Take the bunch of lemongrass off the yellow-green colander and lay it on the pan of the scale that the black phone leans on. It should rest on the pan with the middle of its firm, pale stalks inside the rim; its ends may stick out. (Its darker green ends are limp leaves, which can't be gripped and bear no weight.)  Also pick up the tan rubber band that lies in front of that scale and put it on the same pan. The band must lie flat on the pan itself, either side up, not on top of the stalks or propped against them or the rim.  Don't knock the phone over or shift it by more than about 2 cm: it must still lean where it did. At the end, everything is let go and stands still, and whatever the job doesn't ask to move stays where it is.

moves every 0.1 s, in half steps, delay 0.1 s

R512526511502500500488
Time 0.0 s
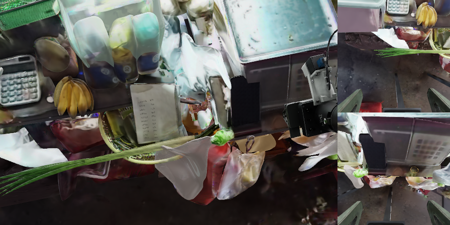C569 R572688324490589545597499523092 L398690287491590544597499523093

R525550519506502501488
R534566523507502504494
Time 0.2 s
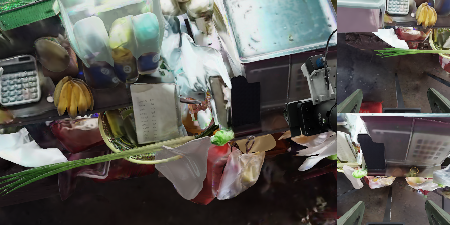C569 R574693327491589545598499521081 L398690287491590544597499523093

R522540511507498504500
R518536510509496504488
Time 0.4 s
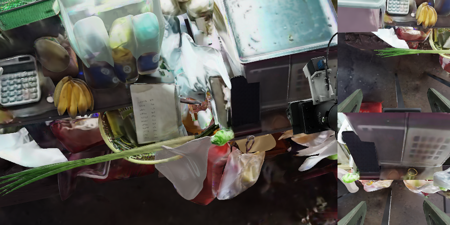C569 R576699328492589545598500519081 L398690287491590544597499523093

R521538518514496503488
R529554520512498502493
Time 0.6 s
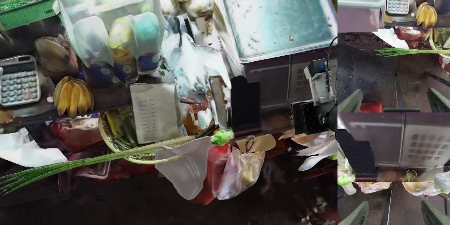C569 R579704331491588547598499519070 L398690287491590544597499523093

R520540512509496504500
R520540512509496504488
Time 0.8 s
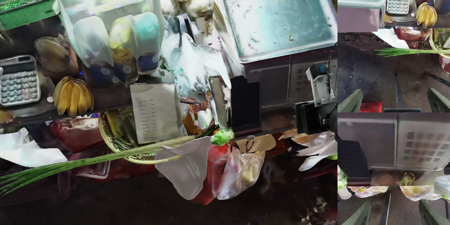C569 R581708332491587548598500518069 L398690287491590544597499523093

R522542521513496505488
R526550522511496504494
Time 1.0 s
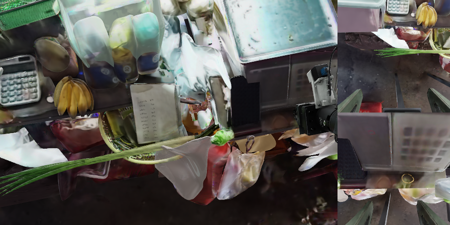C569 R584714334491586551598500518058 L398690287491590544597499523093

R518538514507496504500
R514536513507496504488
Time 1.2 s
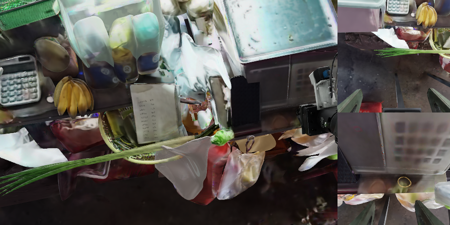C569 R586717335491585552598500518057 L398690287491590544597499523093

R513534515507496504488
R516536513505496505494
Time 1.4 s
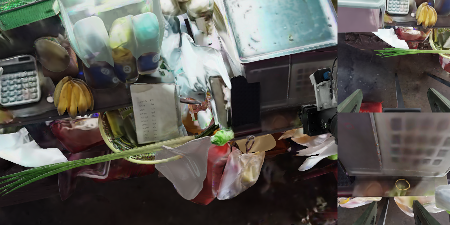C569 R587720336491584554598499518049 L398690287491590544597499523093

R512530513503496505500
R508522512504496503500
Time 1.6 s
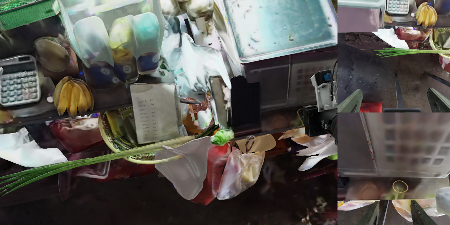C569 R589724337490583555598500518046 L398690287491590544597499523093

R506516511
R506514509
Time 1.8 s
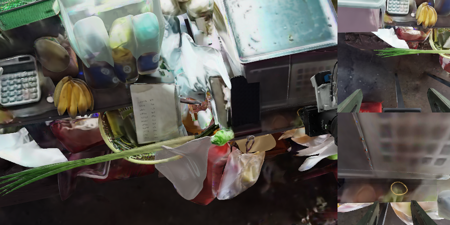C569 R590726338490583555598500518046 L398690287491590544597499523093

R507514507
R507514507504498503500
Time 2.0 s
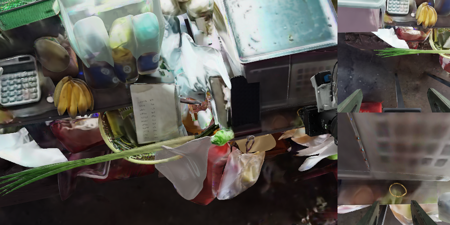C569 R590727339490583555598500518046 L398690287491590544597499523093

R506512509505498503500
R505508507
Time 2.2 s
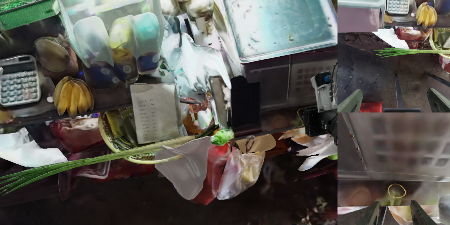C569 R591728339490583555598500518046 L398690287491590544597499523093

R501504504
hold
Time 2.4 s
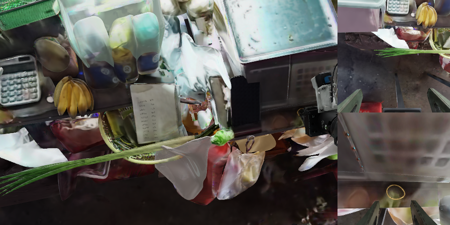C569 R591729339490582556598500518046 L398690287491590544597499523093

R499498504
R501498504
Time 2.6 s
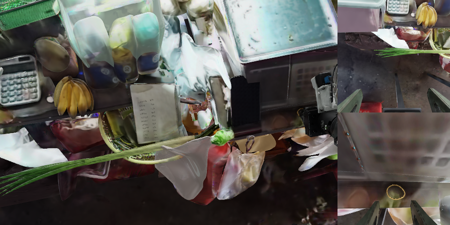C569 R591729339489582556598500518046 L398690287491590544597499523093

hold
hold
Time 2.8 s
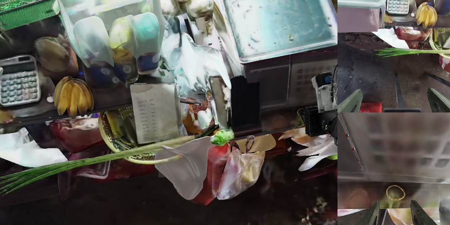C569 R591729340489582556598501519046 L398690287491590544597499523093

hold
hold
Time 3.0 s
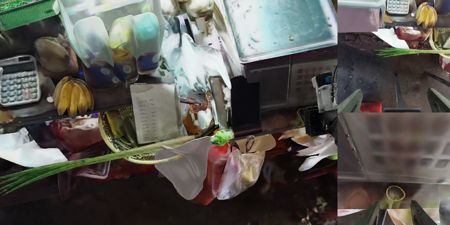C569 R591729340488582557598501519046 L398690287491590544597499523093

hold
hold
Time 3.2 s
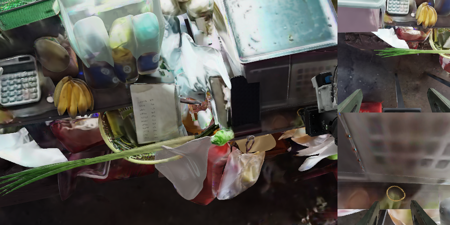C569 R591729340488581557598501519046 L398690287491590544597499523093

R501518506
R501534515
R500544510
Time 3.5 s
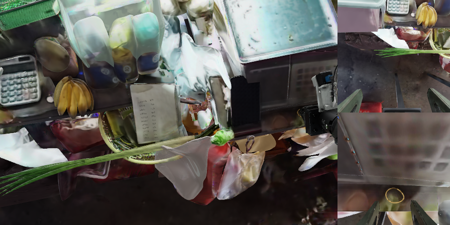C569 R592731342489580558598500519046 L398690287491590544597499523093

R495540505
R495526503
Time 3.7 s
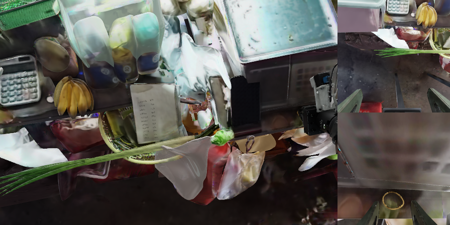C569 R592735342488581557598501519046 L398690287491590544597499523093

R495518503
R494514501
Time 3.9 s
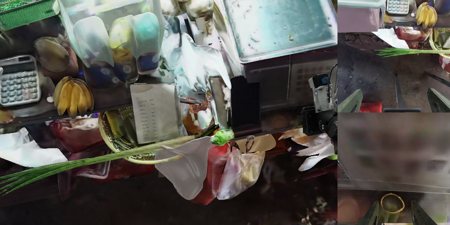C569 R592736343488581557598501519046 L398690287491590544597499523093

R494512499
R494508499498500500495
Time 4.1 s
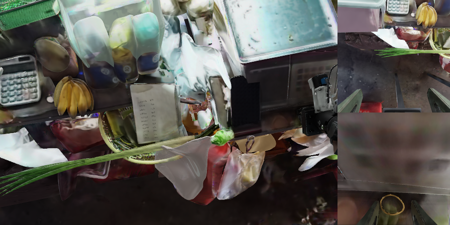C569 R592737343488581557598501519046 L398690287491590544597499523093

R496506499498500500495
R496504499498500500494
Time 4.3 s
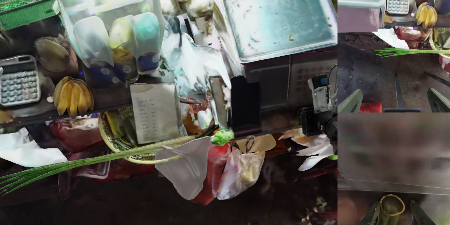C569 R592737342488581557598501519042 L398690287491590544597499523093

R496502499498502500494
R494502501498502500494
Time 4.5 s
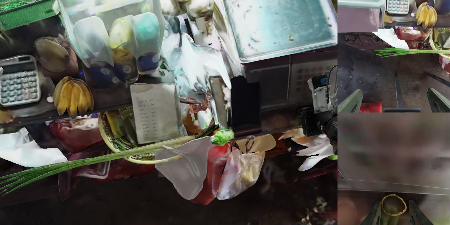C569 R592737342488581557598501519037 L398690287491590544597499523093

R496502501498502500494
R498502500498502500494
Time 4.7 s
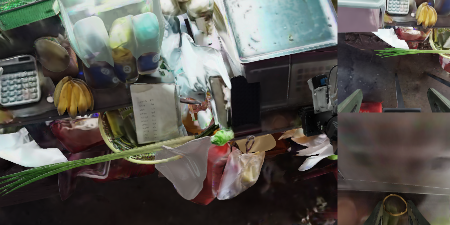C569 R592737342488581557598501519034 L398690287491590544597499523093

R498502500498502500494
R498502500498502500495
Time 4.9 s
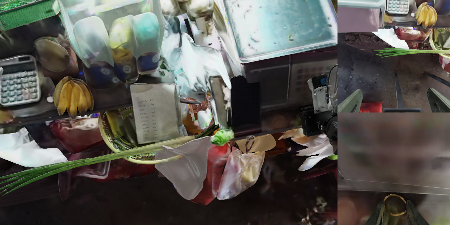C569 R592737342488581557598501519033 L398690287491590544597499523093

R498502500498500500495
R498492500500500500507
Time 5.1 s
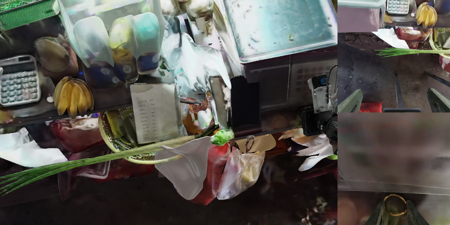C569 R592737342488581557598501519033 L398690287491590544597499523093

R498482498
R498454498
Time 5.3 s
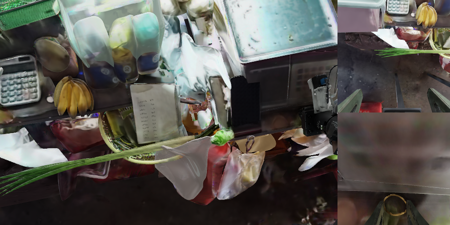C569 R592737342488581557598501519033 L398690287491590544597499523093

R500424500
R503428507
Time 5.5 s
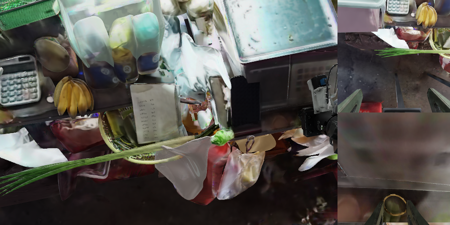C569 R591737340486585551598504519033 L398690287491590544597499523093

R508432520515500495500
R505448515513500497500
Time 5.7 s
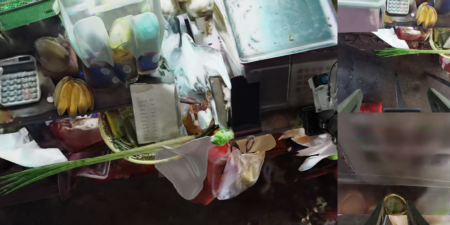C569 R591733341487584553598504519033 L398690287491590544597499523093

R504458511511500496500
R505456513511500496500
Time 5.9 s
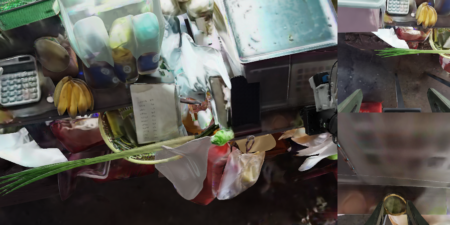C569 R591733341487584552598504519033 L398690287491590544597499523093

R505456513511500496500
R504464511511500496500
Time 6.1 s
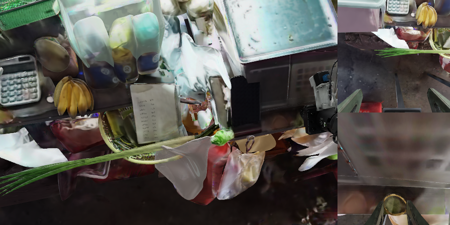C569 R591732341487584553598503519033 L398690287491590544597499523093

R503478505507500497500
R502492502
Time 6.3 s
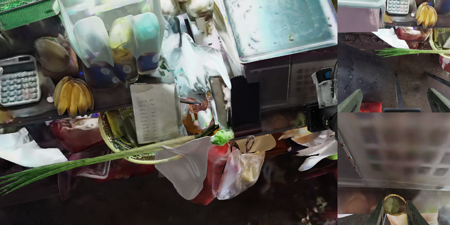C569 R591728342488582556598501519033 L398690287491590544597499523093

hold
hold
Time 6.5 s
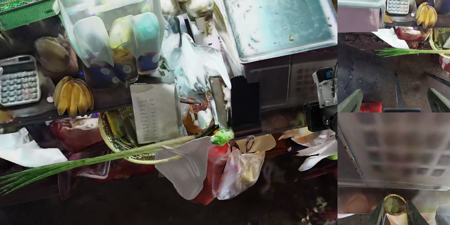C569 R591728342488581557598501519033 L398690287491590544597499523093

hold
hold
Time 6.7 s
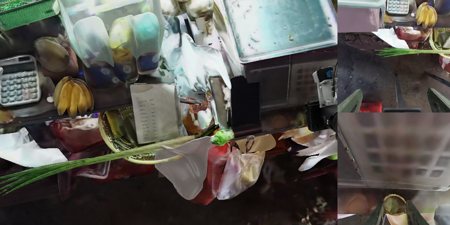C569 R592728342488581557598501519033 L398690287491590544597499523093

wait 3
R493458503
R487414505
R484376517
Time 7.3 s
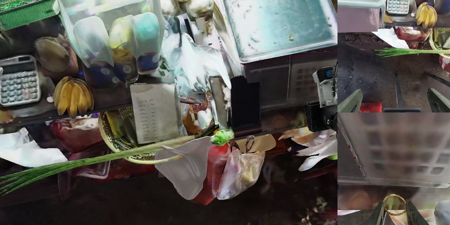C569 R590722342488583554598502519033 L398690287491590544597499523093

R484366519506500499500
R481374523
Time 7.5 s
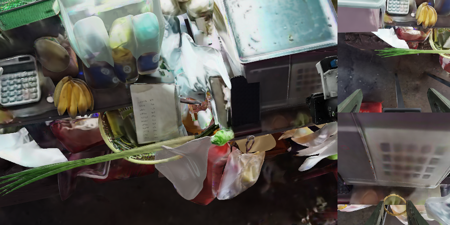C569 R589710343488582556598501520033 L398690287491590544597499523093

R479382532
R474406558500500502500
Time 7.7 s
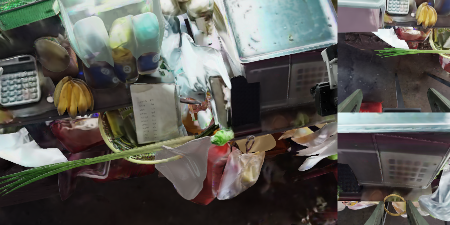C569 R586697344488581557598500521033 L398690287491590544597499523093

R470422580
R470460590
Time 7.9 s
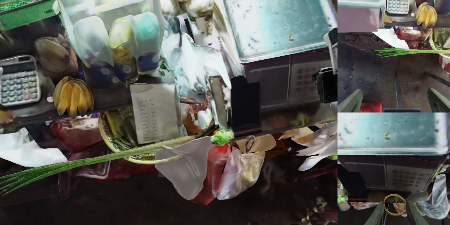C569 R584690348487581557598500522033 L398690287491590544597499523093

R473490591496506501500
R476510587494506501500
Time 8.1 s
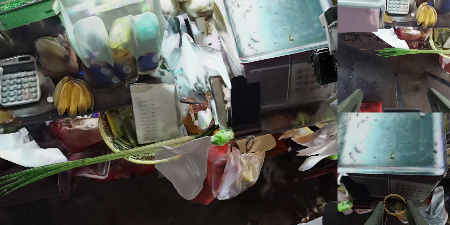C569 R580685358486580558597500523033 L398690287491590544597499523093

R488514559494506501500
R488522559496506501500
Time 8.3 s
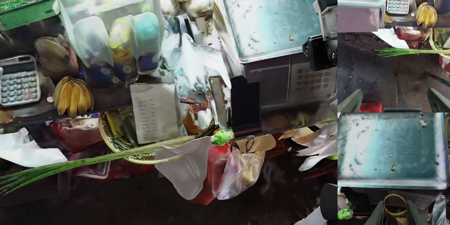C569 R579685363486581557597500523033 L398690287491590544597499523093

R486522560496506501500
R482524570
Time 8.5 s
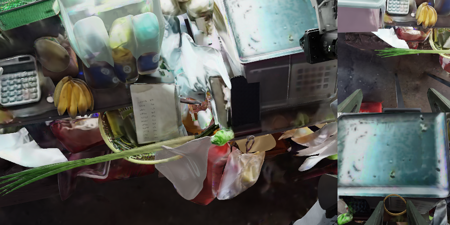C569 R578685368487580558598500522033 L398690287491590544597499523093

R487532553494504501500
R494542538494504501500
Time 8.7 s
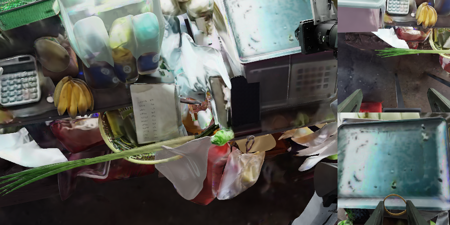C569 R576686373486581557598501522033 L398690287491590544597499523093

R497544526
R497544524
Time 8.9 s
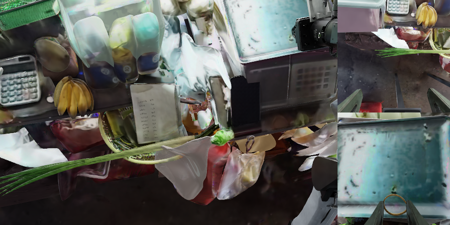C569 R576687376487580559598500521033 L398690287491590543597499523093

R496558518492502500500
R498556512490502500500
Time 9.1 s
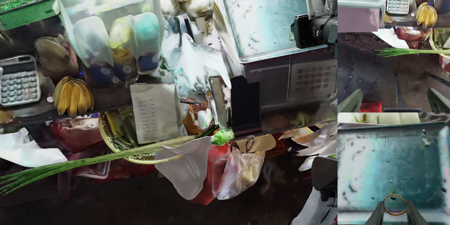C569 R575688377487580559598500521033 L398690287491590543597499523093

R498548508492502500500
R499544506492502500500
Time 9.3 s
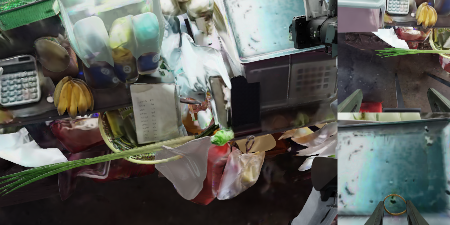C569 R575691378487580559598500521033 L398690287491590543597499523093

R500546502492502500500
R500544500494500501500
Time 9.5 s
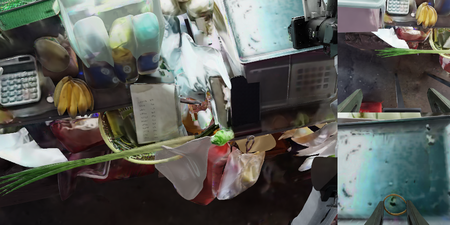C569 R575693379487580558598500521033 L398690287491590543597499523093

R498540498494500501500
R499526494
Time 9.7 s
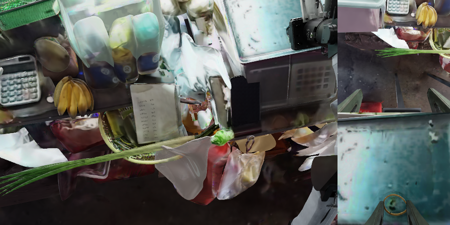C569 R575696379487582557598501521033 L398690287491590543597499523093

R499512494
R500508492
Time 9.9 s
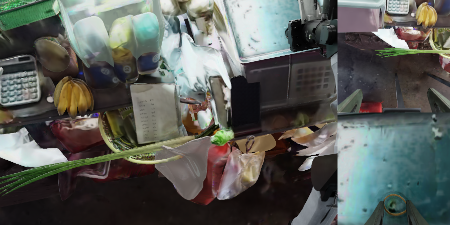C569 R575697379487582556598501521033 L398690287491590543597499523093

R500508492
R498506491
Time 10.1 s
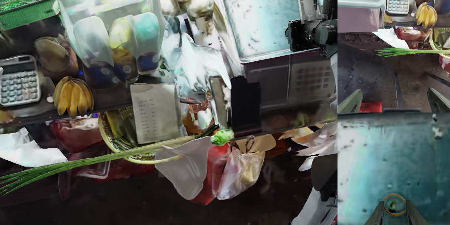C569 R575698379487582556598501521033 L398690287491590543597499523093

R499502494
R499496496
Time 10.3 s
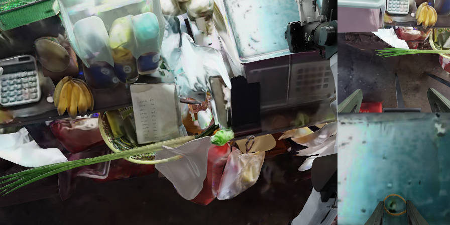C569 R575698378487582555598501521033 L398690287491590543597499523093

R498496498
hold
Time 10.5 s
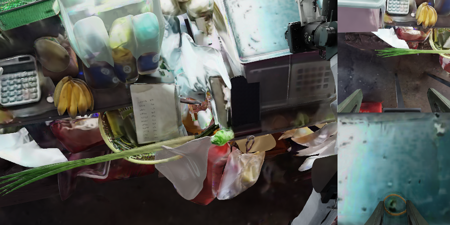C569 R575698378487582556598501521033 L398690287491590543597499523093

hold
hold
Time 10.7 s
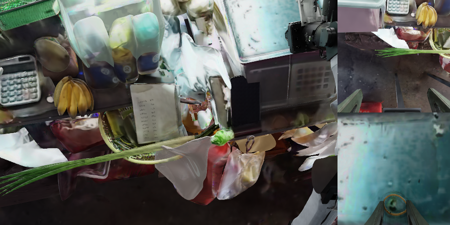C569 R575698378487582556598501521033 L398690287491590543597499523093

hold
R500502500500502500517
R500502500500502500517
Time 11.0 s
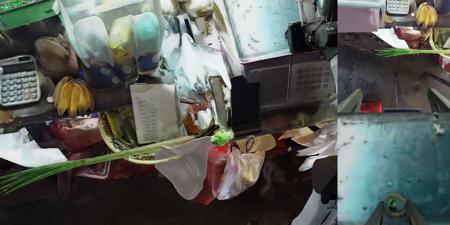C569 R575698378487582556598501521039 L398690287491590543597499523093

R500502500500500500510
R500498500
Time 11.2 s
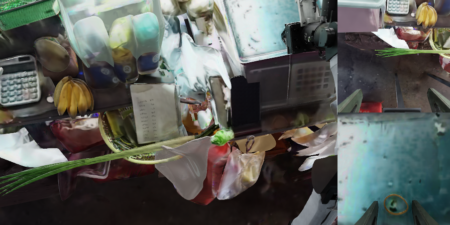C569 R575698378487582556598501521049 L398690287491590543597499523093

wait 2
R501482496
R501466494
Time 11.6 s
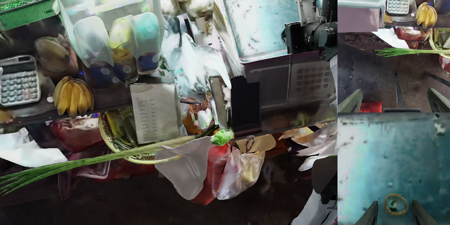C569 R575698378487582556598501521049 L398690287491590543597499523093

R489430471503492495500
R480402459508482489500
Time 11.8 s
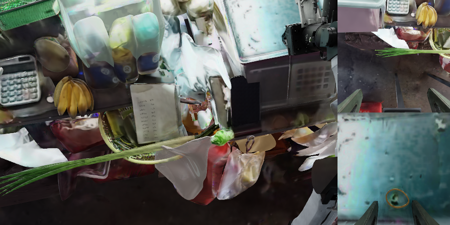C569 R575694375487583555598502521049 L398690287491590543597499523093

R456432456509476486500
R438458463511470484500
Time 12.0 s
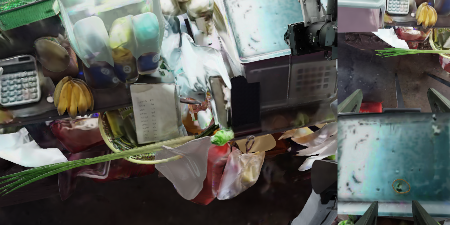C569 R573688371486583554597500524049 L398690287491590543597499523093

R430486463507470483500
R430508461504472482500
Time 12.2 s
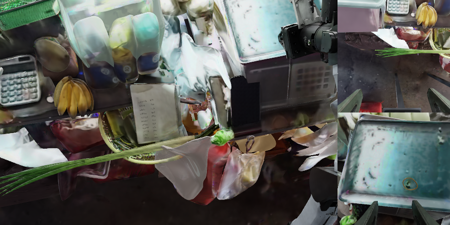C569 R564684367484581557594495534049 L398690287491590543597499523093

R431518466504476482500
R431520466502478482500
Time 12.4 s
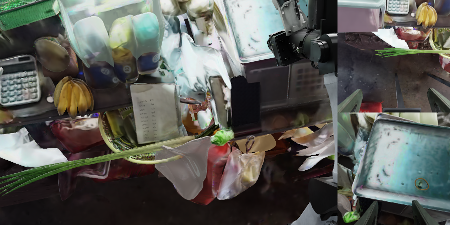C569 R560684364483580557592492539049 L398690287491590543597499523093

R458514477501486486500
R459514479503486486500
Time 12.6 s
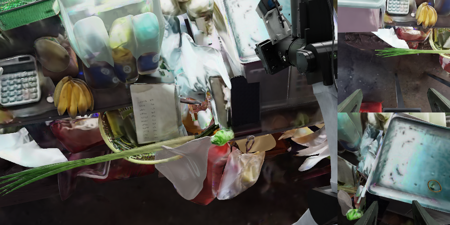C569 R552685360482581556588488546049 L398690287491590543597499523093

R452516476503484484500
R433518466504478482500
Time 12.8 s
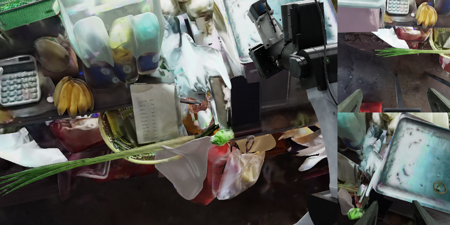C569 R548686359482581556586485549049 L398690287491590543597499523093

R453512478503484486500
R457512479503486486500
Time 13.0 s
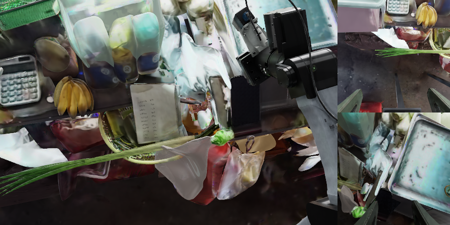C569 R541687355480580556582482555049 L398690287491590543597499523093

R451514478503486484500
R435518470504480482500
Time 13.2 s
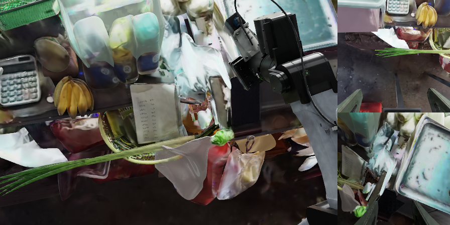C569 R538687353481580556580480557049 L398690287491590543597499523093

R455514481503486486500
R459514481503486486500
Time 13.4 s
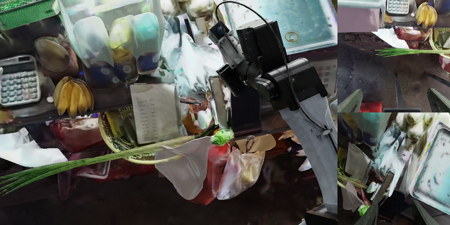C569 R531688350479581555575477562049 L398690287491590543597499523093

R451514478505486485500
R435516470506480483500
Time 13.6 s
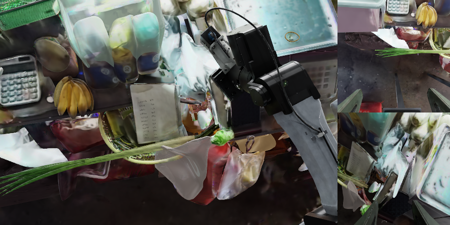C569 R527689349479581556573474564049 L398690287491590543597499523093

R455514481503486486500
R458516483503486486500
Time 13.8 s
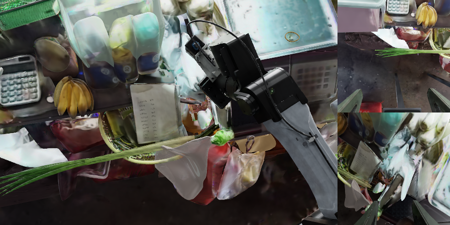C569 R521689345478580555567472568049 L398690287491590543597499523093

R451522482503484484500
R432528474504478482500
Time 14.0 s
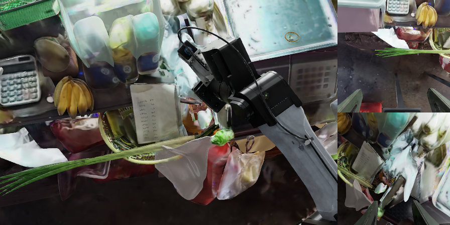C569 R518689343477580556565470570049 L398690286491590543597499523093

R450530484501484484500
R451540488502486482500
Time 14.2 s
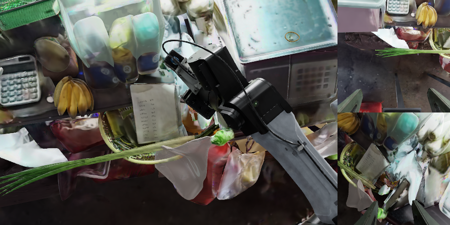C569 R512689340475579556559467574049 L398690286491590543597499523093

R445550489502484478500
R429558479501478476500
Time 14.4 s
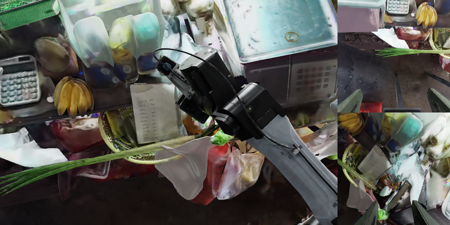C569 R508689338474578557556464575049 L398690286491590543597499523093

R449556490498484477500
R451562492500482478500
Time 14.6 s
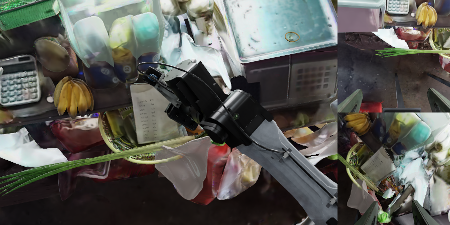C569 R503692335474579555550462578049 L398690286491590543597499523093

R447564491503480476500
R433572480502474472500
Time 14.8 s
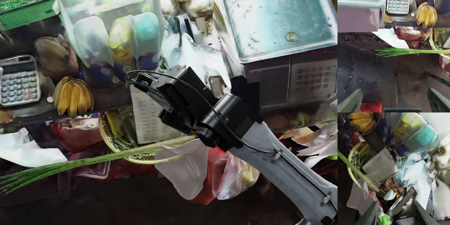C569 R499693333473579556545459579049 L398690286491590543597499523093

R451566488499482475500
R455570491500484478500
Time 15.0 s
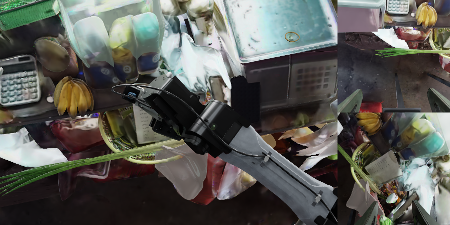C569 R494697330473580554537457582049 L398690286491590543597499523093

R451574490502484480500
R441586480502482478500
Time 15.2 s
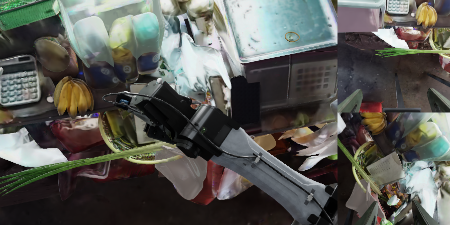C569 R490699329472579555535455582049 L398690286491590543597499523093

R458578487498486477500
R464584489498488477500
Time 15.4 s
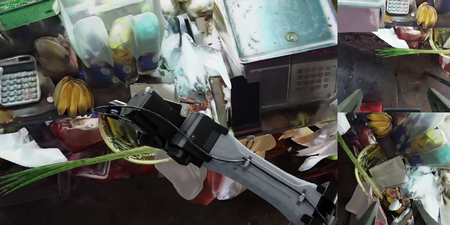C569 R485704326472580553528454584049 L398690286491590543597499523093

R463586492502486480500
R454600485502482478500
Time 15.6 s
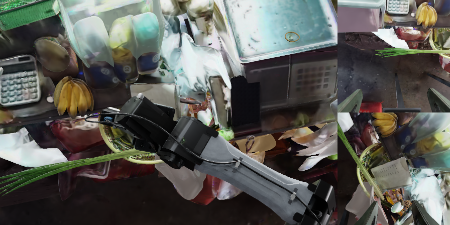C569 R483706326471579554526453584049 L398690286491590543597499523093

R468590487498486477500
R474594489499488475500
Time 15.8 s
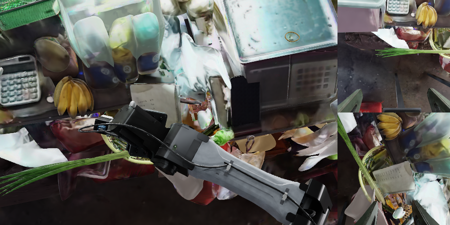C569 R479712323471580552520452585049 L398690286491590543597499523093

R473596491502486478500
R468610485502484478500
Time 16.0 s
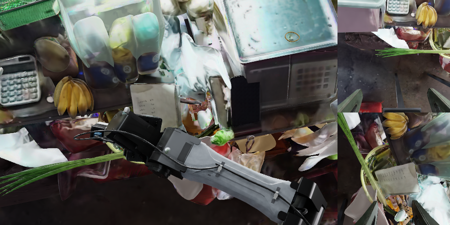C569 R477715323470580553518450585049 L398690286491590543597499523093

R480598490500486478500
R484602491498486477500
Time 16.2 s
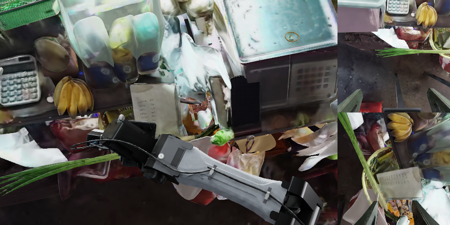C569 R474722321471580552512450585049 L398690286491590543597499523093

R481602492502486478500
R478616487502482478500
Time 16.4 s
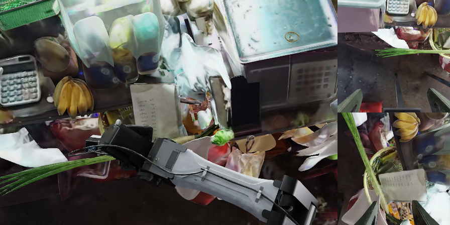C569 R472725320470580552510448585049 L398690286491590543597499523093

R488602487501486476500
R492604488499486475500
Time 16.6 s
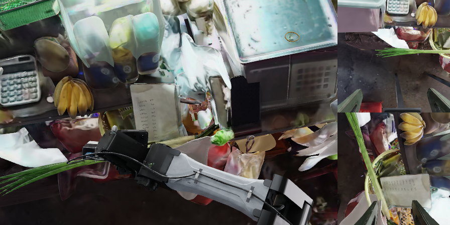C569 R471730319470580551506448585049 L398690286491590543597499523093

R484602489502486478500
R482612486502484478500
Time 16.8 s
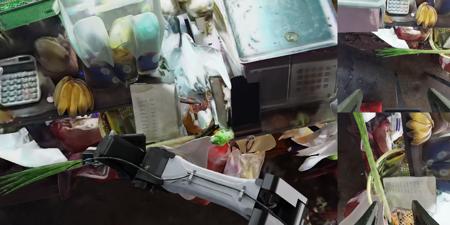C569 R469736318469580551502447585049 L398690286491590543597499523093

R493604486501486476500
R498594489500488478500
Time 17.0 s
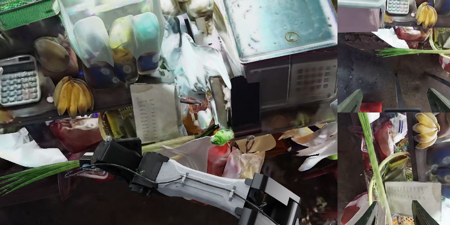C569 R467741317470581550498446584049 L398690286491590543597499523093

R495580493502490482500
R495578493502490482500
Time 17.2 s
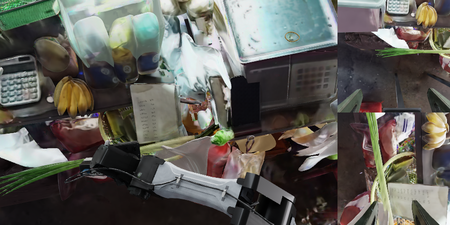C569 R466745316469581550494446584049 L398690286491590543597499523093

R500580492500490482500
R501576494500492482500
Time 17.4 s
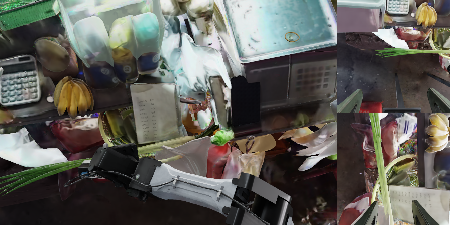C569 R465748315470581550491446583049 L398690286491590543597499523093

R503570495499492484500
R503566495499494484500
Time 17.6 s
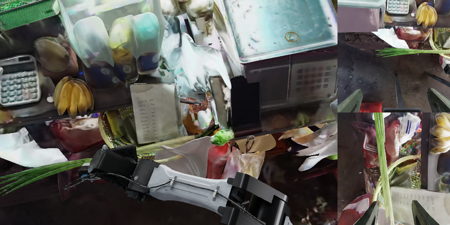C569 R464750315470581550490445583049 L398690286491590543597499523093

R505564495499494484500
R505564495499494484500
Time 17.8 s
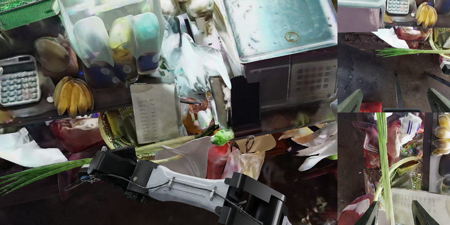C569 R464751314470582549488446583049 L398690286491590543597499523093

R503562496499494485500
R507558497499496485500
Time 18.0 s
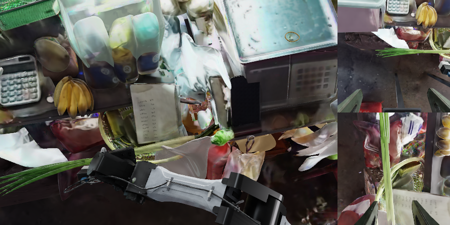C569 R463753314470582549487445583049 L398690286491590543597499523093

R509554498499496485500
R509550498499496485500
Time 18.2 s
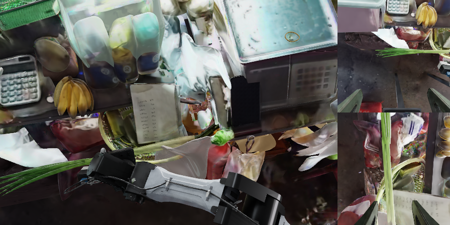C569 R463753314470582549487445583049 L398690286491590543597499523093

R509548498498496487500
R509548498498498487500
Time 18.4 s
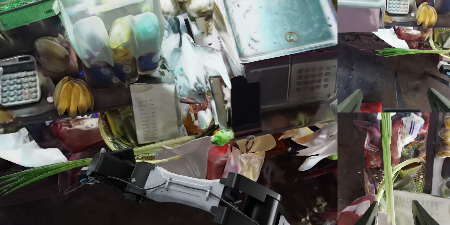C569 R463753314470582549486445583049 L398690286491590543597499523093

R511548498498498487500
R509540498498498487500
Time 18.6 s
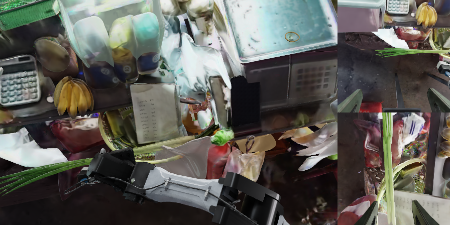C569 R463756314472583549485446583049 L398690286491590543597499523093

R506522499500498492500
R502506500
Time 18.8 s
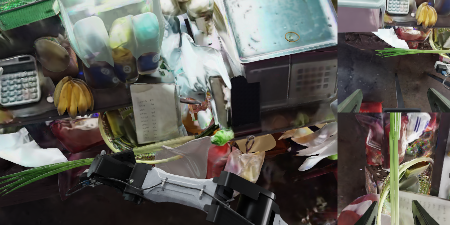C569 R464759314474584548483447583049 L398690286491590543597499523093

hold
hold
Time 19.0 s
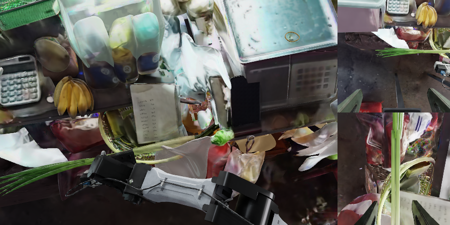C569 R464759314474584548482447583049 L398690286491590543597499523093

R485520513
R470542527500502502500
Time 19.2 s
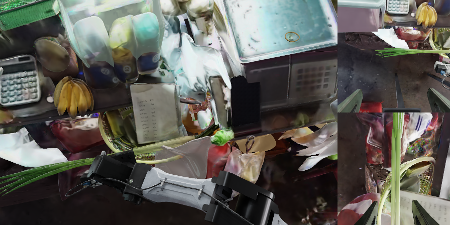C569 R465760314475584548482447583049 L398690286491590543597499523093

R463548533
R461546539501502506500
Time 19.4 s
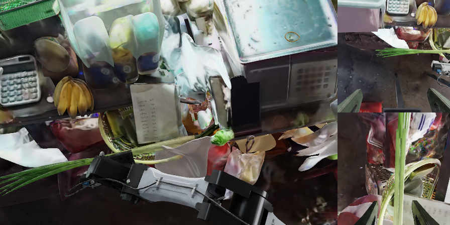C569 R463767314477585547480448583049 L398690286491590543597499523093

R458538549502502511500
R463526550502502511500
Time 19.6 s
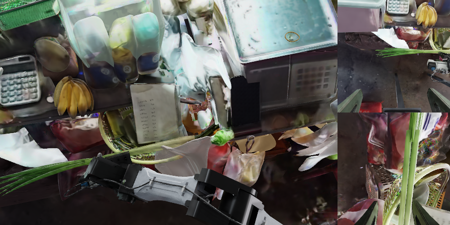C569 R461771315476585548480448583049 L398690286491590543597499523093

R475520544501502506500
R483510531499502506492
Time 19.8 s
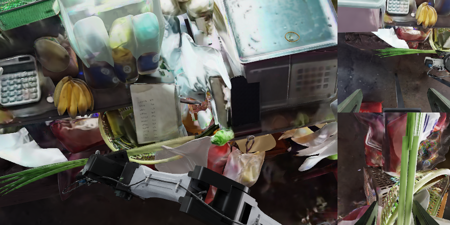C569 R459775319476584548481447583049 L398690286491590543597499523093

R481498525498502508492
R481490523498502510488
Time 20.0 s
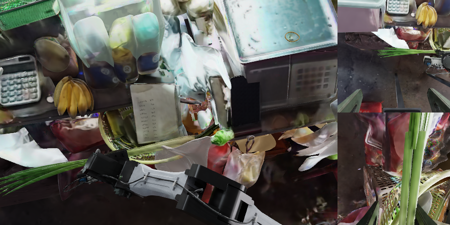C569 R458776319476584549481447583042 L398690286491590543597499523093

R484492519498502508491
R488492518498502508461
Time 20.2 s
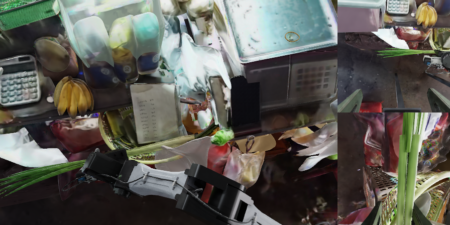C569 R458776320476584549481447582034 L398690286491590543597499523093

R489494516498500508465
R494502507495500505485
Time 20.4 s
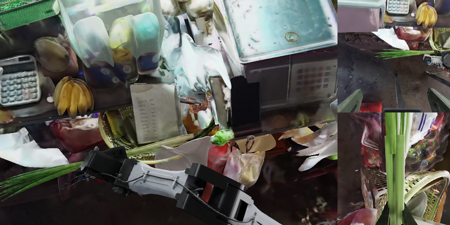C569 R457775321476583551482445581013 L398690286491590543597499523093

R494502507495500505487
R494502507495500505487
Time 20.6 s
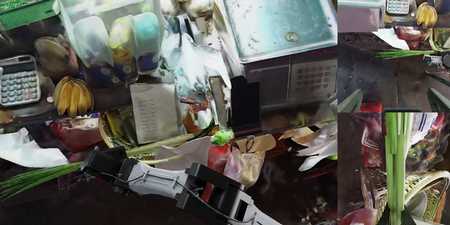C569 R457775321475583550481445581013 L398690286491590543597499523093

R494502507495500505487
R491488504497502505490
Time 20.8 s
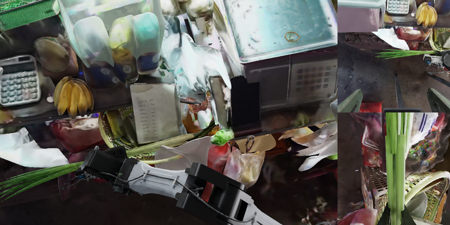C569 R457775322475583550481446582013 L398690286491590543597499523093

R489476502
R466442495
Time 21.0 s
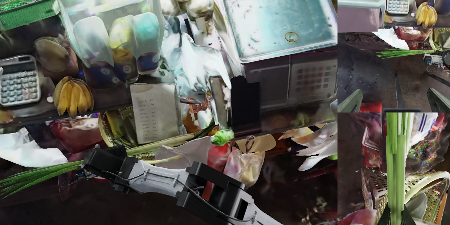C569 R457775322475584549482446582013 L398690286491590543597499523093

R443406488
R444412495505502507490
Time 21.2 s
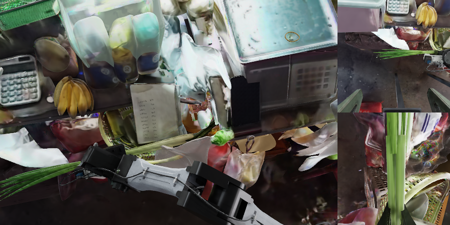C569 R455771322477586545481450585013 L398690286491590543597499523093

R460436498508502510490
R484472489506500501490
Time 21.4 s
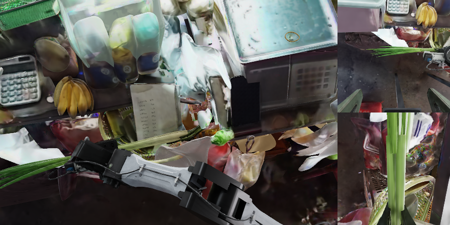C569 R451766323474584546484449584013 L398690286491590543597499523093

R497486485
R494484489
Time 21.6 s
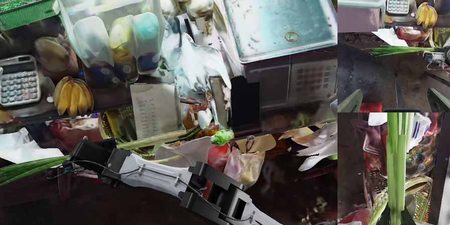C569 R451766323474585546483449584013 L398690286491590543597499523093

R490480488506500501490
R491480492506500501490
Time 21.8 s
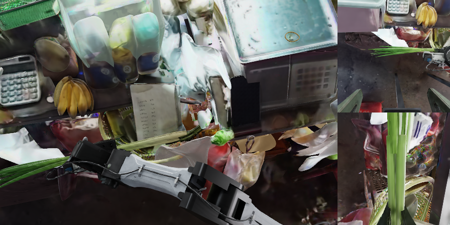C569 R451766322474585546483449584013 L398690286491590543597499523093

R496482499506502501490
R501484506506502501490
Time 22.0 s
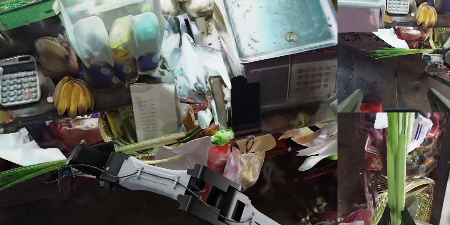C569 R450765320473585546482449584013 L398690286491590543597499523093

R502486509506502501490
R503488507
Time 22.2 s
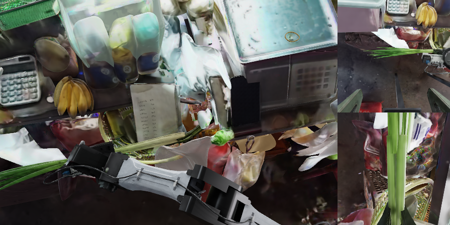C569 R450765321474584547483448584013 L398690286491590543597499523093

R501488504
R500490502
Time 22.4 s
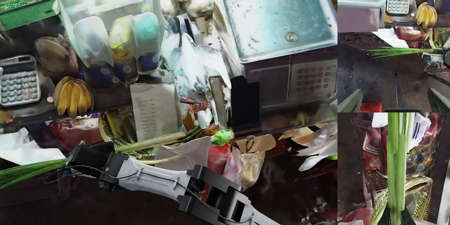C569 R450765321474584548483447583013 L398690286491590543597499523093

R500490502
R500490502
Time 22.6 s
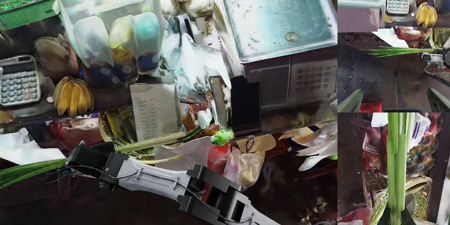C569 R450765321474584548483447583013 L398690286491590543597499523093

R500492500
R502492500
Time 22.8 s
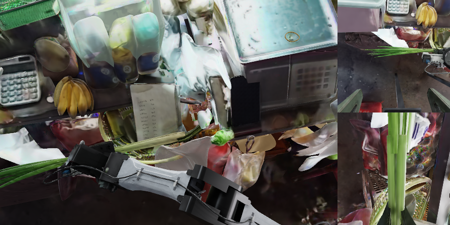C569 R450764321474584548483447583013 L398690286491590543597499523093

R502492500
R502494500
R502494498
hold
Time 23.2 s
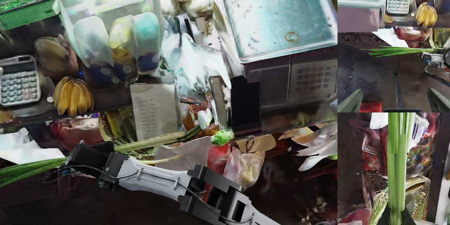C569 R450763321473583549484446583013 L398690286491590543597499523093

hold
R502504498
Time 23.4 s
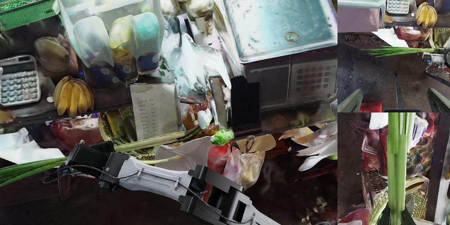C569 R450763321473583549484446583013 L398690286491590543597499523093

R500504498
hold
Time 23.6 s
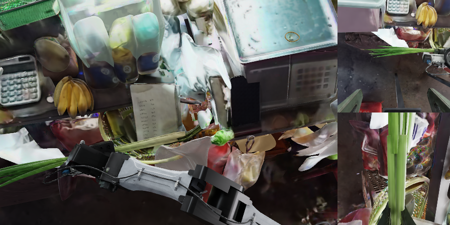C569 R450763321473583549484447583013 L398690286491590543597499523093

hold
R500456500
R500410500
R493364503504500503490
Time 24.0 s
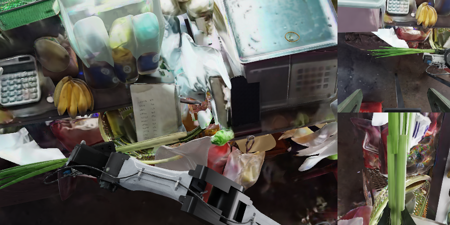C569 R454763320479586546480450584013 L398690286491590543597499523093

R473326511507500514490
R471362512509500516490
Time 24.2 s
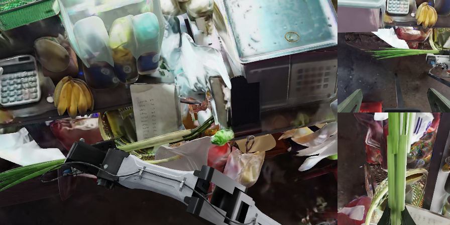C569 R453751320479586546480450584013 L398690286491590543597499523093

R491374514509502514490
R518388510505502503490
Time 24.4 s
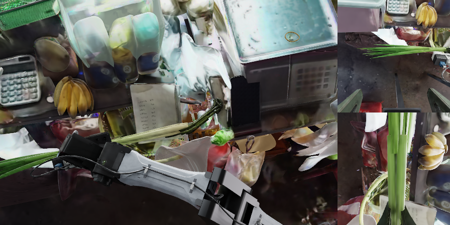C569 R451740321474584548483447583013 L398690286491590543597499523093

R544384513506502501490
R553366521511500508490
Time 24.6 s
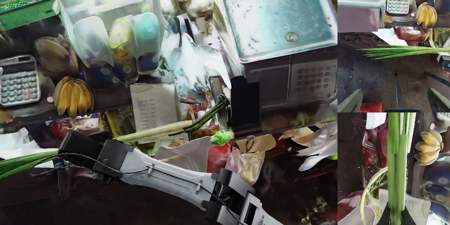C569 R455735320478585547480448583013 L398690286491590543597499523093

R580368530513502509490
R607394534512502502490
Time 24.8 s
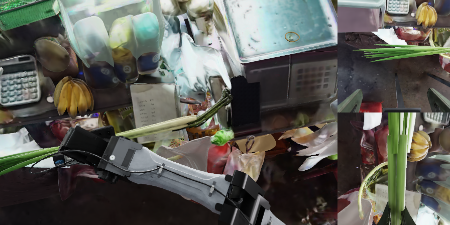C569 R459721321472582550483444581013 L398690286491590543597499523093

R608438532507502495490
R592466527506502493490
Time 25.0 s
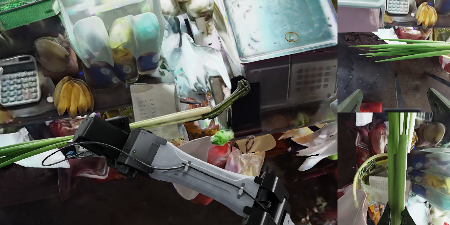C569 R469712323472580553485442580013 L398690286491590543597499523093

R579478522504500493490
R550492514501500494490
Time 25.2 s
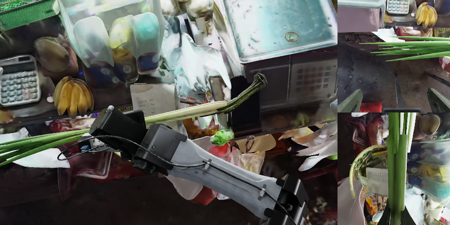C569 R476709325473580554484441579013 L398690286491590543597499523093

R550484516
R558478516503498496490
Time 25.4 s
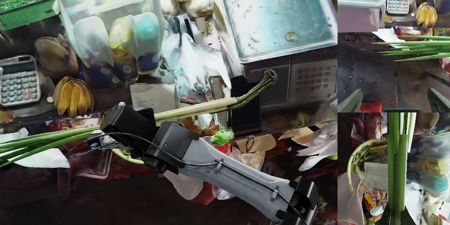C569 R480707326474579555484440579013 L398690286491590543597499523093

R572472517
R553478513
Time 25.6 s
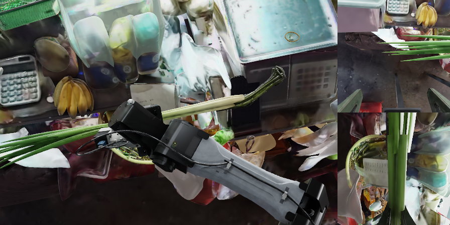C569 R486704327474579556484439578013 L398690286491590543597499523093

R551478510500498498490
R555486509
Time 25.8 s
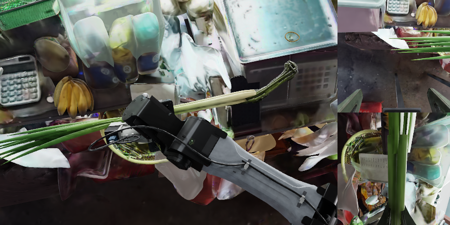C569 R490700328473577558486437576013 L398690286491590543597499523093

R569484512497498493490
R549488512
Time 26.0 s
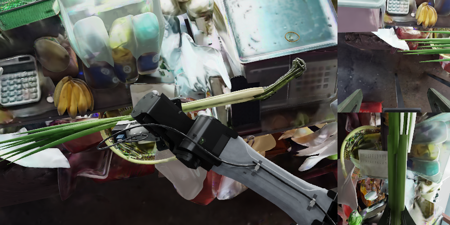C569 R496698329475577558485437576013 L398690286491590543597499523093

R549484512
R554488513496496497490
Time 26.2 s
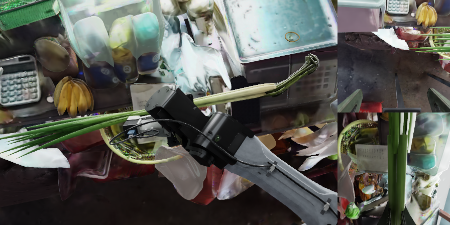C569 R500694330474576560486436575013 L398690286491590543597499523093

R568484518497496495490
R547490512
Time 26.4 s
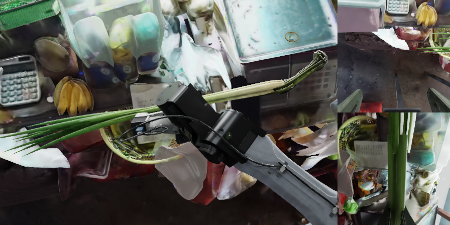C569 R506692331475576560486436575013 L398690286491590543597499523093

R543490517498494498490
R548494524497494495490
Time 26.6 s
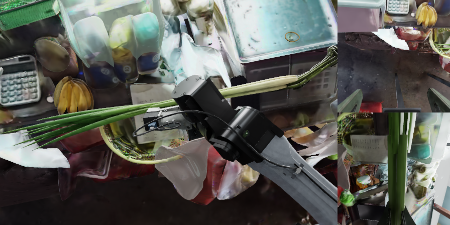C569 R510689332474575561486434574013 L398690286491590543597499523093

R563492533497496495490
R542496523496496497490
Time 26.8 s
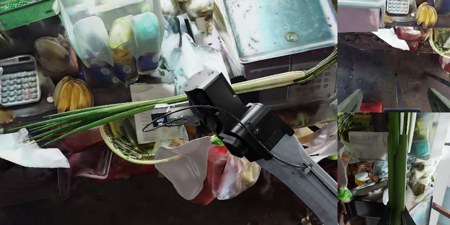C569 R516688335476575562486434574013 L398690286491590543597499523093

R537494530498494498490
R541494539496492499490
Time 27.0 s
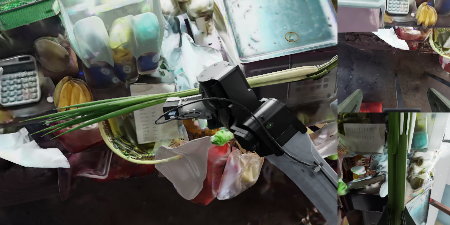C569 R520686337476574562486434574013 L398690286491590543597499523093

R552490553498494498490
R532488541498494500490
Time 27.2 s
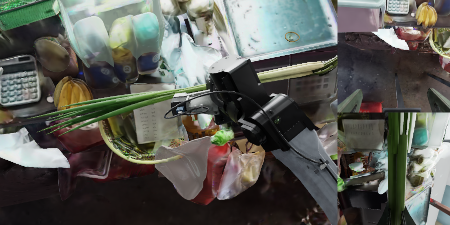C569 R526687341478575562486434574013 L398690286491590543597499523093

R521486547500490502490
R521494559500490502490
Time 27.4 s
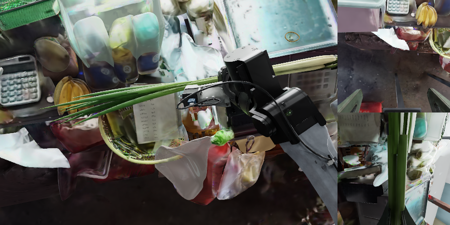C569 R529684343477574563486433573013 L398690286491590543597499523093

R533500578498492502490
R516510562496492499490
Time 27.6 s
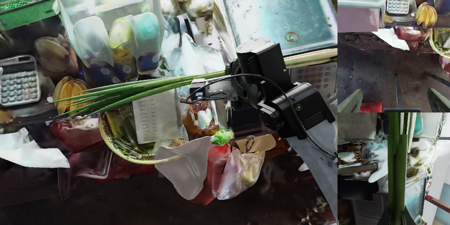C569 R534683348478573564487432572013 L398690286491590543597499523093

R509512567498492502490
R509510575500492502490
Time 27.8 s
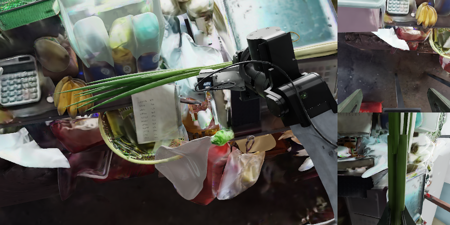C569 R536683351478574564486433573013 L398690286491590543597499523093

R522508592500494502490
R512514572498494502490
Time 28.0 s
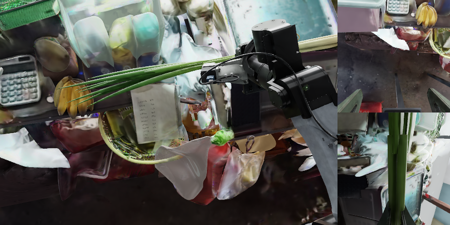C569 R539683357478573565486432572013 L398690286491590543597499523093

R510516571498492502490
R512514580499492504490
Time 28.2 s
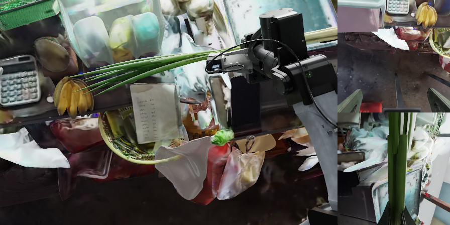C569 R541683361478573565485432572013 L398690286491590543597499523093

R524512595501494504490
R514520574498494502490
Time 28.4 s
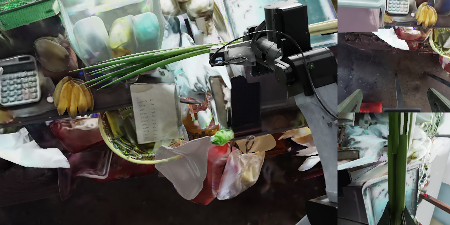C569 R544683368478572566486431571013 L398690286491590543597499523093

R510524573498492502490
R511522576499492504490
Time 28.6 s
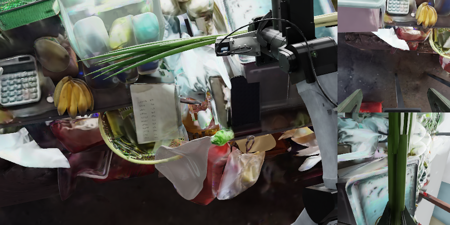C569 R545683372478572566485431571013 L398690286491590543597499523093

R519524579499494504490
R517530567495494503490
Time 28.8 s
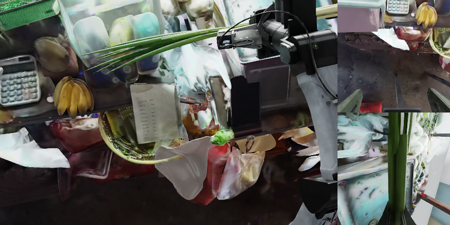C569 R548683378478571567485429569013 L398690286491590543597499523093

R504540552495494503490
R494546542495494503490
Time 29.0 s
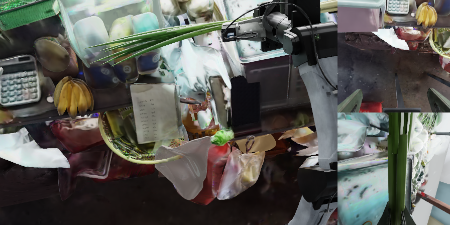C569 R549684380478571567485430570013 L398690286491590543597499523093

R490548537495494503490
R494560531491496502490
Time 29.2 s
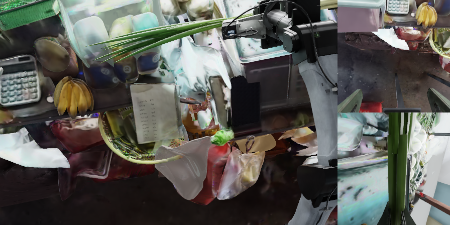C569 R549683382477569569485428567013 L398690286491590543597499523093

R494568529489496504490
R497566526487496503490
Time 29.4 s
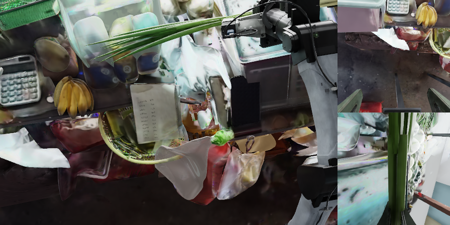C569 R549685384477569569485427567013 L398690286491590543597499523093

R498562522487496503490
R498562520489496502490
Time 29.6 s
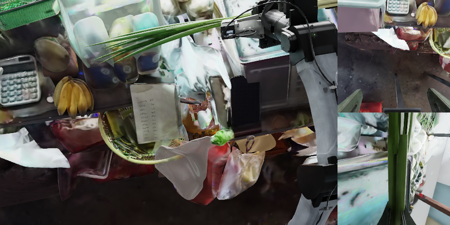C569 R549686384477569569485428567013 L398690286491590543597499523093

R496566520489498502490
R497558514489498502490
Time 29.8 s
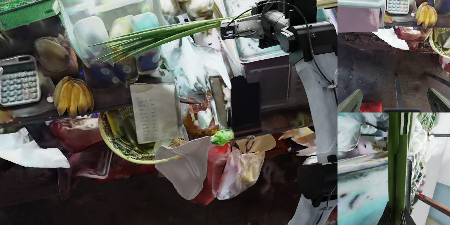C569 R549689385477570568484429568013 L398690286491590543597499523093

R498542512491498502490
R498534512493498503490
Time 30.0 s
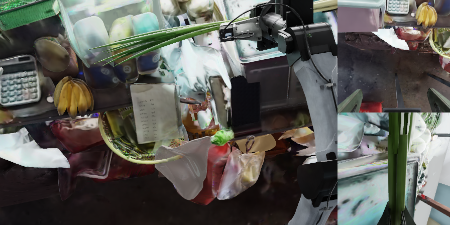C569 R549691385477571567484429569013 L398690286491590543597499523093

R498530512493498503490
R498528512493498503490
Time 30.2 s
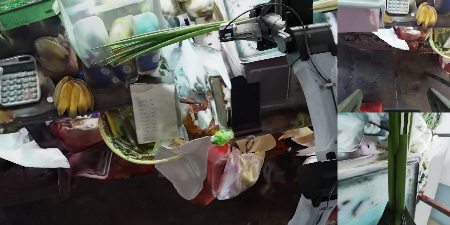C569 R549692385477571567484429569013 L398690286491590543597499523093

R498528510493498503490
R498526512493498503490
R498528512493498503490
R498526510493498503490
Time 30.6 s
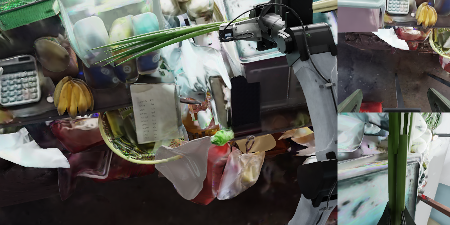C569 R549692385477571567484429569013 L398690286491590543597499523093

R498524510495498503490
R498518508
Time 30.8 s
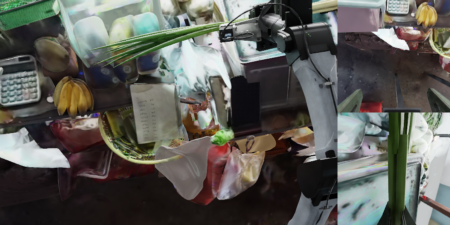C569 R549694386476572565484431570013 L398690286491590543597499523093

R499508504
R498508502
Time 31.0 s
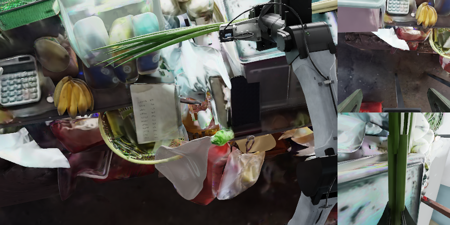C569 R549694386476571566484430570013 L398690286491590543597499523093

R498508502
R498508502
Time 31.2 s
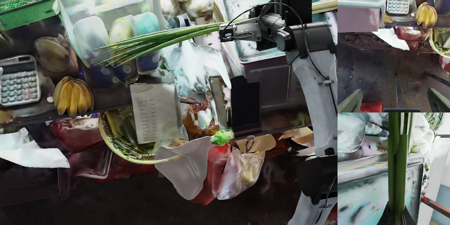C569 R549694386476571566484430570013 L398690286491590543597499523093

R498508500
R498506500
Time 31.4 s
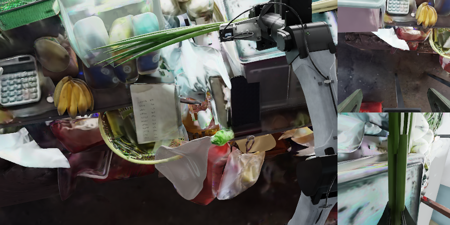C569 R549694386476571566484430570013 L398690286491590543597499523093

R498506500
R498504500
R498504500
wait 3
R498500500498500500514
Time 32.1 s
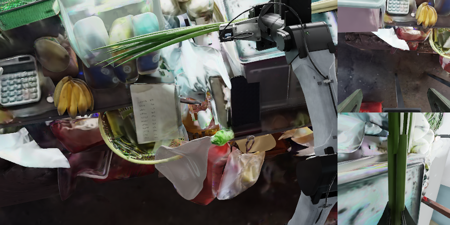C569 R549695386476571565484430570013 L398690286491590543597499523093

R498500500498500500514
R497494504500500500523
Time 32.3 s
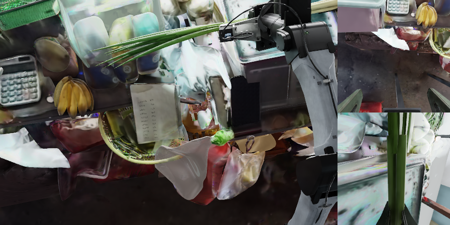C569 R548696386475573564484432571025 L398690286491590543597499523093

R501480506504502499512
R504476503502502498516
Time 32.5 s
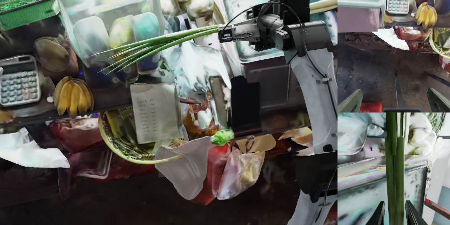C569 R548696387474572564484431571037 L398690286491590543597499523093

R504474501502502498511
R512456480502502498512
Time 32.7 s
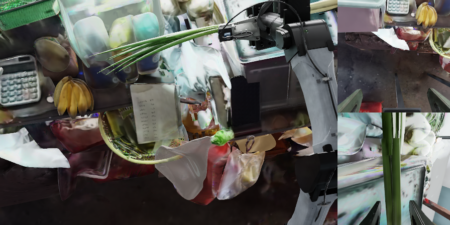C569 R548695386474573563484432572047 L398690286491590543597499523093

R520438463504502499507
R531412439506502499509
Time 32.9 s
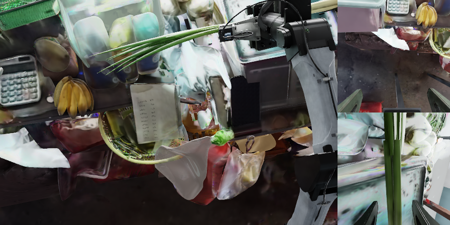C569 R548695385474574562484433573051 L398690286491590543597499523093

R539384418511504498507
R543360397522500502500
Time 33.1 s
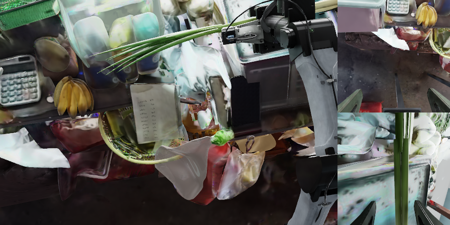C569 R551693379475578557484438577059 L398690286491590543597499523093

R532370425530500504500
R531378406529496506500
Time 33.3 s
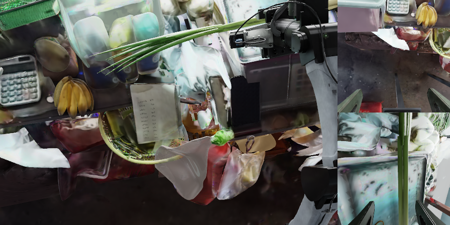C569 R553686374474575561485435574059 L398690286491590543597499523093

R519426435520496504500
R514462460510498500500
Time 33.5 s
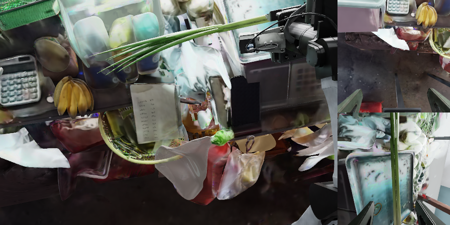C569 R556676367471569566487429569059 L398690286491590543597499523093

R506476481506498499500
R507484487505500497500
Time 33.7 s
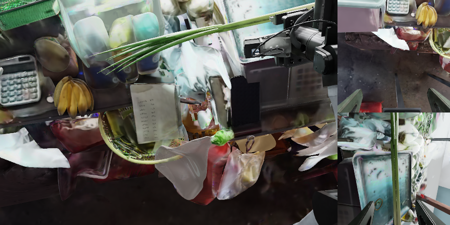C569 R555676366470569566486428568059 L398690286491590543597499523093

R506482489507500497500
R508482489507502497500
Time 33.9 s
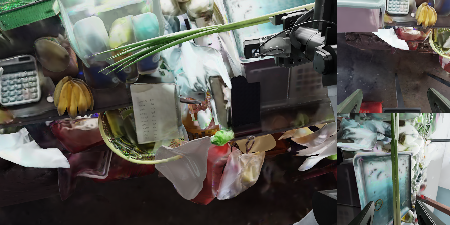C569 R555676366469569566486428568059 L398690286491590543597499523093

R508480489507502497500
R506478489507502497500
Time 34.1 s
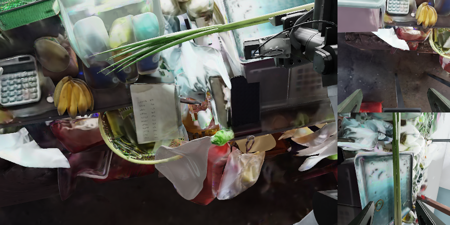C569 R556676366470569566486428568059 L398690286491590543597499523093

R506482493507502497500
R505490497
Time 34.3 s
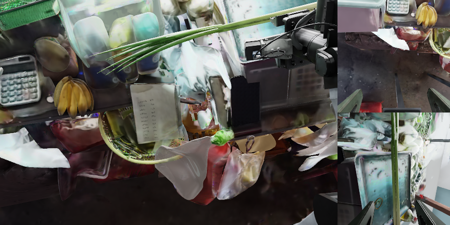C569 R556673364469567568486427566059 L398690286491590543597499523093

R504500501
R504506503
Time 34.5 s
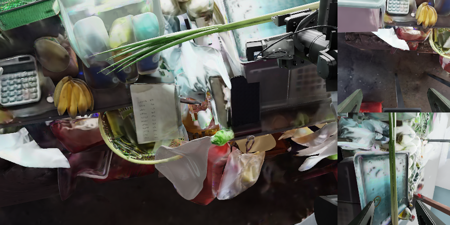C569 R556673364470567568486426566059 L398690286491590543597499523093

R502506502
R502504502
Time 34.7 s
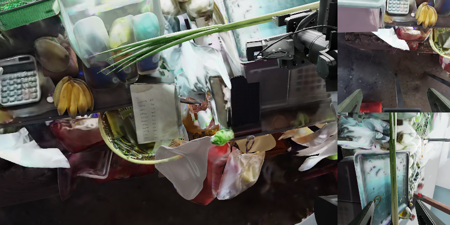C569 R556673364471567568486426566059 L398690286491590543597499523093

R500504502
R500504502
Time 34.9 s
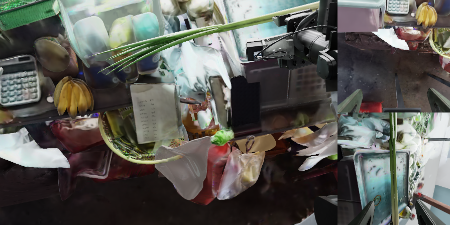C569 R557673364471567568486426566059 L398690286491590543597499523093

hold
hold
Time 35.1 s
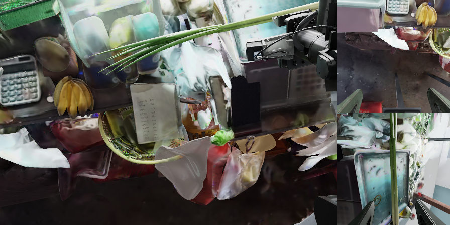C569 R557673364471567568486426566059 L398690286491590543597499523093

hold
hold
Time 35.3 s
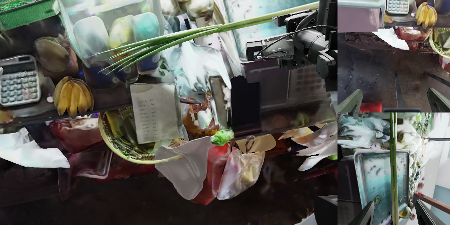C569 R557673364471567568486426566059 L398690286491590543597499523093

hold
hold
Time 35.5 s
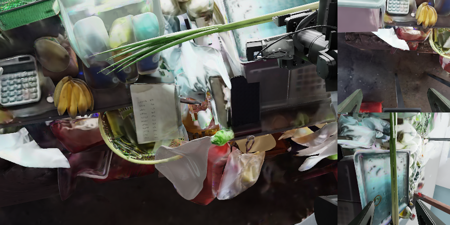C569 R557673364471567568486426566059 L398690286491590543597499523093

hold
hold
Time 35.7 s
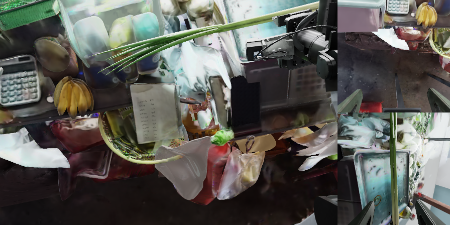C569 R557673364471567568486426566059 L398690286491590543597499523093

hold
hold
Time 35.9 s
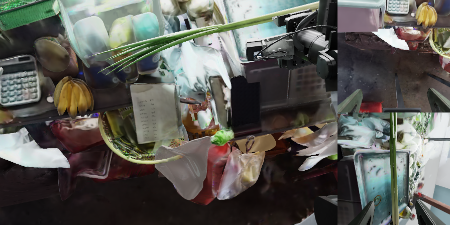C569 R557673364471567568486426566059 L398690286491590543597499523093

hold
hold
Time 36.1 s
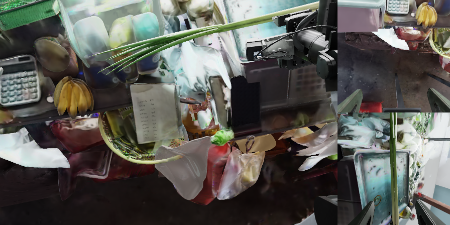C569 R557673364471567568486426566059 L398690286491590543597499523093

hold
hold
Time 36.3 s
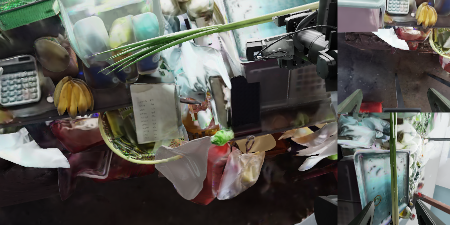C569 R557673364471567568486426566059 L398690286491590543597499523093

done
